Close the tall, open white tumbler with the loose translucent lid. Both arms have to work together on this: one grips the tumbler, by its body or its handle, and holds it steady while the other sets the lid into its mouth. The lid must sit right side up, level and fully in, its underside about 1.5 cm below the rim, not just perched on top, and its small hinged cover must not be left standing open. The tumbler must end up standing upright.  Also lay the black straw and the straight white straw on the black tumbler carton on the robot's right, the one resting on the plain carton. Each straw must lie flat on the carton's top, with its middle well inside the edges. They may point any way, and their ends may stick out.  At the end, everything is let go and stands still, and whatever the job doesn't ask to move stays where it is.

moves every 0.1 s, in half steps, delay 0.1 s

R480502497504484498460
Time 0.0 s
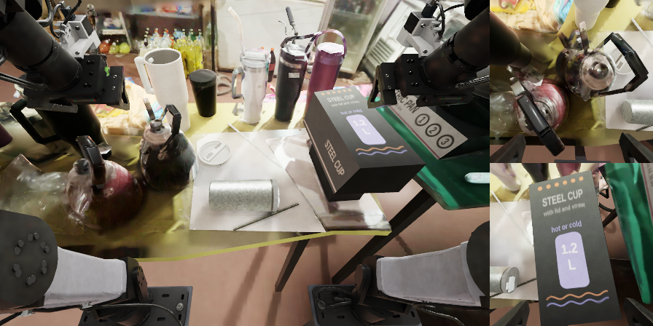C549 R575563345497586550600501505092 L438565341499589546600499505092

R461502495507468493460
R444504491511454490460
R434496489516446489472
R433492491520442491482
R432492493520442491500
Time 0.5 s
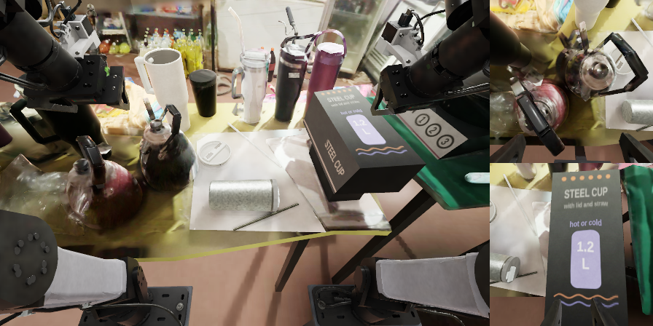C549 R566566343490586550596495527026 L438565341499589546600499505092

R433496494517442492500
R432498493517442492500
R433498491517442492500
R433498491517442492500
R434496489517444492500
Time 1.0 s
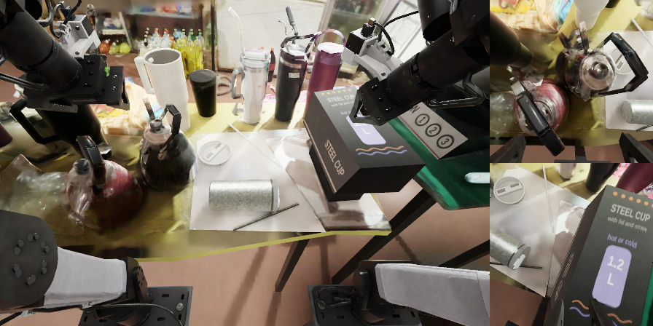C549 R555568340480584550581486556026 L438565341499589546600499505092

R435498490517444492500
R437504487517444492500
R440508486516444493500
R446516485513444491500
R447522486510442492500
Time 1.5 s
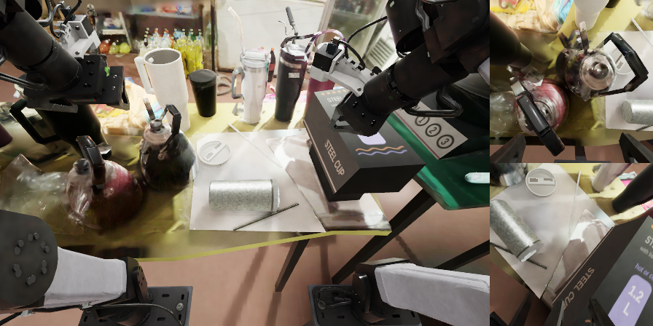C549 R545571338471584545558478578026 L438565341499589546600499505092

R451532484506442490500
R454540483504442490500
R457548482502442489500
R459554482499442490500
R459558482497442489500
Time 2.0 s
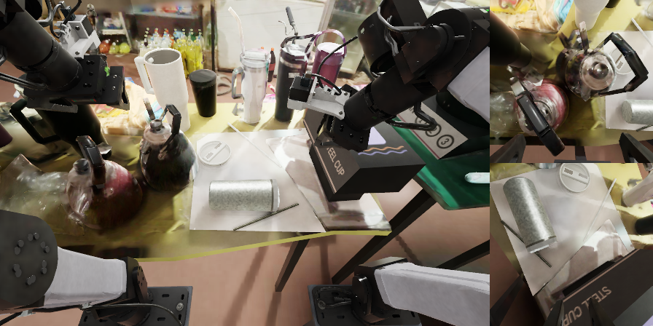C549 R539581334467588535528474592026 L438565341499589546600499505092

R461560480497442489500
R462558478499442490500
R466558479500442488500
R471558479500444488500
R475562480500444486500
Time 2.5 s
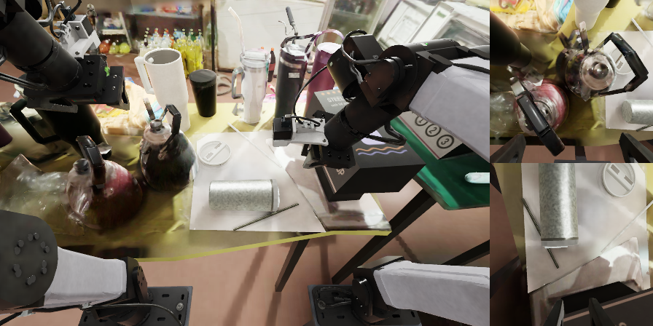C549 R534593331467592521494476597026 L438565341499589546600499505092

R483570482498444485500
R489576484497444482500
R498584485496446481500
R503580488496448483500
R504560490499460487500
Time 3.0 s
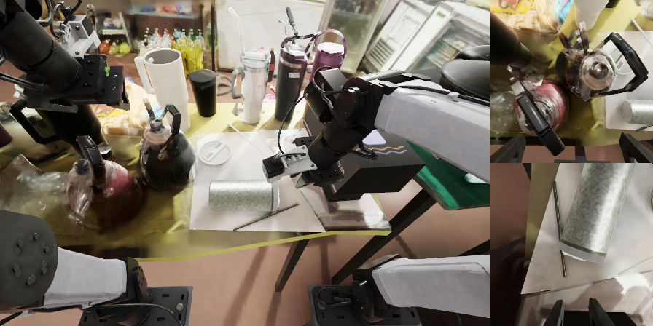C549 R532608327473596508463482591026 L438565341499589546600499505092

R506550494498468492500
R508544495497476493500
R509546494495480492500
R508542491494484494500
R508534491496490495500
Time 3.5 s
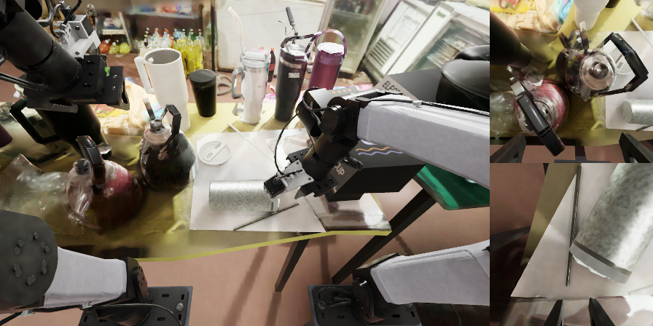C549 R533616327476597503449484585026 L438565341499589546600499505092

R508528491495494497500
R510526492492496497500
R510528492492498497500
R509528489492498497500
R506526487491498499500
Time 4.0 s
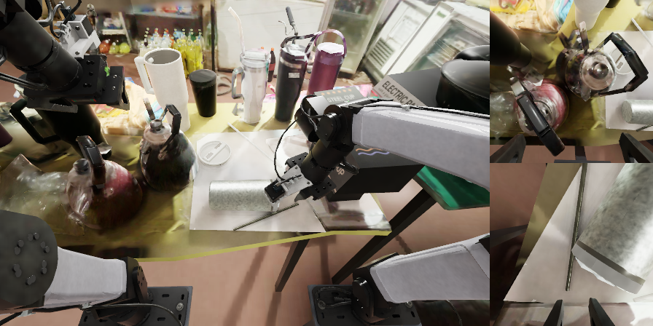C549 R533620328476597503448484584026 L438565341499589546600499505092

R506518487491498499500
R506514487491498499500
R506510487491498499500
R505510484491498499500
R505510484491498499500
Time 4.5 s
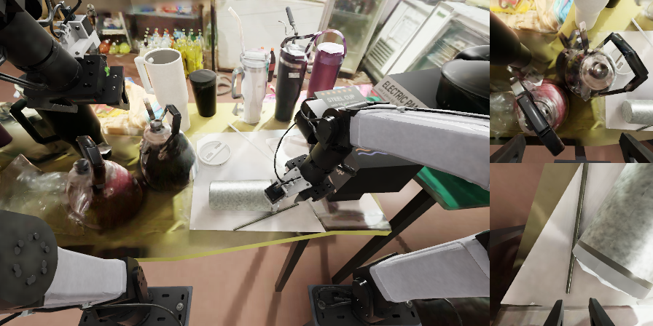C549 R533622328476597503447485584026 L438565341499589546600499505092

R505508484493498500500
R505508484493498500500
R505508484491498499500
R503508483491498499500
R503508483491498499500
R503508483491498499500
R503508483491498499500
R503508483491498499500
R503506483493498500500
R503506483493498500500
R502504485494500499500
R500502488
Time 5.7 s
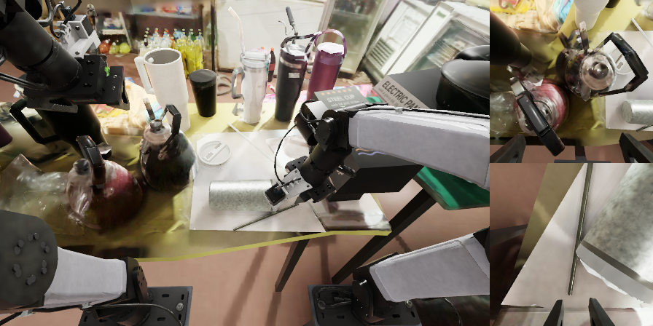C549 R534623328477597502447486583026 L438565341499589546600499505092

R502500489
R501522487493498503500
R502542485491496506500
R500556488491496506500
R494550501496498510500
R489530510502498508500
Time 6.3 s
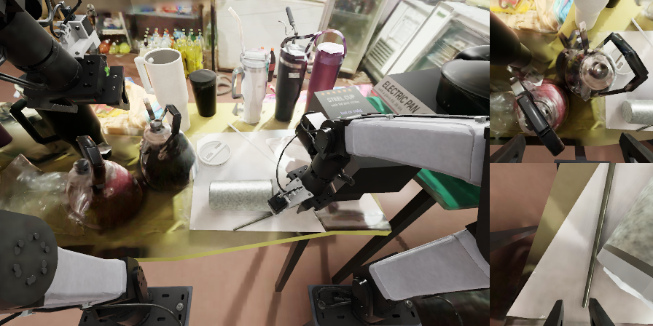C549 R536631325478597496446491584026 L438565341499589546600499505092

R489522514505498508500
R490518513505498508500
R492520509503500507500
R492516505501500506500
R493512507
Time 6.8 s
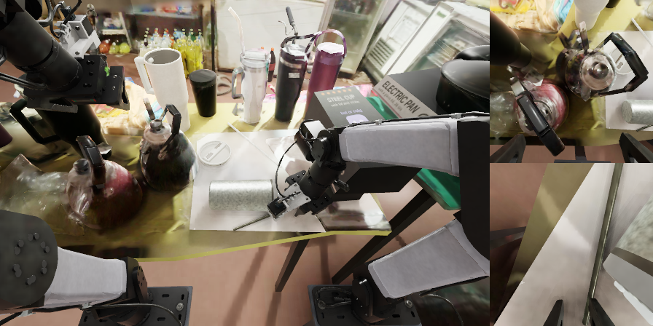C549 R536635326477597497446489583026 L438565341499589546600499505092

R495514508502500504500
R499518506502500501500
R501524506
R501522503
R503522499
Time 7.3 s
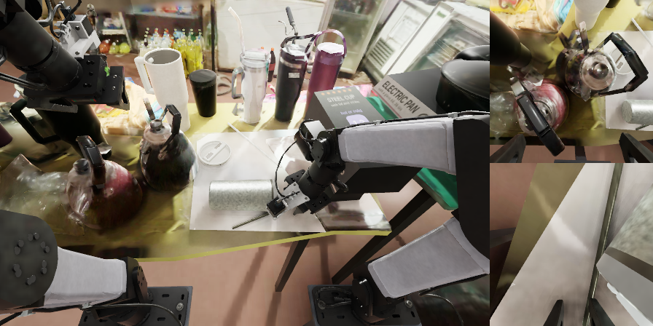C549 R535635328475597499446487583026 L438565341499589546600499505092

R504522498
R505522496
R505522496
R505522496
R505522496
R505522496
R505522496
R505522496
R505522496
R505522496
R505522496
R504518498498502496492
R501514498499500497492
R503514495498500496486
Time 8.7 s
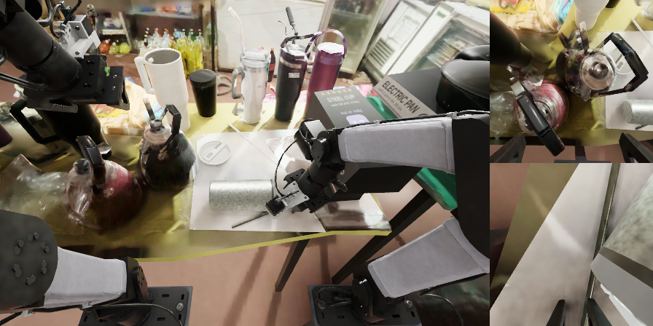C549 R534635329474597501446485583019 L438565341499589546600499505092

R506516494498500496488
R508516491496502495491
R512518484493502493495
R513518482491502492500
R513518482491500492500
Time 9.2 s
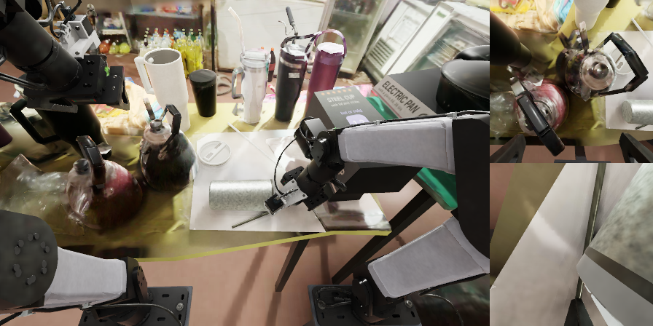C549 R533635331472596503446481582000 L438565341499589546600499505092

R513518482491500492500
R514518481491502492500
R513518482491502492500
R513518482491500492500
R513518482491502492500
R513518482491502492500
R513518482491502492500
R505500496499500497500
R496482510508500503500
R495476511510500504500
R495470511511500505500
R495472511510500504500
R495476511508500503500
R497480508506500501500
R497482508506500501500
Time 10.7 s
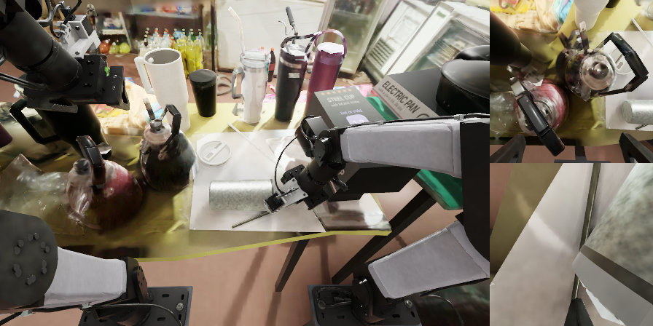C549 R533633331471596506446479582000 L438565341499589546600499505092

R497482508506500501500
R497482508506500501500
R497482508506500501500
R497482508506500501500
R497482508
R499486506
R498492503
R498494503
R498494503
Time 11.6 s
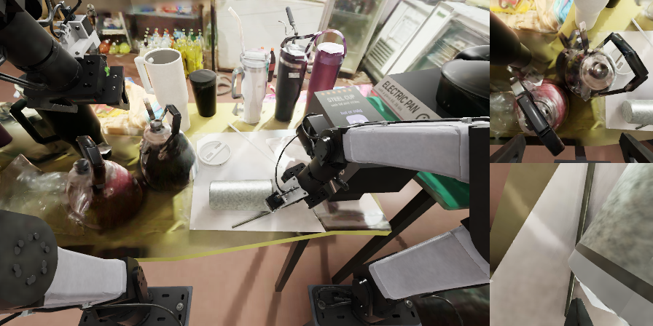C549 R533632332471595508446477581000 L438565341499589546600499505092

R500494504
R500494504
R500494504
R500494504
R498494503
R498494503
R499496502
R501494503
R501496503
R501496503
R499496502
R499496502
R499496502
R501496503
R501496503
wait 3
R501504498498500499528
R500512496496500500528
R501520494492500497518
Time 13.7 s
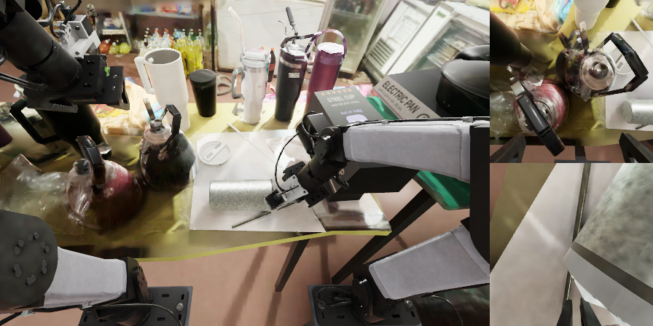C549 R533631332471595508446476581027 L438565341499589546600499505092

R504526490489500495500
R503532488486500496500
R503532488486500496500
R505530489488500497500
R503528488488500497500
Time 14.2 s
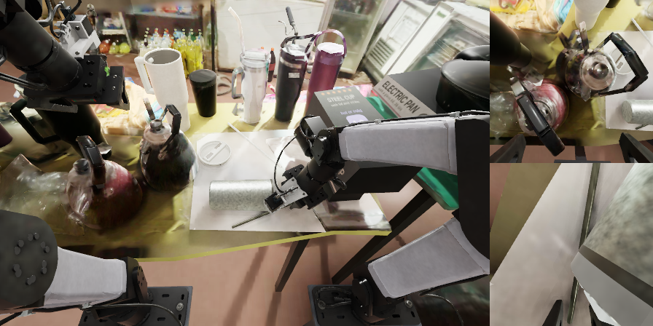C549 R533634331472596504446481582027 L438565341499589546600499505092

R503528488488500497500
R503530488486500496500
R503526488489500495500
R503526488490500496500
R503526488492500497500
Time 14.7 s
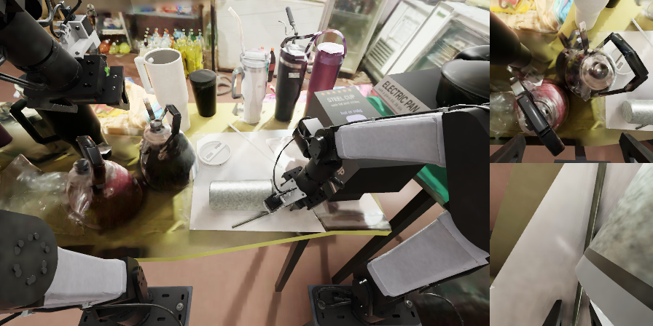C549 R533636331473596501446484583027 L438565341499589546600499505092

R505526489492500497500
R505526489492500497500
R505526489492500497500
R503526488492500497500
R503526488492500497500
R505524489492500497500
R505524489492500497500
R505524489492500497500
R503524488492500497500
R502524489492500497500
R503522492494500499492
R501518494497500498492
R500518496498500499485
R499518497497500501487
R501518498497500501490
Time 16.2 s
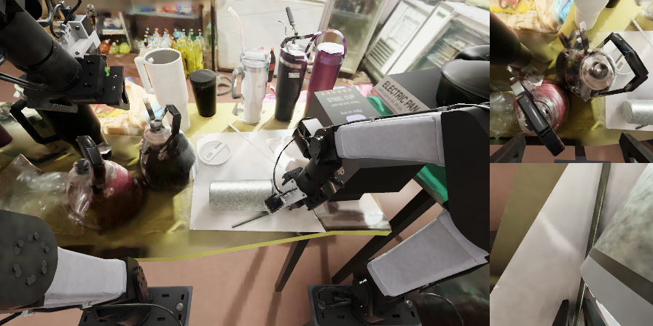C549 R533636331474596500446485583009 L438565341499589546600499505092

R500516496497500501493
R501516494498500499494
R500516493497500498495
R501516494497500498495
R503516495
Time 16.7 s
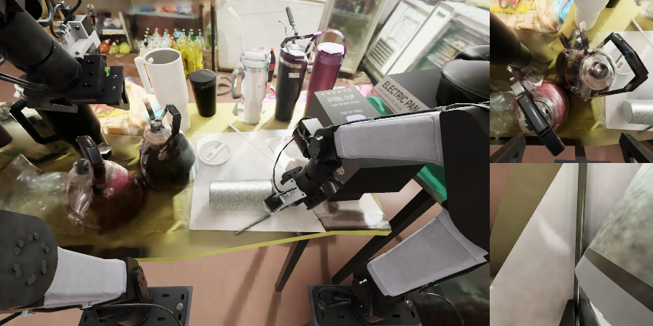C549 R533636331473596500446485583006 L438565341499589546600499505092

R503516495
R503516495
R503516495
R503516495
R503516495
R505504477493500496495
R508492460491500492495
R508480453489500491495
R511470448489500488495
R509446456493502493495
R507428467498504496495
R500404477502506501495
R496390483505506503495
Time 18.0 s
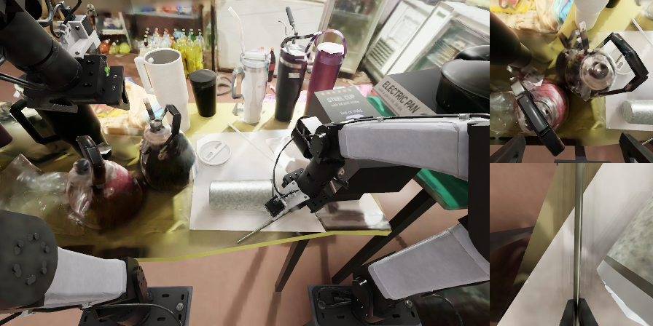C549 R534628325477597498444489582006 L438565341499589546600499505092

R495378485505508503495
R496374483504510505495
R505372489504526505495
R513374494504538505495
R520376498505548508495
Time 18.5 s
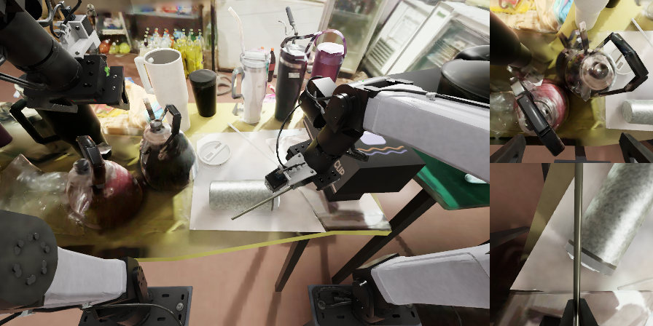C549 R532602329472596509454479586006 L438565341499589546600499505092

R524380503505552508495
R536390511505556508495
R544398516504556505495
R559408523504556505495
R567414528502556504495
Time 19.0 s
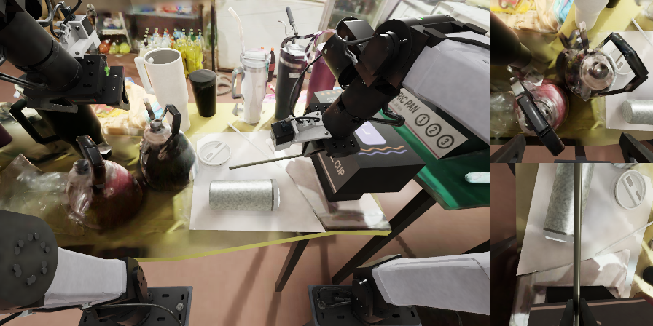C549 R537583334472593523481472594006 L438565341499589546600499505092

R574430532502556504495
R574442532502554504495
R575460528500552504495
R575470528498552503495
R575480535501550503495
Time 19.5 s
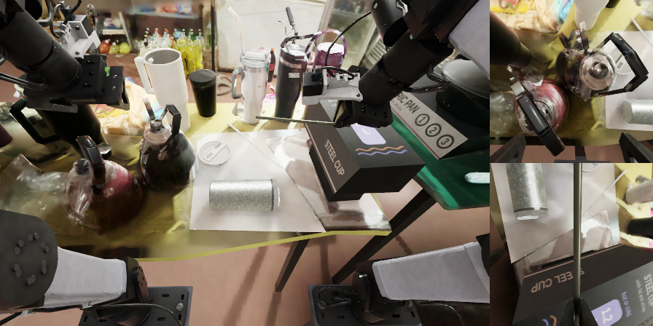C549 R552573342479593532515471594006 L438565341499589546600499505092

R574482544505550503495
R552482535508538503495
R552480537511540502495
R560480544512542500495
R576480552512550500495
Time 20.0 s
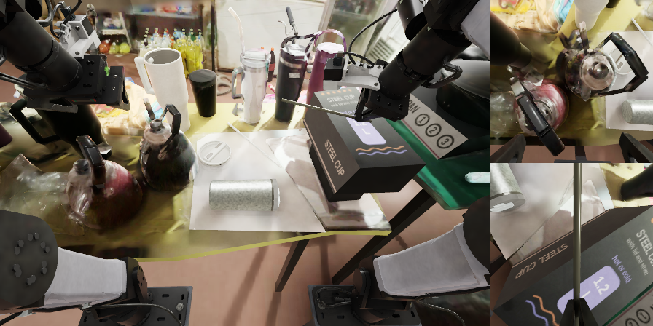C549 R563574348487593533538474589006 L438565341499589546600499505092

R584480555512554500495
R579482551512554500495
R575482549512556500495
R558496532503544499495
R544508516493534500495
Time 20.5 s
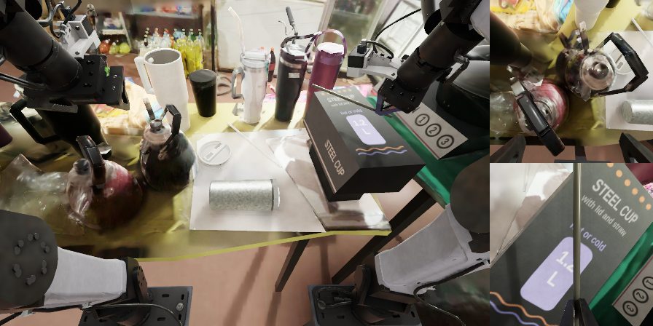C549 R578576355497594533564476573006 L438565341499589546600499505092

R527518505489522503495
R515520498487514501495
R509518494487508501495
R505510492493506500495
R506506499503506499495
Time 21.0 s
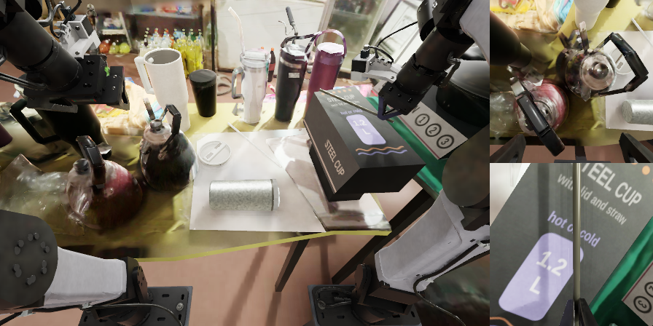C549 R580581357497597526569483571006 L438565341499589546600499505092

R505504503511506497495
R506504501511504497495
R506494506514504497495
R504490505514502497495
R502496504511502497495
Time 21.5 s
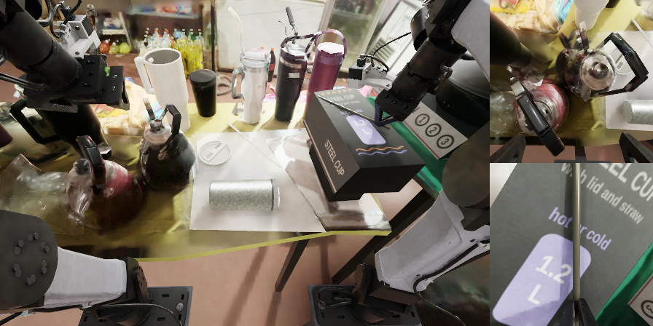C549 R580585356497597524569484571006 L438565341499589546600499505092

R502496504510502499495
R501494503510502499495
R502494501507502500495
R502492501507502500495
R503492499507502500495
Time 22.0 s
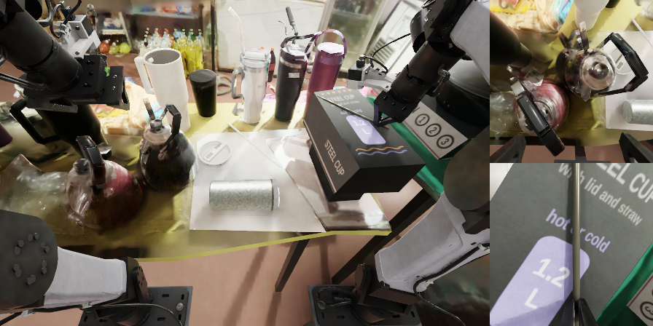C549 R580585357497596526569483570006 L438565341499589546600499505092

R503492499507502500495
R503492499507502500495
R501492498507502500495
R501492498507502500495
R501492498
R501490498
R501490498
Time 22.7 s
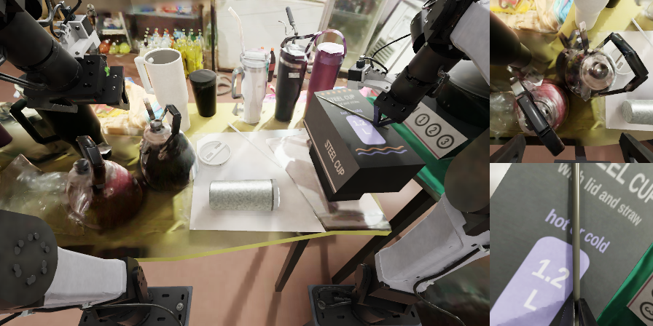C549 R580586357497596527569482570006 L438565341499589546600499505092

R501490498
R501490498
R499490497502500501519
R498492496497500501519
R498492496497500501515
R498490496
R482452498510498499500
R468412499522498499500
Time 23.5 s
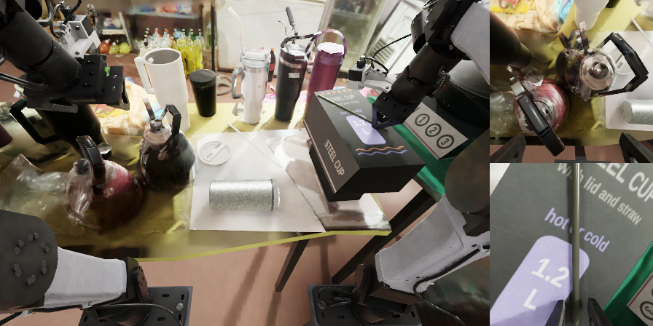C549 R580585357497596527569482570024 L438565341499589546600499505092

R447422517522500502500
R428446528517502506500
R419482539508504510500
R441496534504506509500
R441500538504508509500
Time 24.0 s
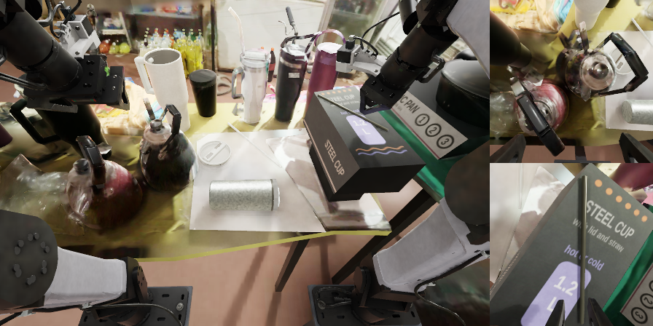C549 R568577360494594535568478570024 L438565341499589546600499505092

R433498543505508510500
R417496550507506511500
R439494545507506507500
R441494546506508509500
R434494546508510510500
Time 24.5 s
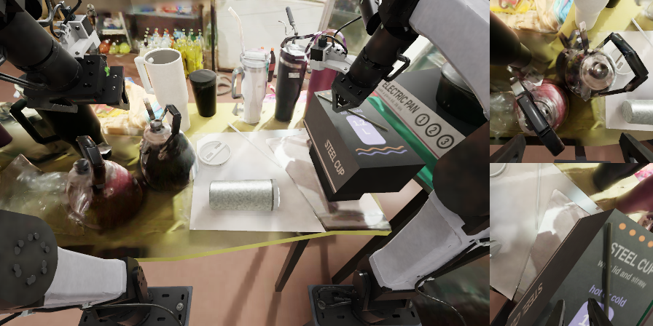C549 R556579364489594534570483569024 L438565341499589546600499505092

R416494551508508510500
R436494542507506507500
R438496546508508510500
R434498549508510510500
R418498552509508513500
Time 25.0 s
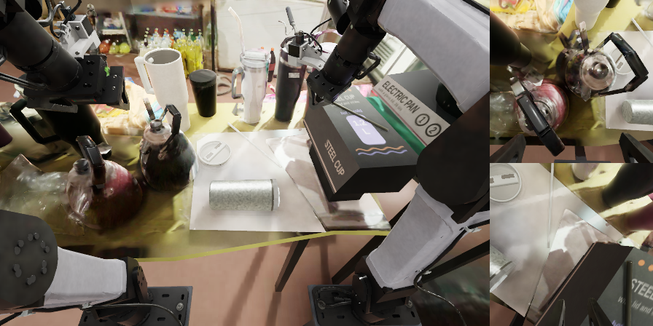C549 R543580368485593534572487568024 L438565341499589546600499505092

R410516550506506513500
R416532547502506515500
R422544546501506517500
R440536540500504514500
R441550538501502517500
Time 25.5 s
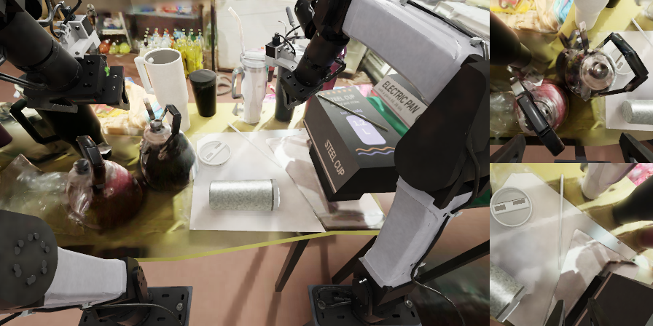C549 R530585374480592534574491567024 L438565341499589546600499505092

R440560543501502517500
R435572547501502517500
R428578552503502518500
R428580552504500519500
R429576553504500519500
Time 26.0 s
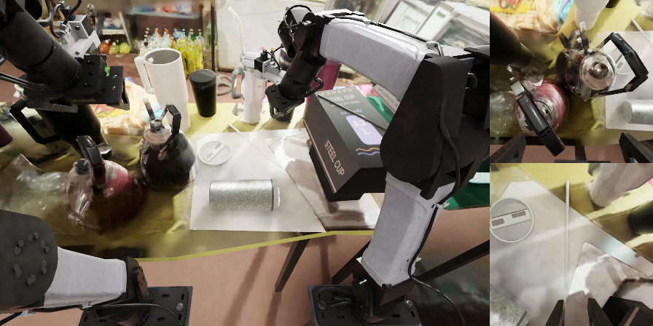C549 R523599379475591533576497565024 L438565341499589546600499505092

R430574555506502520500
R432574556507502519500
R435572551507502519500
R446550542507500516500
R459544531506500513500
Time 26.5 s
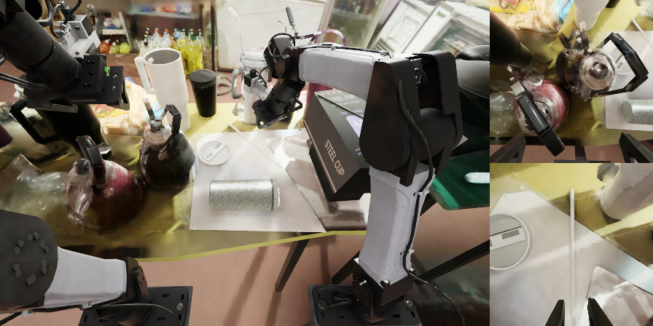C549 R515613387470589535577501564024 L438565341499589546600499505092

R466540524505500510500
R471546520505500508500
R473548516503500507500
R474544515503498507500
R474538515503498507500
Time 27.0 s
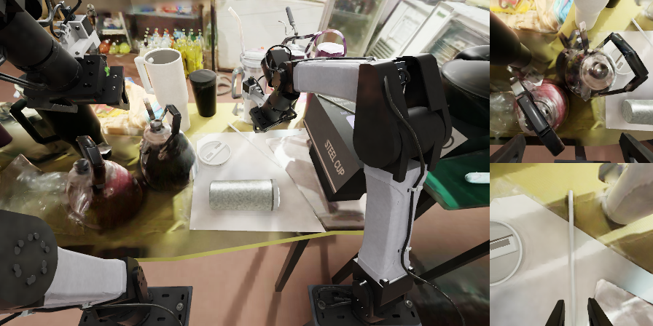C549 R514618388469588536578501563024 L438565341499589546600499505092

R474532515503498507500
R475532513501498506500
R478532510
R480526509502500504500
R485520509
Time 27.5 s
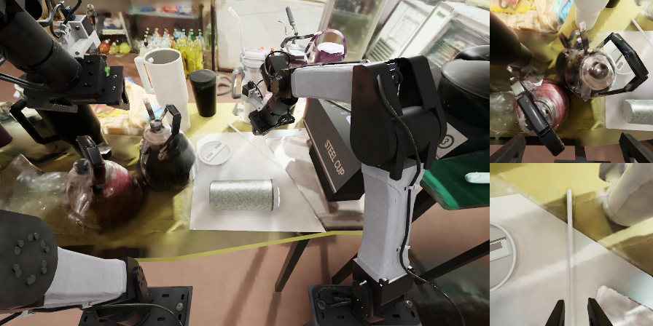C549 R514621390469587538578501563024 L438565341499589546600499505092

R485516509
R485512509
R485512509
R486512508
R486512508
R486514508
R486514508
R486514508
R486514508
R486514508
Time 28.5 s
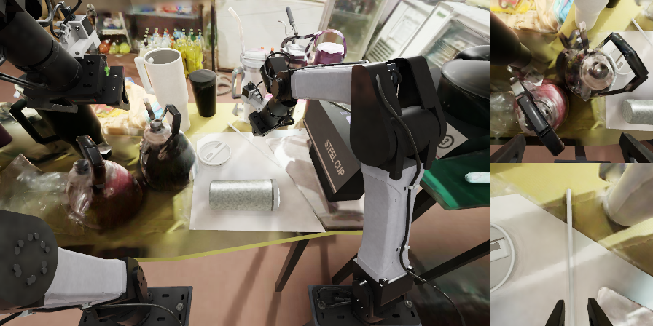C549 R514621390469587538578501563024 L438565341499589546600499505092

R487514506
R486514503
R486514503
R487512501
R488508500
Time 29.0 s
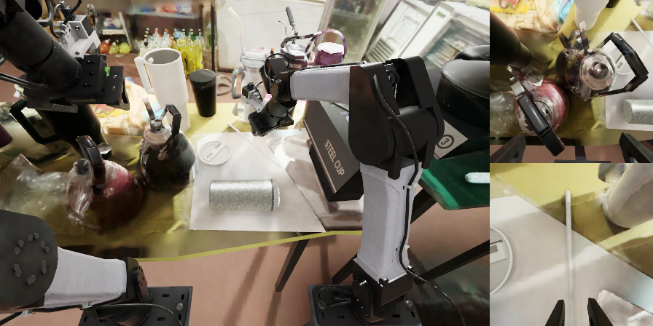C549 R514622390469587539578501562024 L438565341499589546600499505092

R489506503
R490506501
R490506501
R490506501
R488506500
R488506500
R490506501
R491506499
R493506500
R493506500
R493506500
R493506500
R493506500
R493506500
R493506500
R493504500
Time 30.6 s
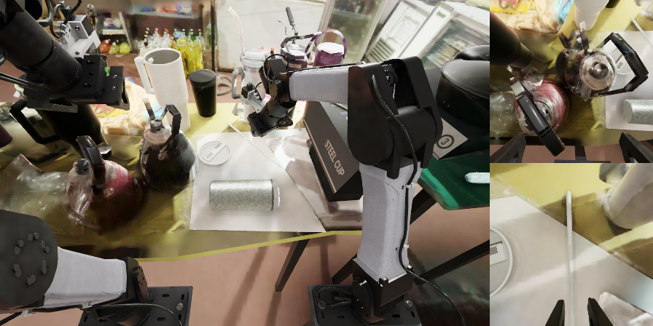C549 R513623391468587539578501562024 L438565341499589546600499505092

R493500500
R496498500
R497496501
R497496501
R497496501
R497496501
R497496501
R497496501
hold
R493514503501496498500
R487532506501494498500
R487548506501494498500
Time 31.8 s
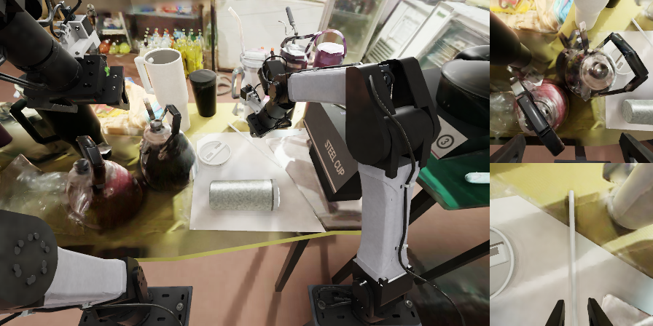C549 R511626391467587538577501563024 L438565341499589546600499505092

R491552504501494498500
R496538502
R501528503
R501524503
R502526501
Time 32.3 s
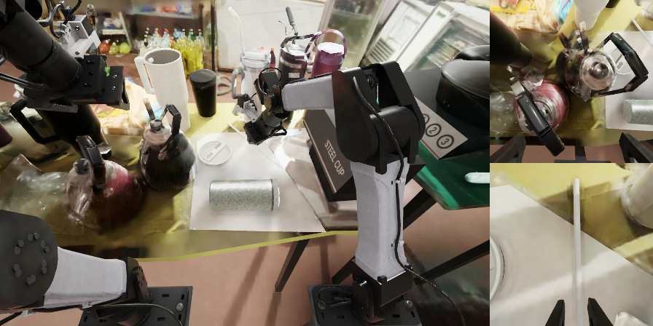C549 R510632391467587538577502564024 L438565341499589546600499505092

R503524499
R504524498
R505522496501498498500
R505524496
R505524496500500500500
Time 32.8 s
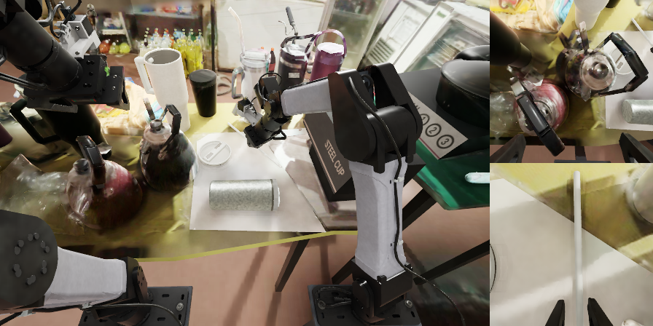C549 R510635391467586538577502564024 L438565341499589546600499505092

R504518498
R505516496
R509516494
R507516493
R508516491
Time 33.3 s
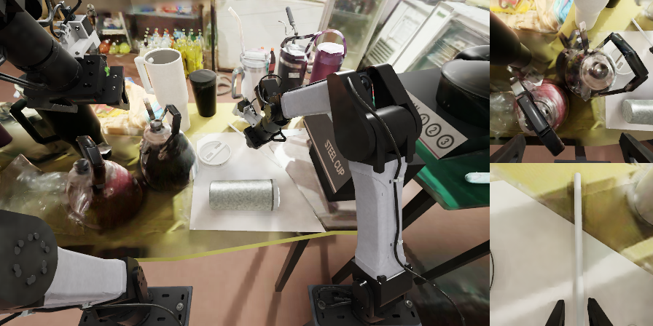C549 R510635392466585540577501564024 L438565341499589546600499505092

R510516492496500495500
R510516492496500495500
R510516492496500495500
R508516491496500495500
R510516492496500495500
R510516492496500495500
R510516492496500495500
R510516492496500495500
R507516493495500497492
R505514496497500498492
R505514496497500498487
R507514497498502496489
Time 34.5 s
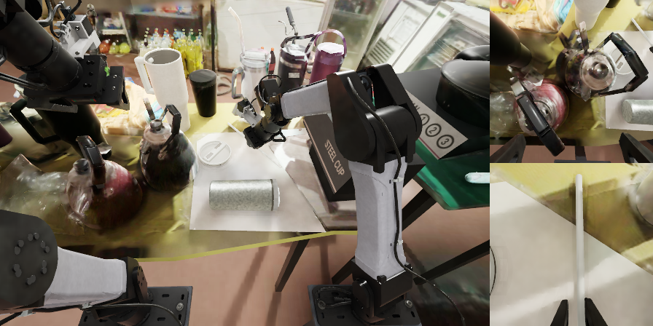C549 R509635392465585539577502564012 L438565341499589546600499505092

R507514497498502496491
R509514496498502496494
R509514496498502496495
R509514496498502496495
R509514496
R509514496
R509514496
R509514496
R509514496
R508514495
R508512495
R527490484497502493494
R543466473496504491494
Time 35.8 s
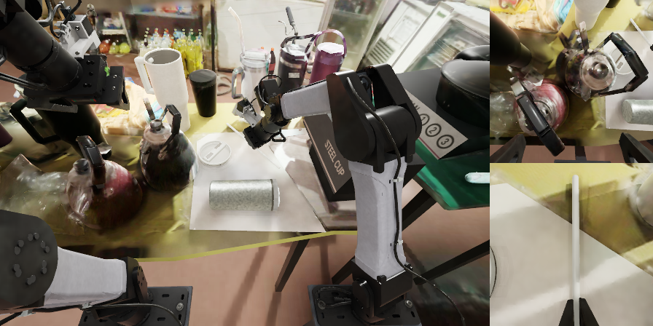C549 R509635392464584540576502564007 L438565341499589546600499505092

R544438464497504493494
R543410461500502496494
R536364468507500500494
R525322478516498505494
R515342491517498506494
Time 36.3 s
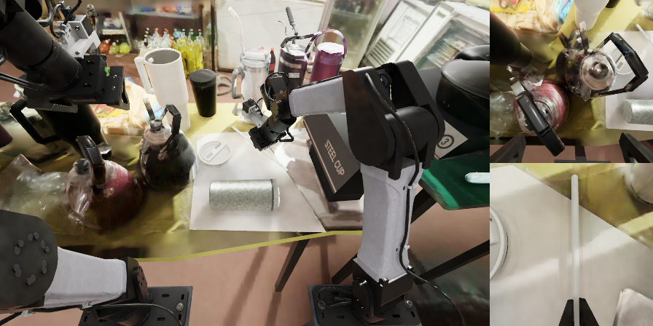C549 R515625384466586538577503563007 L438565341499589546600499505092

R516336482514496504494
R517332468510494504494
R515358472508494503494
R518338464508494505494
R521328454507494504494
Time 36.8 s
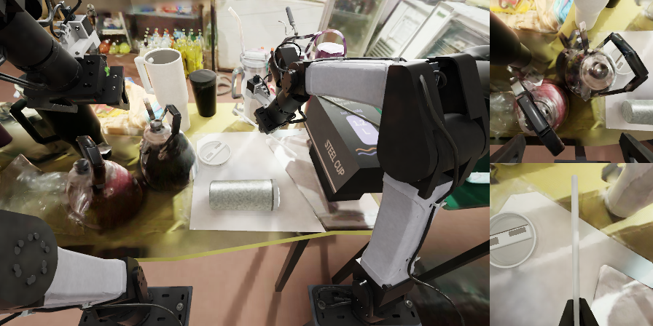C549 R517609381466586539577502564007 L438565341499589546600499505092

R518356459507494504495
R522342450508494505494
R524336439506492506494
R519360451506494506494
R532358442507494504494
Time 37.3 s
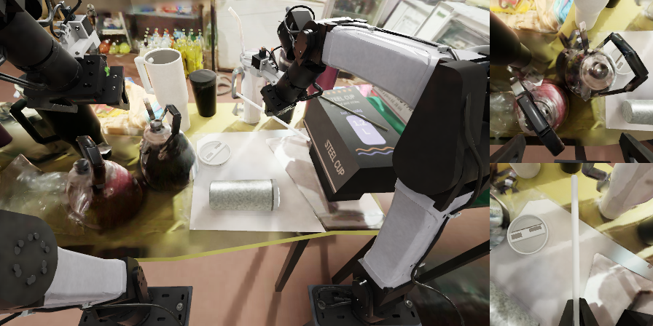C549 R520589377466586538576502565007 L438565341499589546600499505092

R544364429504492505494
R565386425502492504494
R580408425502492504494
R579432422501490503494
R577448426501488506494
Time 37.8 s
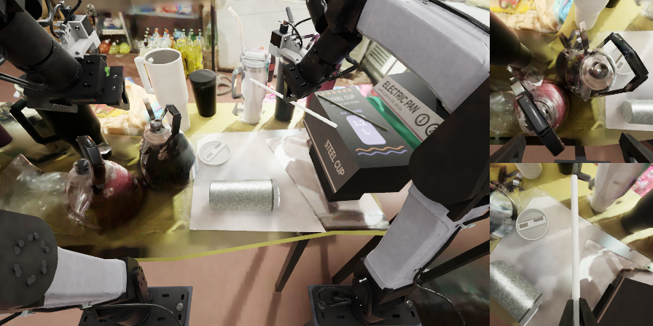C549 R532577369467587537577502564007 L438565341499589546600499505092

R574458426501488506495
R575460429501488506494
R574454431506486506495
R571454431507484507495
R568456429507484507494
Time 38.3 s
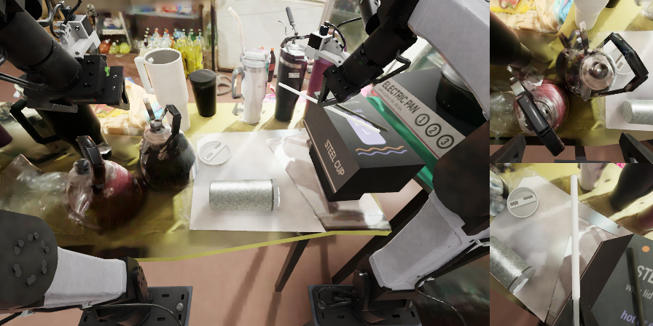C549 R551577363467588533577505564007 L438565341499589546600499505092

R567454434508484505494
R563454438508484505495
R558454442510484504495
R544464440508484505495
R532474442508482505494
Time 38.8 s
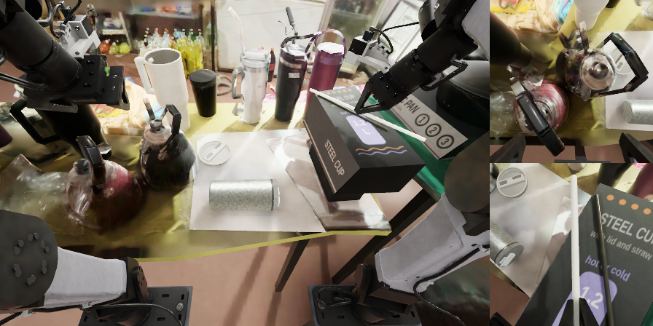C549 R569577356466588532576505565007 L438565341499589546600499505092

R511474453508484505495
R496484469514486504495
R486488484520488503495
R486492489520492503495
R488484497521494501495
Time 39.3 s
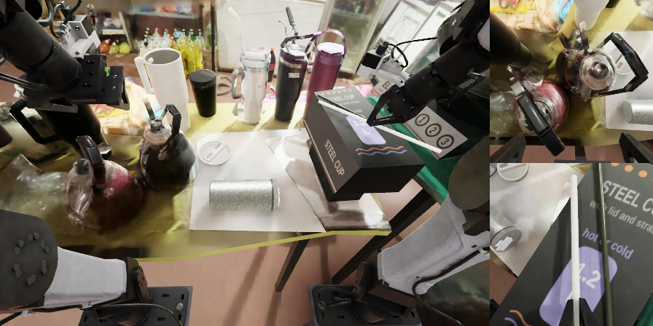C549 R573583353464589529573508568007 L438565341499589546600499505092

R489478498522494499495
R490476496519496500495
R492480495514496500495
R494482494513496499495
R494486494508496498495
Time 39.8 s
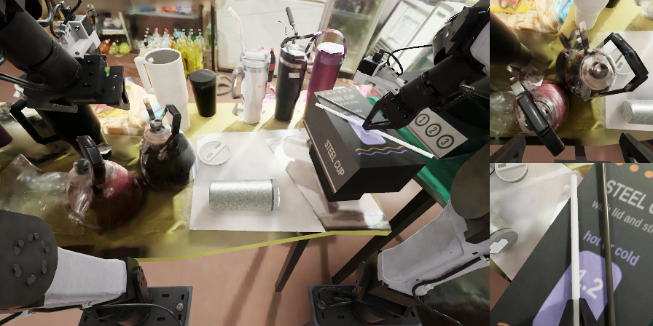C549 R572585354462587532572505570007 L438565341499589546600499505092

R496490491507498497495
R497490489505498496495
R499488487505500496495
R500486486503500495495
R501486484503500495495
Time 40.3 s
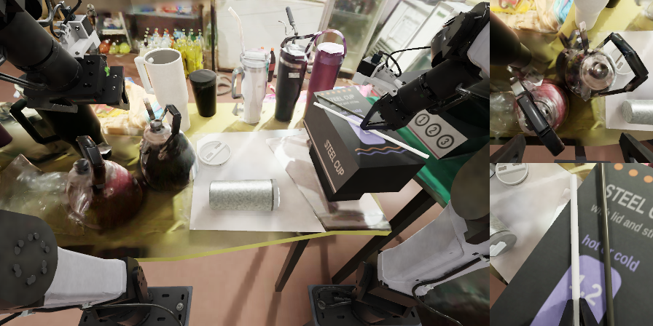C549 R572586355461586534571504570007 L438565341499589546600499505092

R502484485
R502484485
R501484484
R501484484
R501484484
R501484484
R501484484
R501486484
R501486487
R499488490
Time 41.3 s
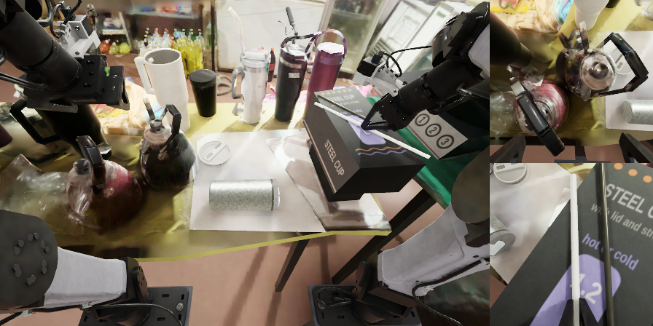C549 R572585354463586535571502570007 L438565341499589546600499505092

R498488492
R498488492
R495488492
R495488492
R495488492
R498488492
R495488492
R495488492
R495488492
R498488492
R497490493500500500514 L523508517500504500460
R497490493500500500512 L548518532499508502460
R498490496499500502509 L565526547501510503472
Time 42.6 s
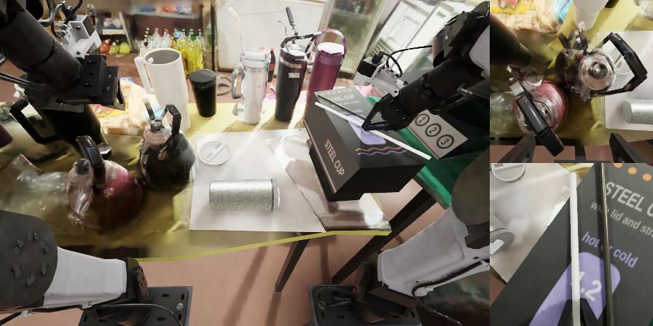C549 R572585354464587534572502570018 L441565341501589546600499501054

R495490497 L545526545501504503492
R495488497 L541524547501500503500
R495488497 L549518550502502504500
R495488497 L566520553505506503500
R493488496 L546514543
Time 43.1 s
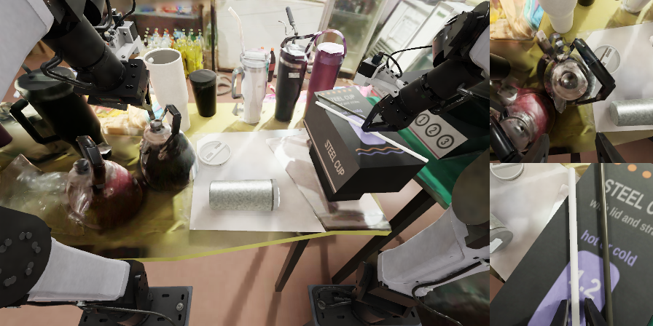C549 R573585354465587534572502570018 L455569348505590544600499490046

R490466494503500502500 L543508544508500503500
R487446490508500503500 L549504550508502503500
R486424489515500502500 L567504558509506501500
R489432488515500502500 L553498552509504501500
R485440493517508506500 L551494551512502500500
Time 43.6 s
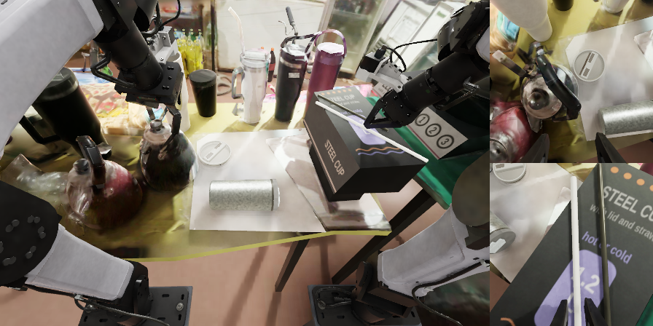C549 R572580353466586537572499570018 L467573354508590543599500483046

R482448498519514512500 L557494552513504501500
R481450507521520515500 L573498557512508500500
R482460510517516515500 L554500550510504499500
R479462515519518519500 L551500551510504499500
R477462518521520520500 L558498550512504500500
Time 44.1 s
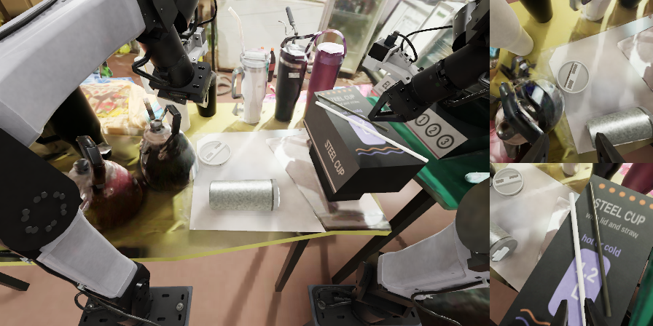C549 R571575351468584544578498562018 L478575360510589544597500477046

R473458516524524522500 L577500558512508500500
R473456516522516518500 L559502549510506499500
R476454520524518518500 L555504548510504499500
R481456523523520519500 L558502550510506499500
R482456522525524520500 L576502557510508499500
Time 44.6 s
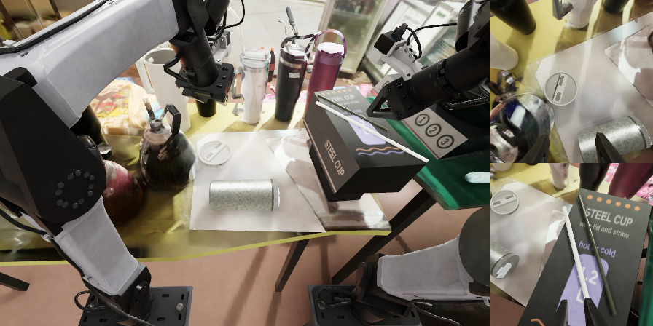C549 R570572351469579553586500550018 L489577367513589544595501469046

R485458521523518517500 L561502545510506499500
R486462519520510513500 L555518544506512499500
R488468519517504511500 L553528543503518499500
R489474517515500507500 L547522541504518498500
R488476516515498507500 L518538528493518503500
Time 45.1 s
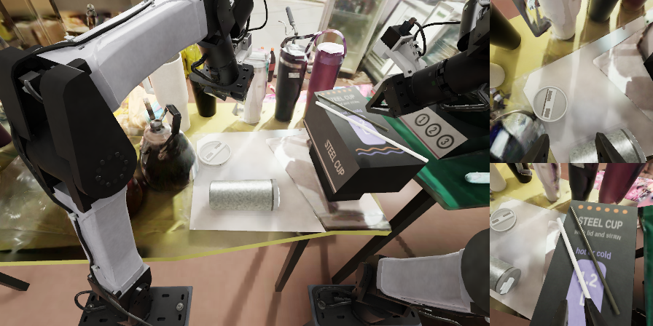C549 R569570352471575559591502542018 L500582373516589542592502462046

R488474516513498506500 L486546515486518508500
R489474514513498506500 L465556511481518512500
R489474514514496504500 L450572504474518515500
R489474514514496504500 L444582496472520515500
R489474514514496504500 L446588488469522516500
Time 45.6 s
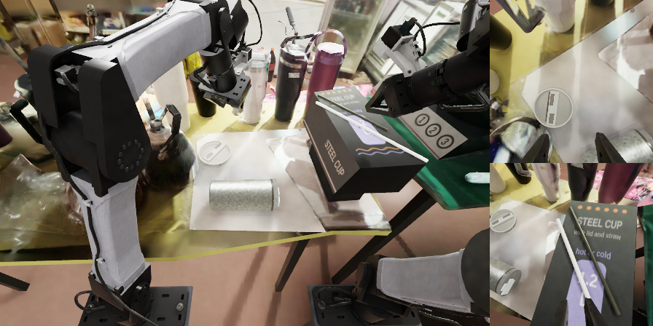C549 R569570352471575559591502542018 L494591377514593534589503454046

R489474514514496504500 L459578482471520513500
R489474514514496504500 L459584479468520513500
R489474514514496504500 L457586478467522512500
R488476511514496504500 L453588478467520512500
R490480508511498505500 L457580475469518511500
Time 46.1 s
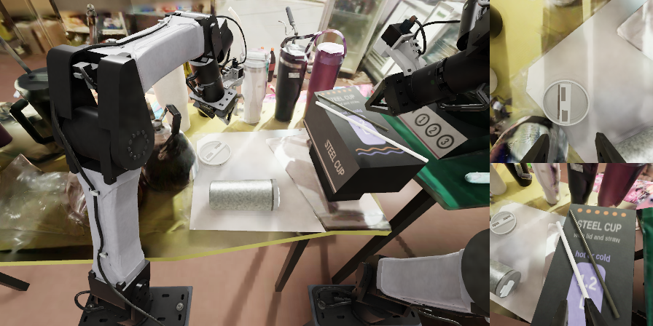C549 R568569353470573561590502543018 L486603378510597522584504446046

R492484505508498503500 L473572476473514509500
R496492502 L486562477480512506500
R496496502 L491558480482508506500
R497496501 L493554484483506504500
R499496502 L494548491486504503500
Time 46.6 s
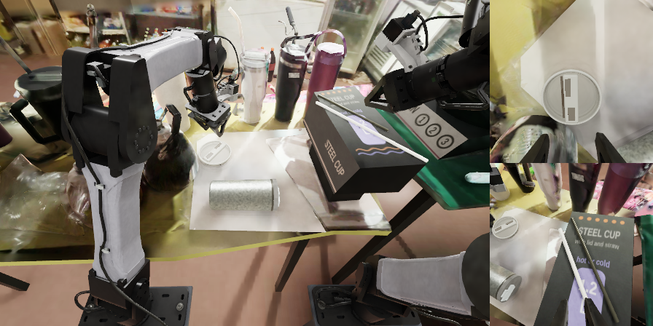C549 R568567354469571563590501543018 L483611376507599513581502442046

R497496501 L493546493488502504500
R497496501 L494544494489502503500
R499496502 L493544496491502504500
R499496502 L492544497492502502500
R499496502 L492540497492502502500
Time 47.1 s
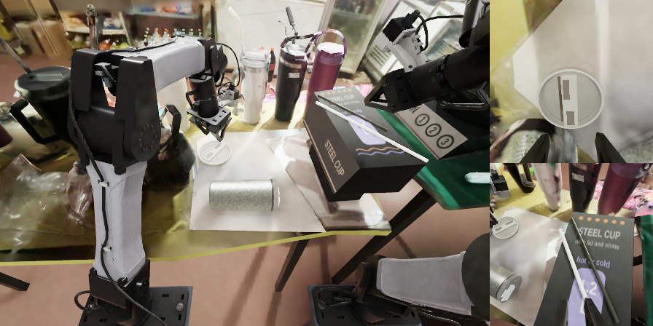C549 R568567354469571563590501543018 L483615376506599511581501441046

R499496502 L492532497493502503500
R499496502 L495528497493502503500
R499496502 L493526496493502503500
L494526494493502503500
L494526494492502502500
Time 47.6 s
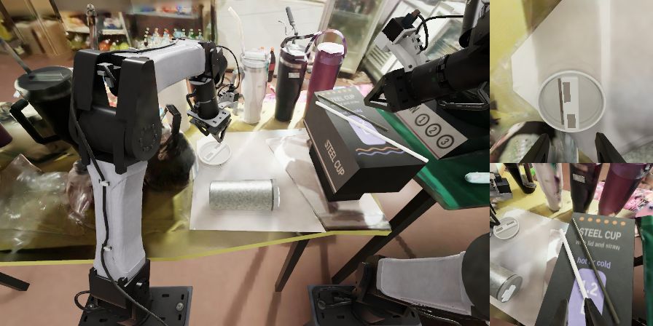C549 R568567354468571563590502544018 L482616377506599511581501441046

L493526493492502502500
L493526493492502502500
L494526494492502502500
L494526494492502502500
L493526493492502502500
L493526493492502502500
L494524494493502503500
L494548494491500499500
L493568496488498497500
L493578496487496494500
L497566498490496494500
L500556500492496495500
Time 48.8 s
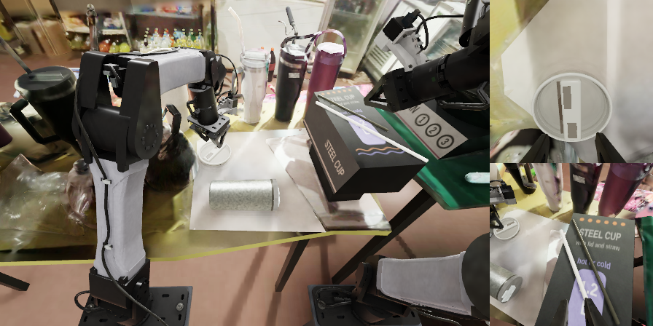C549 R568567354468571563590502544018 L481623376507599508582499442046

L503548502496496495500
L504548500496498495500
L500546496493498496500
L501542494492498497500
L501542494494498499500
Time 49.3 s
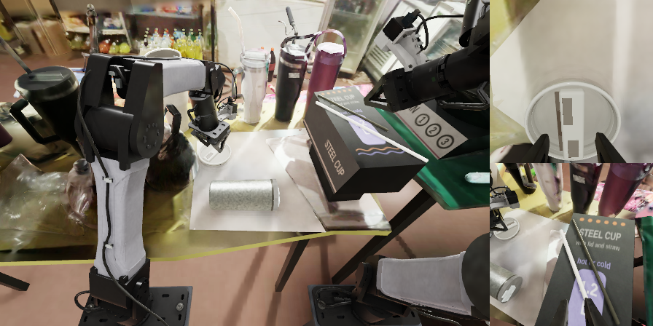C549 R568567354468571563590502544018 L482627378508599509582498442046

L499544490494498499500
L499542490492498497500
L501536494497498498500
L504534498499500497500
L501532494
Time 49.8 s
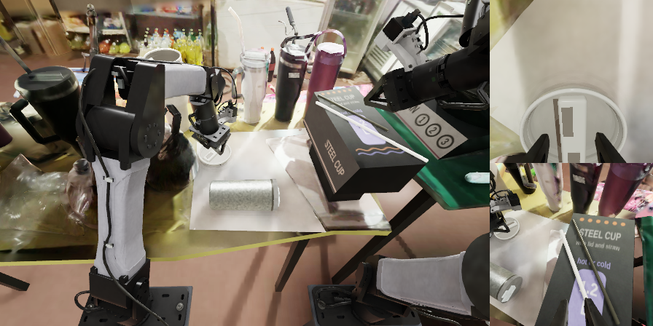C549 R568567354468571563590502544018 L482630378509599510582499442046

L501530494
L501530494
L503530492
L503530492
L503530492
L501530494
L501530494
L503530492
L503530492
L503530492
L503530492
L501530494
L501524494497500498495
L500518496498500499495
L501518494497500498492
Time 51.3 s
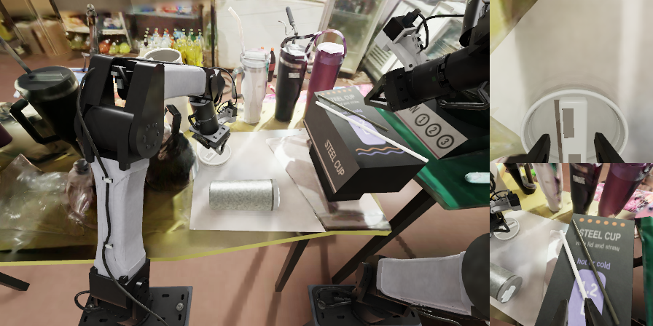C549 R568567354468570563590501544018 L482630378509599511582499442042

L503518492496500500492
L501518491496500500492
L499518490494500499492
L499518490494500499492
L500518488493500500492
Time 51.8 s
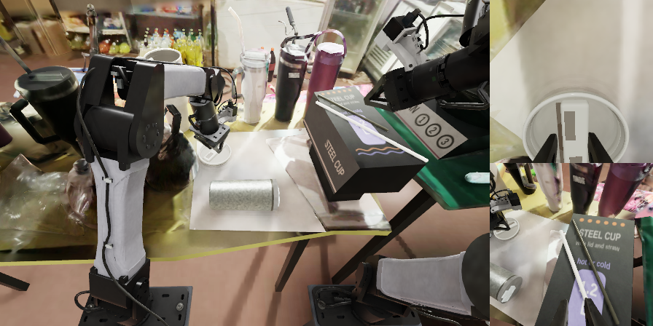C549 R568567354468570563590501544018 L482630379510599512582499442027

L499520487494500501492
L497518489494500501492
L497520489494500501495
L497520489494500501495
L497520489494500501506
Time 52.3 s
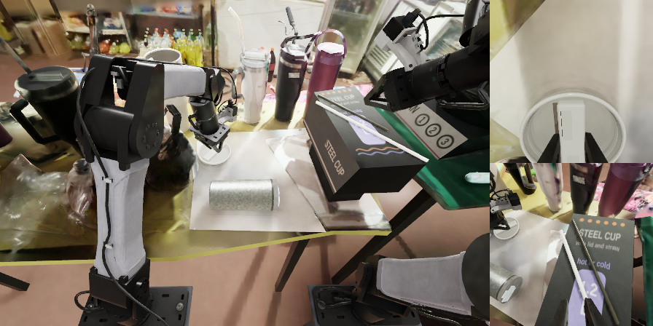C549 R568567354468570563590501544018 L482630379510599512582499442024

L497518489494500501500
L497520489494500501500
L495508485489496503500
L493496481485492505500
L497486482487488509500
L504476486491484511500
L513478487497472508500
L522482488501462506500
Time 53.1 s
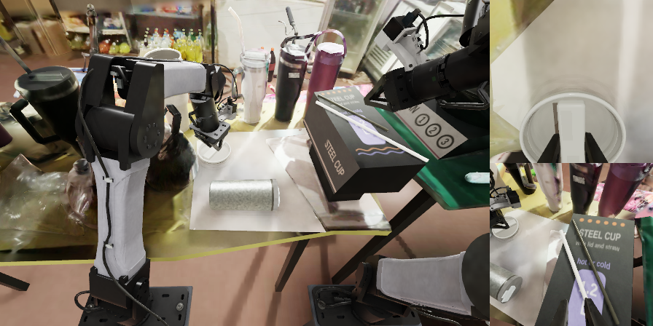C549 R568567354468570563590501544018 L483628379508599512585500447024

L527486484501454506500
L526486481502450504500
L522488480502446504500
L520486479502446504500
L512482489504458505500
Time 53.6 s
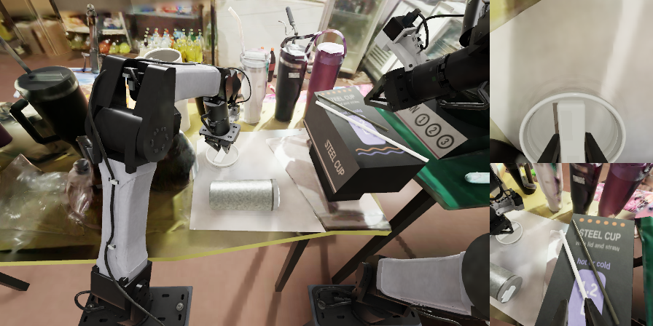C549 R568567354468570563590501544018 L490629375503599512596501470024

L507486493504464505500
L503492492502468504500
L503496492502470504500
L503500492500476504500
L501504494501480503500
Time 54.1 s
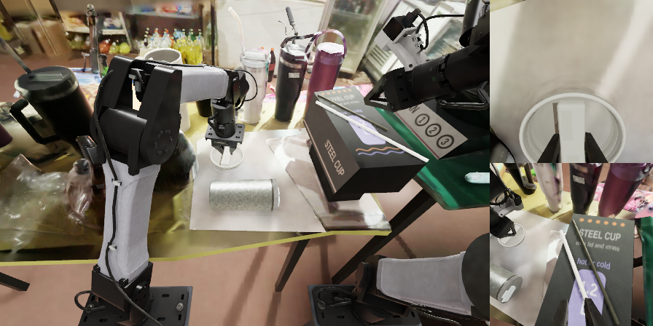C549 R568567354468570563590501544018 L492629374500599512599501488024

L498510499500482500500
L497514501500484500500
L497512501500488500500
L497510501500492500500
L497510501499494502500
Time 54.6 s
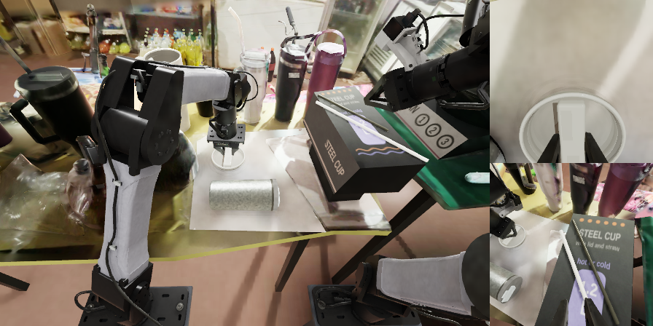C549 R568567354468570563590501544018 L492630374501599513600500494025

L498508499
L497508498
L497508498
L497508498
L497508498
L497508498
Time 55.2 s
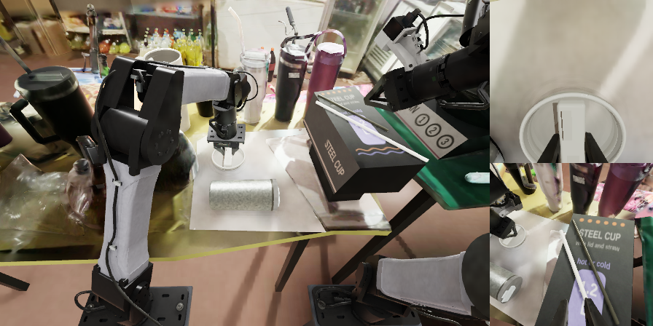C549 R568567354468570563590501544018 L492630374501599513600500495025

L497508498
L497508498
L497508498
L497508498
L497508498
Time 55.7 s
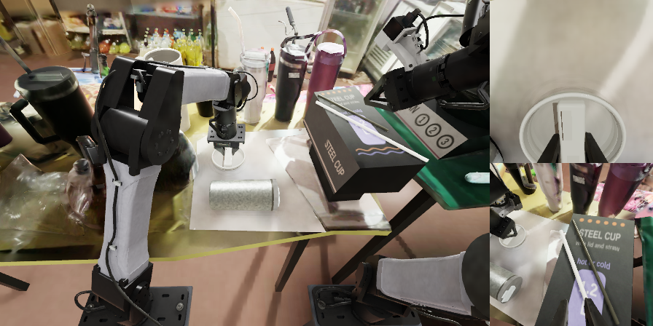C549 R568567354468570563590501544018 L492630374501599513600500496025

L498500496499500502521
L498492496497500501521
L498492496497500501513
L499492497
L501472503513500499500
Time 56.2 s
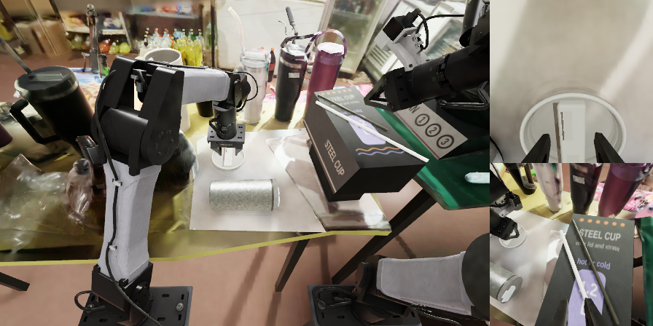C549 R568567354468570563590501544018 L492630374500599513600500496044

L502454508523498498500
L501444506530498497500
L502434508534498498500
L506432513544498494500
L509432520554498493500
L509442520559498492500
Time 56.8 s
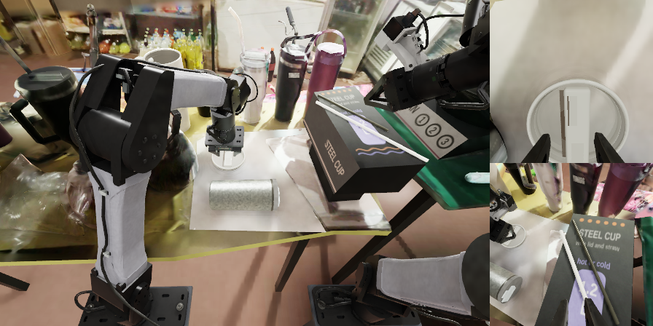C549 R568567354468570563590501544018 L491628371499597526600502497044

L512448526565496491500
L514454535560496490500
L515456540557496488500
L516458546552496488500
L515464540547496489500
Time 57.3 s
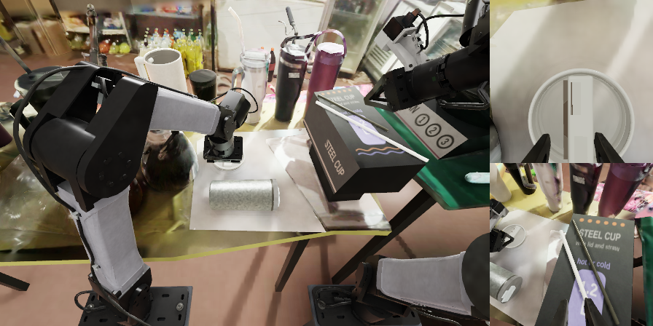C549 R568567354468570563590501544018 L491630369500588548600501498044

L514474535541498490500
L512482526536498492500
L511488521528500494500
L509494513520500494500
L509500508515502495500
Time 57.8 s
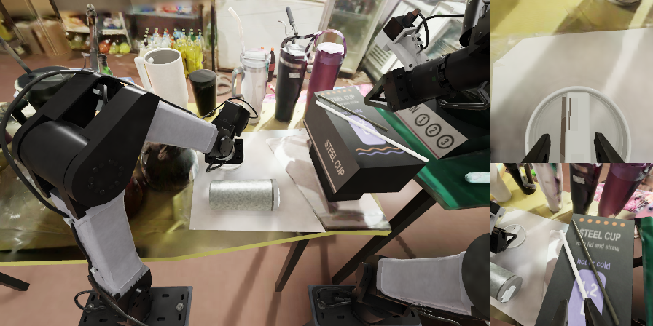C549 R568567354468570563590501544018 L491630373500577564600499501044

L508506503512502496500
L507512500508504498500
L507518497506504499500
L506518494
L505518492
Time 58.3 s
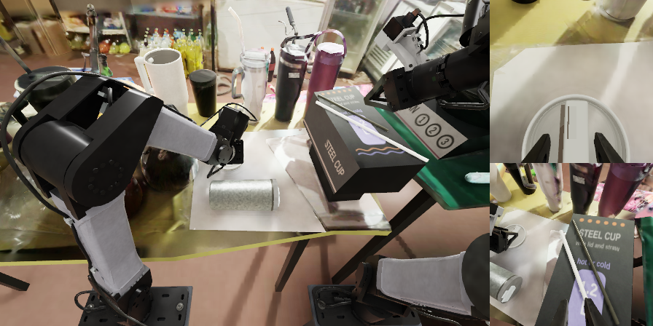C549 R568567354468570563590501544018 L492629374501572570600498501044

L505518492497504501500
L506518490496504502500
L505518489494504501500
L505518489494506501500
L505518489494506501500
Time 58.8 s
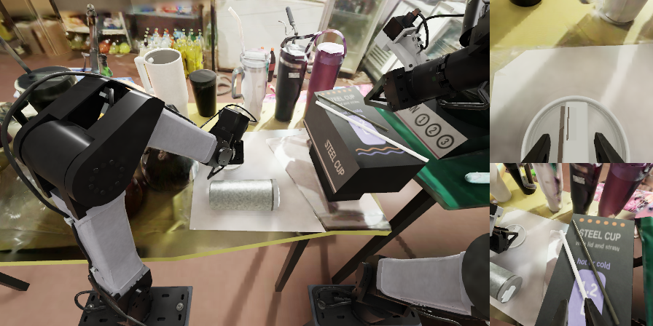C549 R568567354468570563590501544018 L492629374501571571600498502044

L505518489494506501500
L505518489494506501500
L505518489494506501500
L505518489494506501500
L505518489492506502500
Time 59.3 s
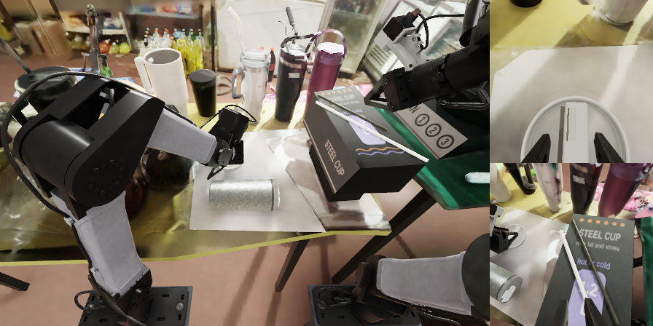C549 R568567354468570563590501544018 L492629374501570571600497502044

L505518489492506502500
L504516490494504501495
L503512495497502501495
L503512495497502501492
L504512493496504500492
L506512494496504500492
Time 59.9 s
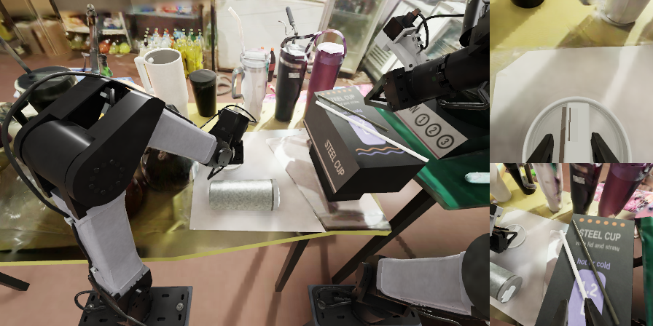C549 R568567354468570563590501544018 L491629375500570571600498502035

L507512493496504500492
L504512493496504500492
L504512493496504500492
L504512493496504500492
L503512492494504501492
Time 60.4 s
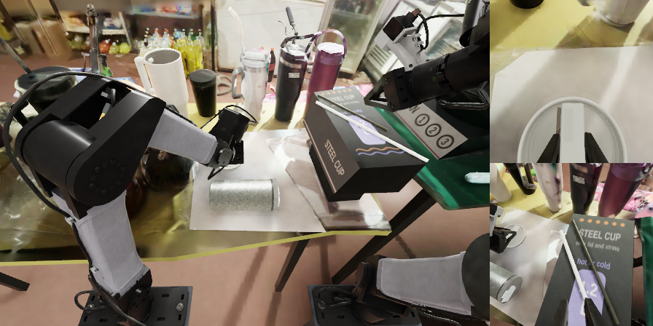C549 R568567354468570563590501544018 L492630375500570571600498502024

L503512492496504500495
L503512492496504500495
L503512492496504500506
L503512492496504500500
L503512492496504500500
R499502497497500501540 L499496490496504500500
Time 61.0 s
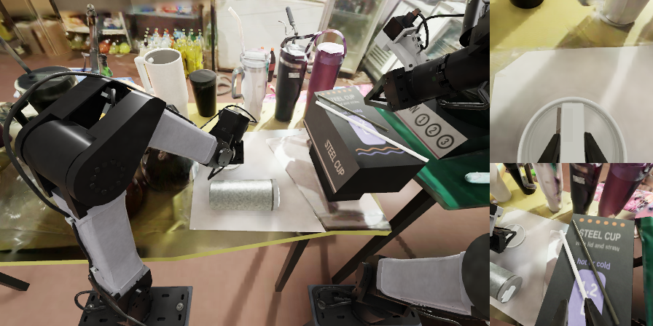C549 R568567354468570563590501544018 L492630375500570572600498502024

R499504497497500501540 L494478487496506500500
R499504497497500501540 L492458490501504498500
R499504497497500501536 L492438490506504499500
R499504497497500501525 L494410499512502496500
R499504497497500501508 L500382512520502494500
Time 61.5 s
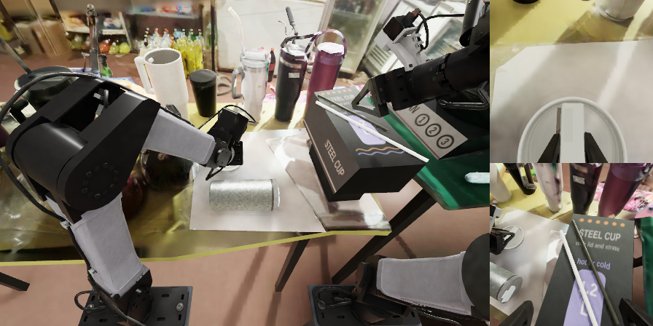C549 R568567354468570563590501544091 L491628372501572570600497501024

R499504497 L506370520523502493500
R471508508502496504500 L504362524520502494500
R443512519507492504500 L503356525518502494500
R421516528513488506500 L500350523518502494500
R419520532515490507500 L493348519514502497500
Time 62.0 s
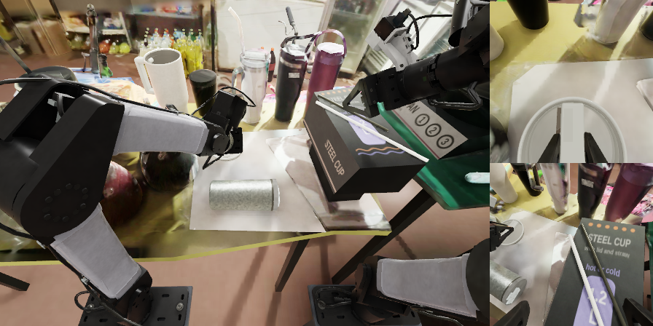C549 R557569355461568561586503551091 L491611374503568573600495501024

R426514539519494507500 L489352514510504499500
R430510544521494508500 L487352513507504500500
R455504538517500506500 L489380507507504500500
R457508539516500505500 L488390504506504501500
R450518542516498505500 L487396501503504502500
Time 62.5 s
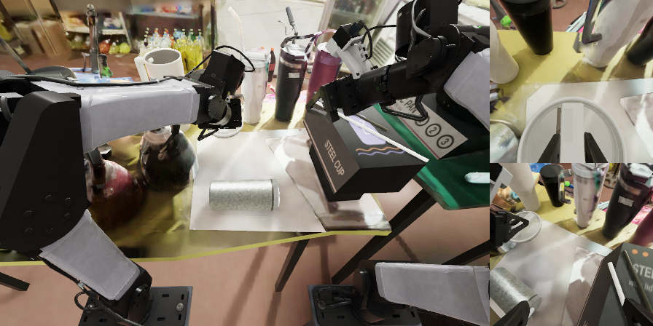C549 R545571359453562563582504558091 L490598377503569573600495501024

R434532546513494506500 L487384509503504502500
R447530543510496504500 L489390510506504501500
R450534546511500505500 L487394509505504503500
R446538549513504506500 L485400505501504506500
R433546548512504507500 L483390508501504506500
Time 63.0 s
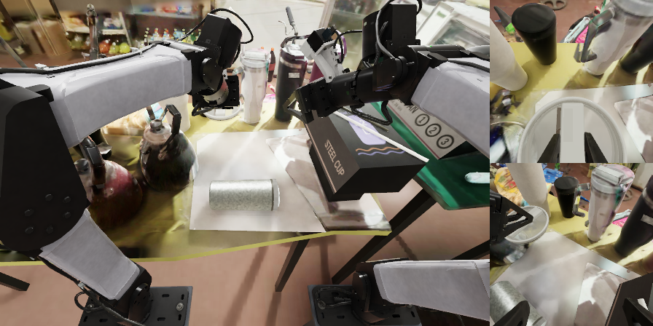C549 R532575364445557562577504564091 L489583379503569572600496500024

R452536543511506505500 L485410505
R455534545513506506500 L474422505
R451532548516506508500 L461432506499504506500
R434544549516504508500 L454422514500504504500
R452538539512506507500 L465428511503504502500
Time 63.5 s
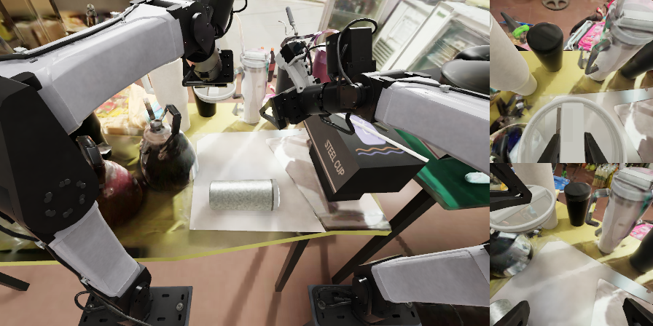C549 R518583368441552562574504567091 L484571382501571571600498501024

R453534541514506508500 L457438509503506502500
R449528544516508508500 L445450513502508504500
R434538546518504509500 L429448524502506504500
R450536535512506507500 L448448519505506503500
R456534536514506508500 L453446518506510501500
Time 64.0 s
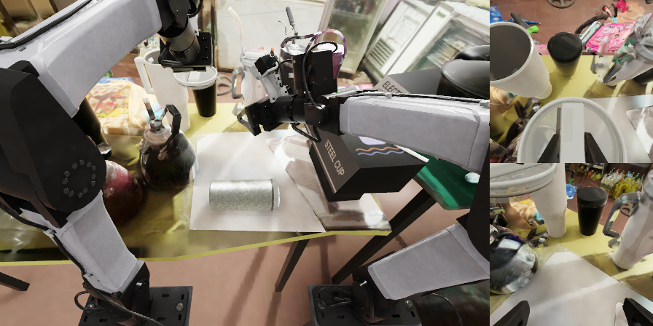C549 R506591373437547562571504570091 L471567386498573569600499504024

R451530540517508511500 L448446519506512501500
R434540541517504511500 L436442526508510503500
R452538531512504507500 L448446519510508504500
R452526536515506510500 L452448520510510504500
R446510544520506513500 L452446524510510504500
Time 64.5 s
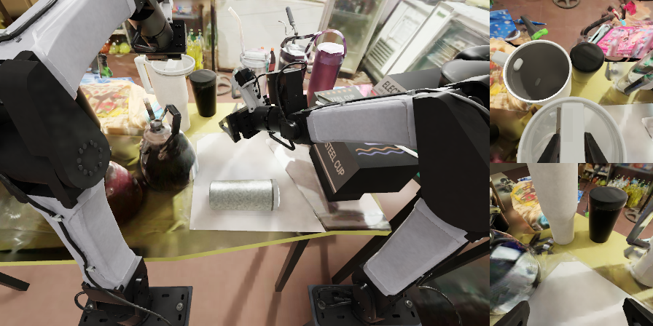C549 R495598378433541563570504572091 L459564392499573568600499503024

R429510550524504515500 L441440534511510505500
R445502543520504513500 L450446523511508505500
R446494544521502515500 L476456508510508504500
R444494548522498518500 L500460496508510503500
R429508550521492520500 L512458496509510501500
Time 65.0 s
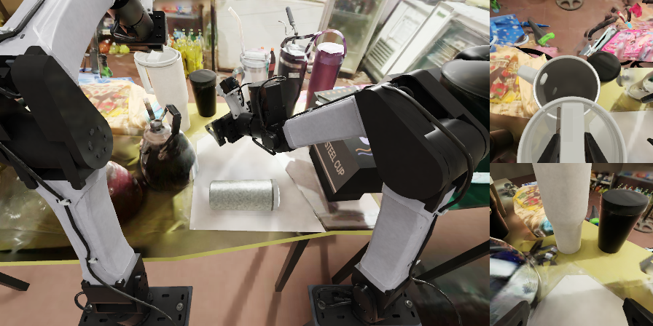C549 R484603384430534563567502574091 L450562396497573568600500503024

R443514535515492517500 L508456498511508502500
R446516534514488518500 L508458498511508502500
R446510542516486519500 L507460500511508502500
R440510550518484521500 L507458500512506503500
R454514535515486517500 L507458500513506501500
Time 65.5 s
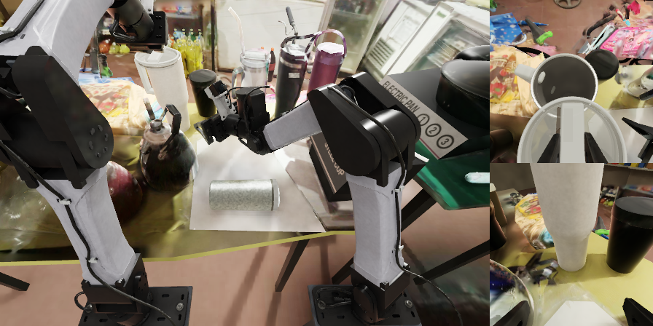C549 R474610392424525560562503578091 L450562396498574567600500502024

R464514527512486515500 L504458500513506501500
R468506525512488515500 L507458500513506501500
R468502525513490513500 L507458500513506501500
R473508521511492512500 L504458500512506503500
R479512515508492510500 L506458501512506503500
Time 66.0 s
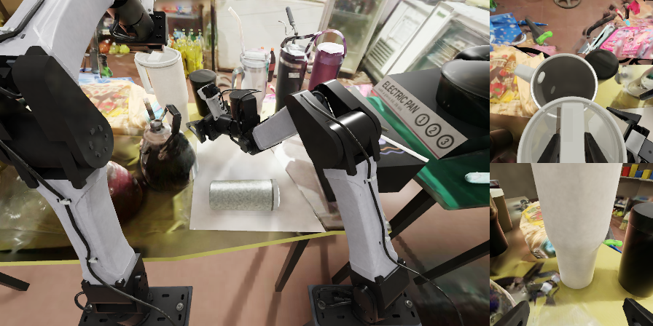C549 R467612397419519555556502583091 L450562396498574567600500502024

R483512515506494509500 L506458499513506501500
R483512513506494509500 L506458499513506501500
R484510514506496509500 L507458500513506501500
R487514513505496508500 L504458500512506503500
R489514510505496508500 L506458499512506503500
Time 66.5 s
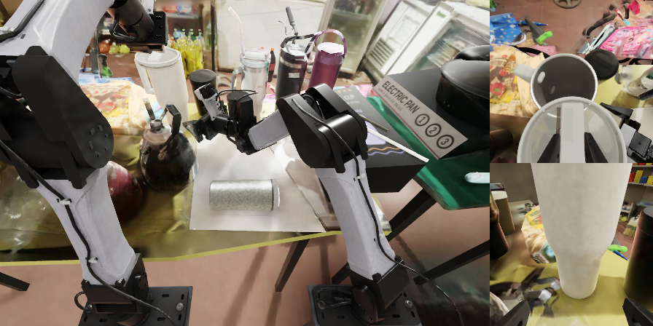C549 R464614399416516553554502584091 L451562396498574567600500502024

R493512507504496505500 L506458499513506501500
R497510505504498505500 L504458500513506501500
R500508504 L506458499513506501500
R500510504 L504458500513506501500
R500510504 L504458500512506503500
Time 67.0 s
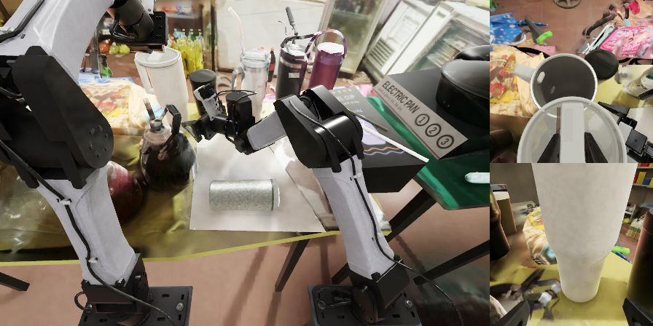C549 R463614399416515551552502585091 L451562396498574567600500502024

R500510504 L504458500513506501500
R500510504 L504458500513506501500
R500510504 L504458500513506501500
R500508504 L504458500512506503500
R501504503 L504458500512506503500
R501496503 L504458500513504501500
R501494503 L504458500512504500500
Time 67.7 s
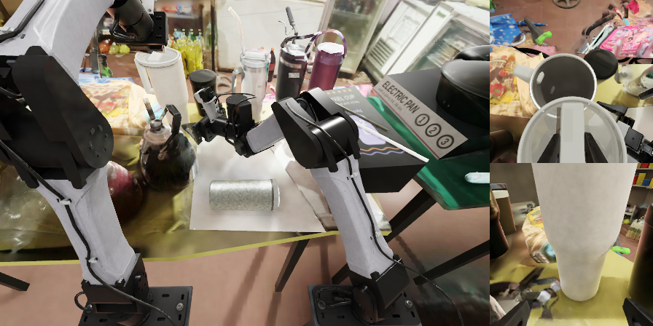C549 R463616399415513552552501585091 L451562396499574567600501501024

R501496503 L504458500512504500500
R501496503 L504458500512504500500
R503498502 L503462499512504500500
L503464499511504502500
L503468499509502501500
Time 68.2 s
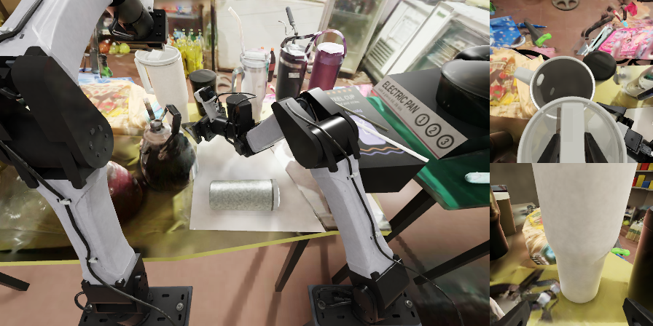C549 R463615400415513552552501585091 L451561396499573568600500500024

L503468499509502501500
L501468498509502501500
L501472498509502501500
L501474498507502500500
L501474498509502501500
L501474498508502503500
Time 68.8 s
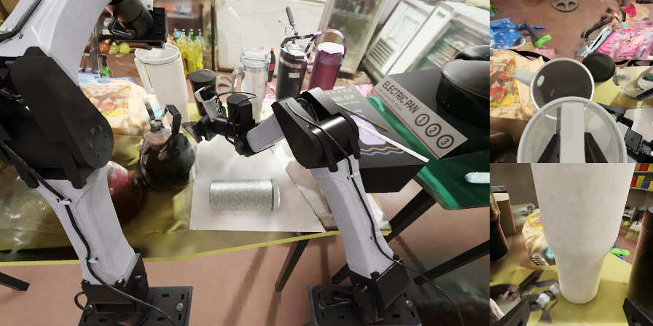C549 R463615400415512552552501585091 L451560396500572569600500500024

L501474498508502503500
L501474498508502503500
L501474498507502500500
L501474498507502500500
L501474498507500500500
L501476498506500501500
L501478498506500501500
L501478498506500501500
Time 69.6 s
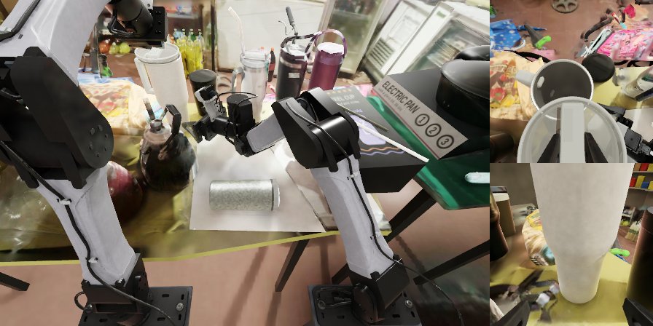C549 R463615400415512552552501585091 L451559396500572570600501500024

L502482497
L502482497
L502482497
L502482497
L502482497
L502482497
L502482497
L499482497
L499482497
L499484497
R482510510502502504500 L493478522512500500500
R467520519505504510500 L488474546521498501500
R455524531508504514500 L482480562522498499500
R453518537510506518500 L478494573521496501500
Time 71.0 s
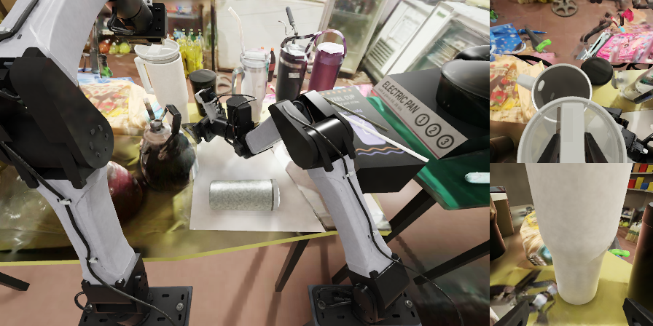C549 R462620402415510552552502585092 L451556398500568573600501499024

R451500533513504517500 L476508577516494501500
R453484534514506518500 L471514574513492501500
R457488532509506513500 L475518562507494500500
R463496529503508507500 L480520551503496499500
R473502521498508503500 L484516537
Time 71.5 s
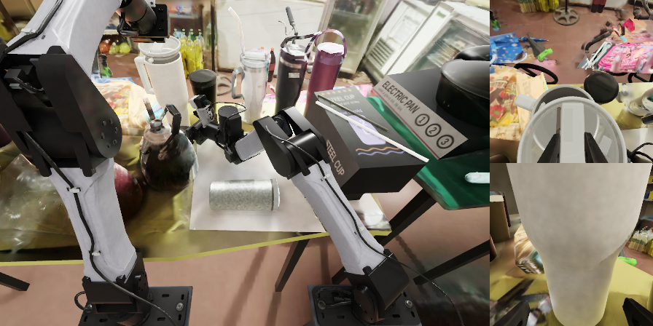C549 R454623407414500551551502586092 L450560408499566575600501501024

R477504518499508502500 L484518533
R477504518497506501500 L486518534
R478506520497506501500 L485516535
R481508516496506500500 L485518531
R482506514497506501500 L485518521
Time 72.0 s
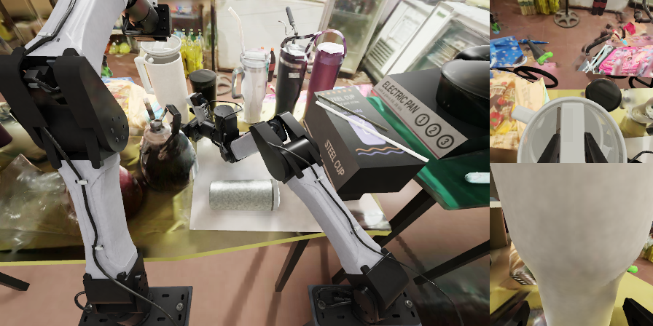C549 R451622410414497551551501586092 L449561412499565576600501501024

R482504514499504502500 L486514515
R481500516501504503500 L485512512
R481498516501504503500 L485512512
R484500511 L485514512
R487502506 L485516512
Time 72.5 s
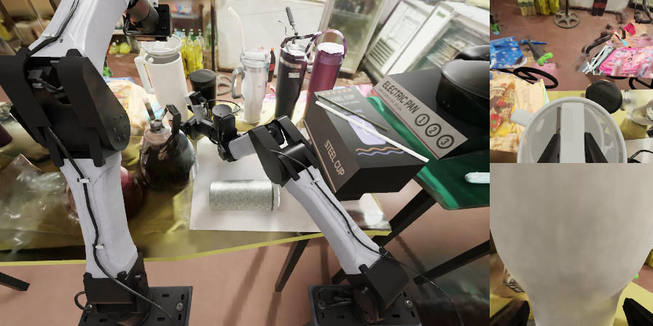C549 R449621412414493551551500586092 L449561413499565576600501501024

R488506504 L485516512
R488506504 L485516512
R488506504 L486516510
R489506503 L486516510
R489506503 L485516512
R489506503 L485516512
R489506503 L486516510
R489506503 L486516510
R491506504 L485516512
R495506504 L485516512
R500508507 L486516510
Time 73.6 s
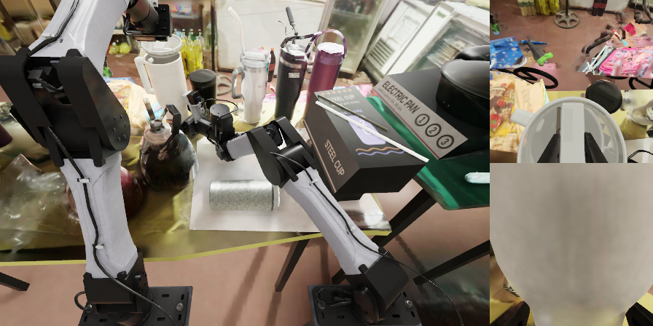C549 R447621412414493551551501586092 L449561413499565576600501501024

R503508507 L486516510
R504504505 L485516512
R504502505 L486516510
R505500503 L485516512
R505500503 L486516510
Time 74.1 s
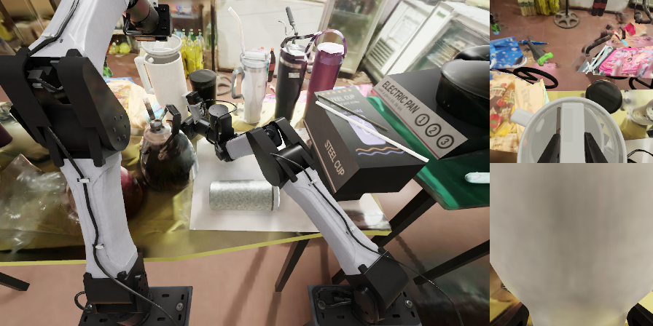C549 R447622412415494552552502585092 L449561413499565576600501501024

R505500503 L486516510
R505500503 L486516510
R503498502 L485516512
R503500502 L485516512
R503500502 L486516510
R503500502 L485516512
R503498502 L485516512
R503500502500500500495 L486516510
R503500502500500500495 L486516510
R503500502500500500495 L486516510
R503498502500500500495 L486516510
R503498502500500500495 L486516510
R503500502500500500495 L485516512
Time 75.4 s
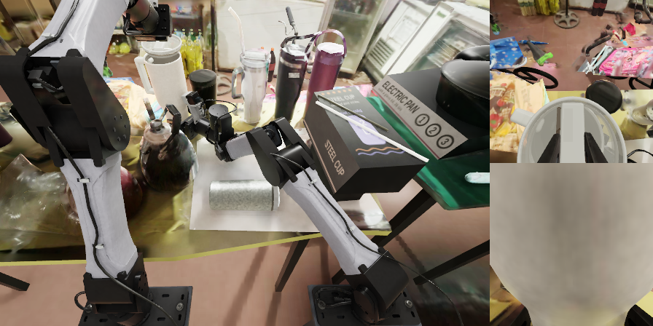C549 R447622412415494552552502585083 L449561413499565576600501501024

R502500501500500500495 L488516511
R502500501500500500495 L492512509
R502498501500500500495 L496504507
R502498501500500500495 L497500505
R502500501500500500495 L499500506
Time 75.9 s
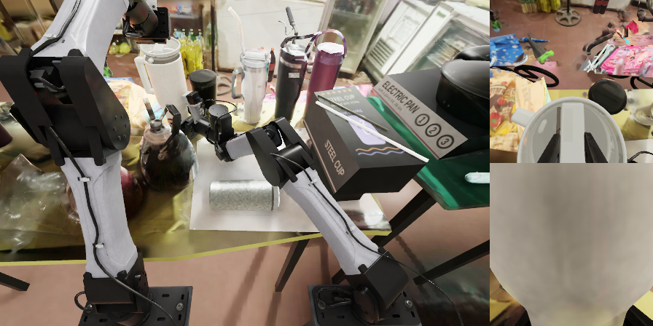C549 R447622412415494552552502585080 L448563413498566575600501502024

R502500501500500500508 L497500505
L497500505
L497500505
L497500505
L497500505
L497500505
L497500505
L497500505
L499500506
L499500506
L499500506
L500498504
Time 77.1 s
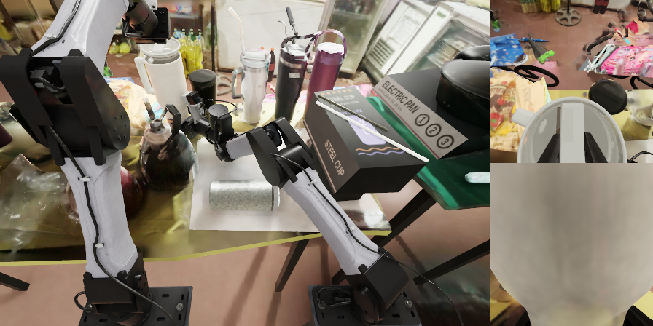C549 R447622412415494552552502585080 L448563413498566575600501502024

L500498504
L500498504
L499504506500500500500
L497510508
L496514510
L496516510
L496516510497498501500
L497518508
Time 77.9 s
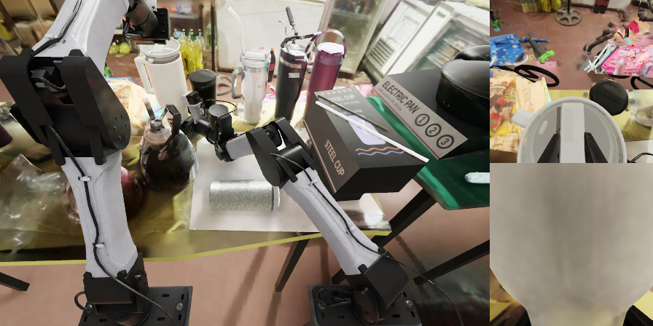C549 R447622412415494552552502585080 L447564414498567575600501502024

L499514506
L500510504
L500504500
L499504497
L499504497
L501506498
L501506498
L499506497
L499504497
L499504497
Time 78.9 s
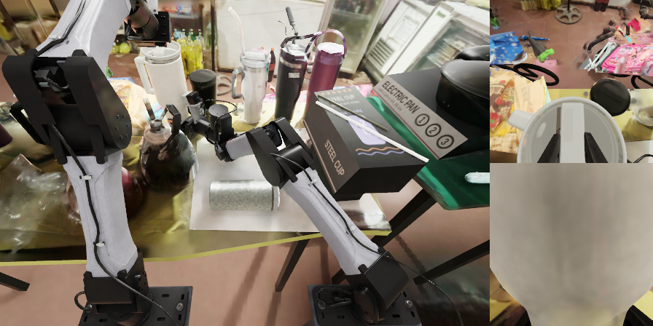C549 R447622412415494552552502585080 L447566415498567574600501502024

hold
hold
L499510497497500501500
L499516497496500500500
L499518497
L500522496493500500500
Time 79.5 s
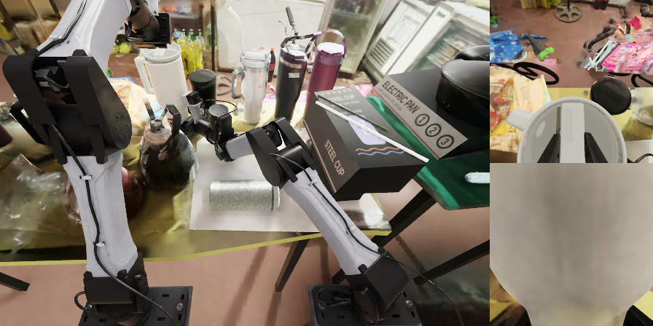C549 R447622412415494552552502585080 L447567414498568573600501502024

L500522496493500500500
L499512497
L500516496
L500520496
L500518496
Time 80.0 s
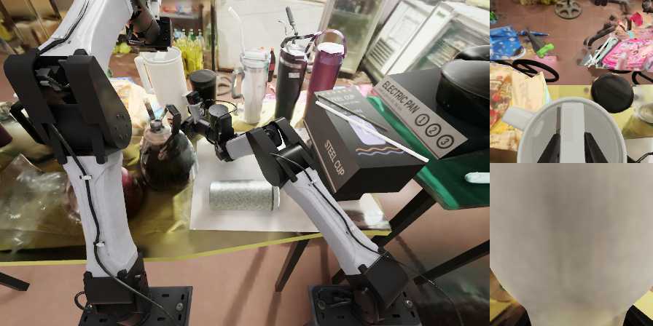C549 R447622412415494553552502585080 L447570415498569572600501502024

L500512493
L501512491493500500500
L501512491493500500500
L501512491493500500500
L501512491493500500500
L501512491493500500500
L501512491493500500500
L501512491493500500500
L500512493494500499500
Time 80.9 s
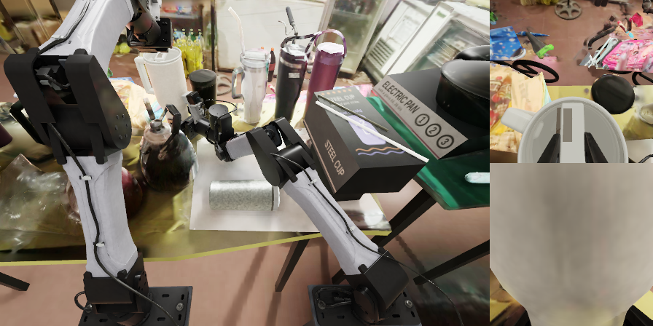C549 R447622412415494553553502585080 L447570414498569572600501502024

L500512493
L500512496
L500512496
L500512496
L500512496
L500512496
L500512496
L500512496
L500512496
L500512496
L499504497497500501521
L500498500500500500521
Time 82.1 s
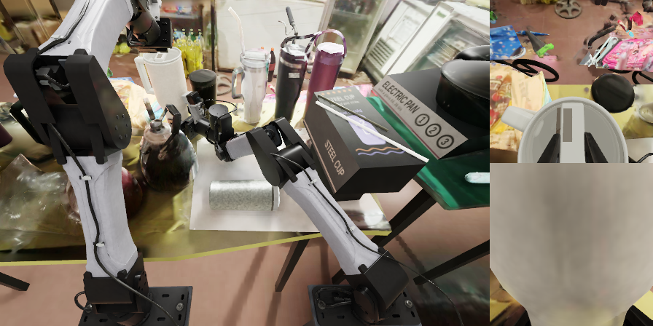C549 R447622412415494553553502585080 L447570414498570572600501502032

L500498500500500500514
hold
hold
hold
R500500500500500500514 L500474500513500501500
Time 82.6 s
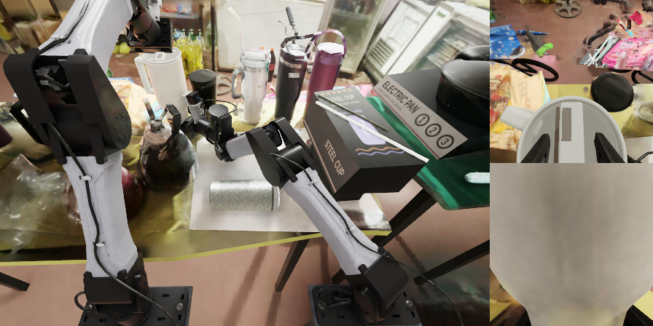C549 R447622412415494553553502585080 L447570414498570571600501502045

R500500500500500500513 L499448497525500501500
R500500500500500500508 L501430479533500500500
L501408465539500501500
R520482487504498498500 L503402446538500500500
R541464476505498496500 L503394438539500501500
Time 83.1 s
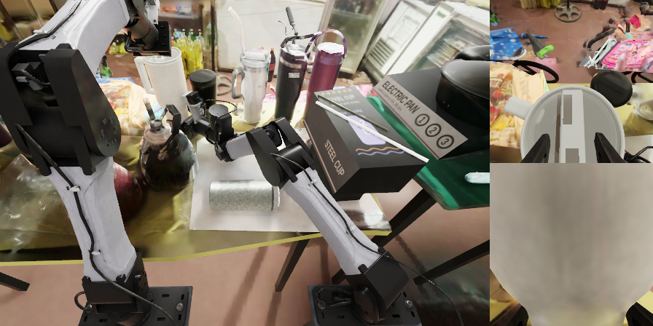C549 R447623412415495553553502585091 L447569408498567575600501502045

R553450465506498494500 L503400431535500501500
R557406469510498499500 L503410427532500501500
R560402472504498493500 L504424453528500501500
R558400468501496487500 L504438479525500501500
R557396465499500483500 L503448502523500500500
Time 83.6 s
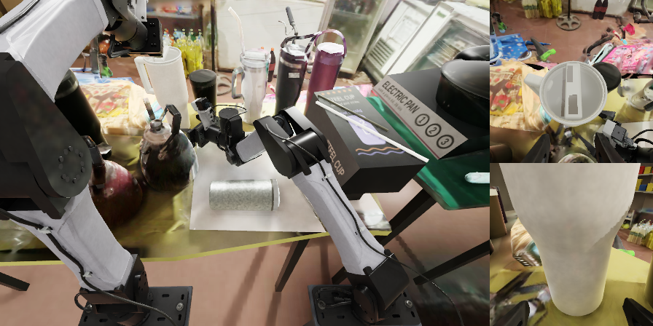C549 R460623404416509553554505584091 L447561395498561579600501502045

R554402466498502480500 L502458504519500500500
R540424473501502484500 L502458504519500500500
R532444471499506483500 L502456504519500500500
R529462469496508483500 L502456504519500500500
R527466465494510482500 L502456504519500500500
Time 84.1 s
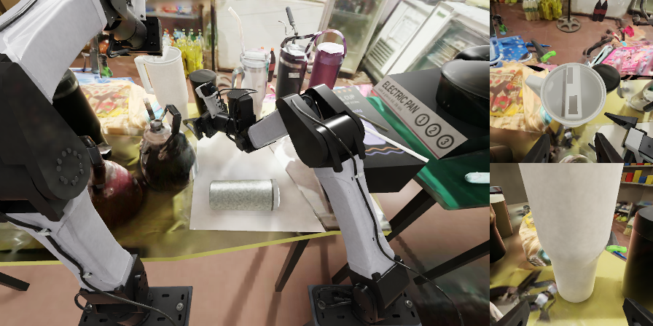C549 R466614399418519554555504583091 L447561395498561579600501502045

R523454474500512486500 L502456504519500500500
R518446478505510489500 L502456504519500500500
R512452481505508492500 L503458502519500500500
R506460487506504494500 L502462501516500501500
R504466493507504497500 L502472501512500500500
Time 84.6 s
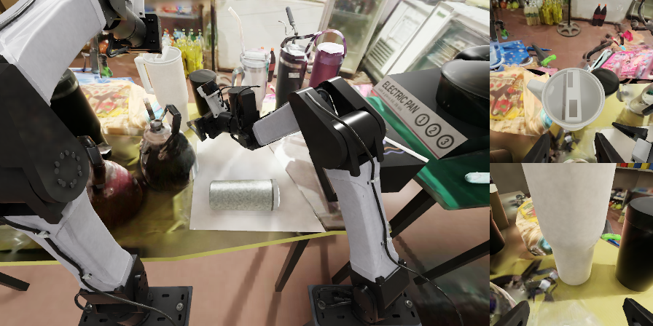C549 R469612396422526557559504580091 L447558395498557582600501502045

R504472498507502500500 L501482503507500500500
R503472499509502501500 L501488503
R502478501510500504500 L501490503
R500482504510500504500 L502490501
R500484504510500504500 L502490501
R500484504510502504500 L502490501
R501484503510502504500 L502490501
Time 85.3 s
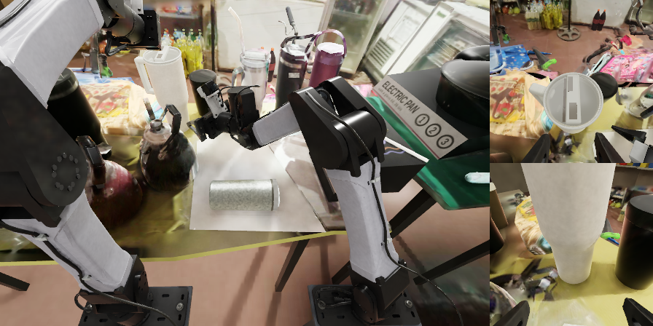C549 R469612397422526557560504580091 L447557395498556583600501502045

R501486503510500504500 L502490501
R501486503508500503500 L499490502
R501488503508500503500 L500492500
R501490503506500501500 L500494500
R501490503508502503500 L501494498
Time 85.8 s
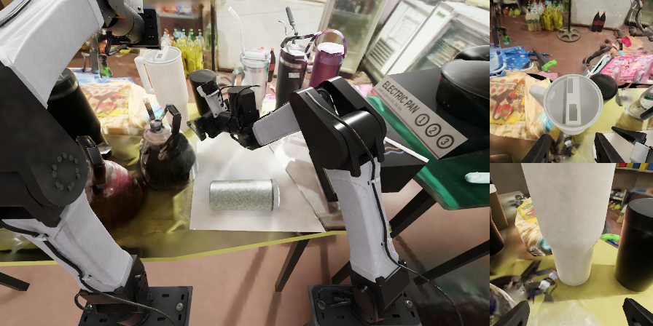C549 R469612397422525557560503580091 L447556396498555584600501502045

R499490502508502503500 L498494499
R499490502508500503500 L501496498
R502490501506500501500 L501496498
R502490501506500501500 L501496498
R502492501506500501500 L498496499
R502492501506502501500 L499496497
R502492501506500501500 L501496498
R502492501506500501500 L501496498
R502492501506500501500 L501496498
R500492500506500501500 L499496497
R500492500506500501500 L501496498
R500492500506502501500
R502494501
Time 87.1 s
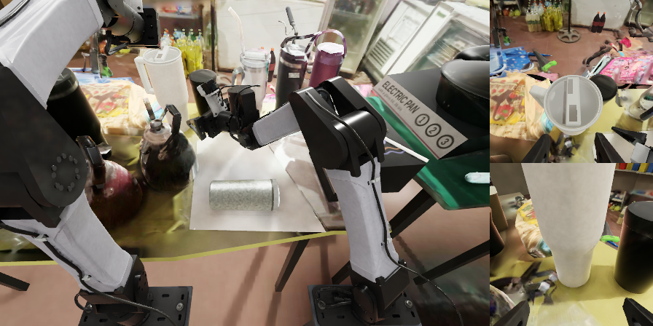C549 R469610397422523557560503580091 L447556396498554584600501502045

hold
hold
hold
hold
hold
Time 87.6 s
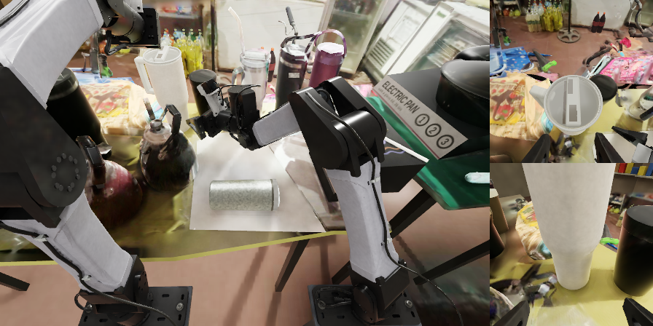C549 R469610397421523558560502580091 L447556395498554584600501502045

hold
hold
hold
hold
hold
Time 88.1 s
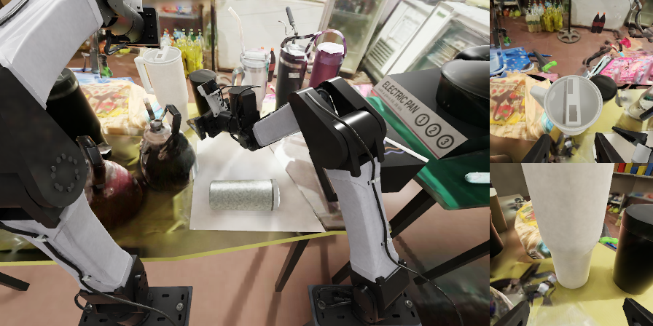C549 R469610397422523558560502580091 L447556395498554584600501502045

hold
hold
hold
hold
hold
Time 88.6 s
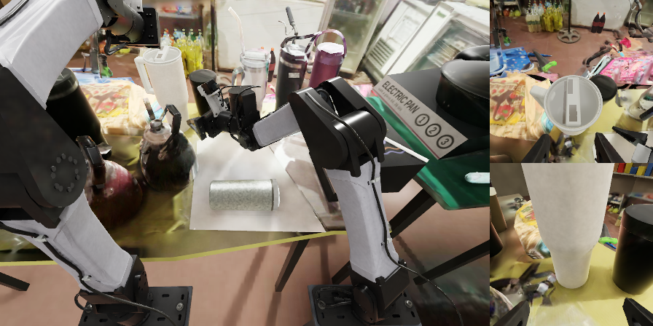C549 R469610397422523558560502580091 L447556395498554584600501502045

hold
hold
hold
hold
hold
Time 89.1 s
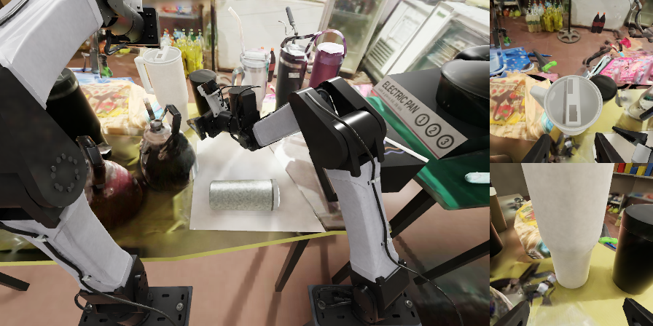C549 R469610397422523558560502580091 L447556395498554584600501502045

done
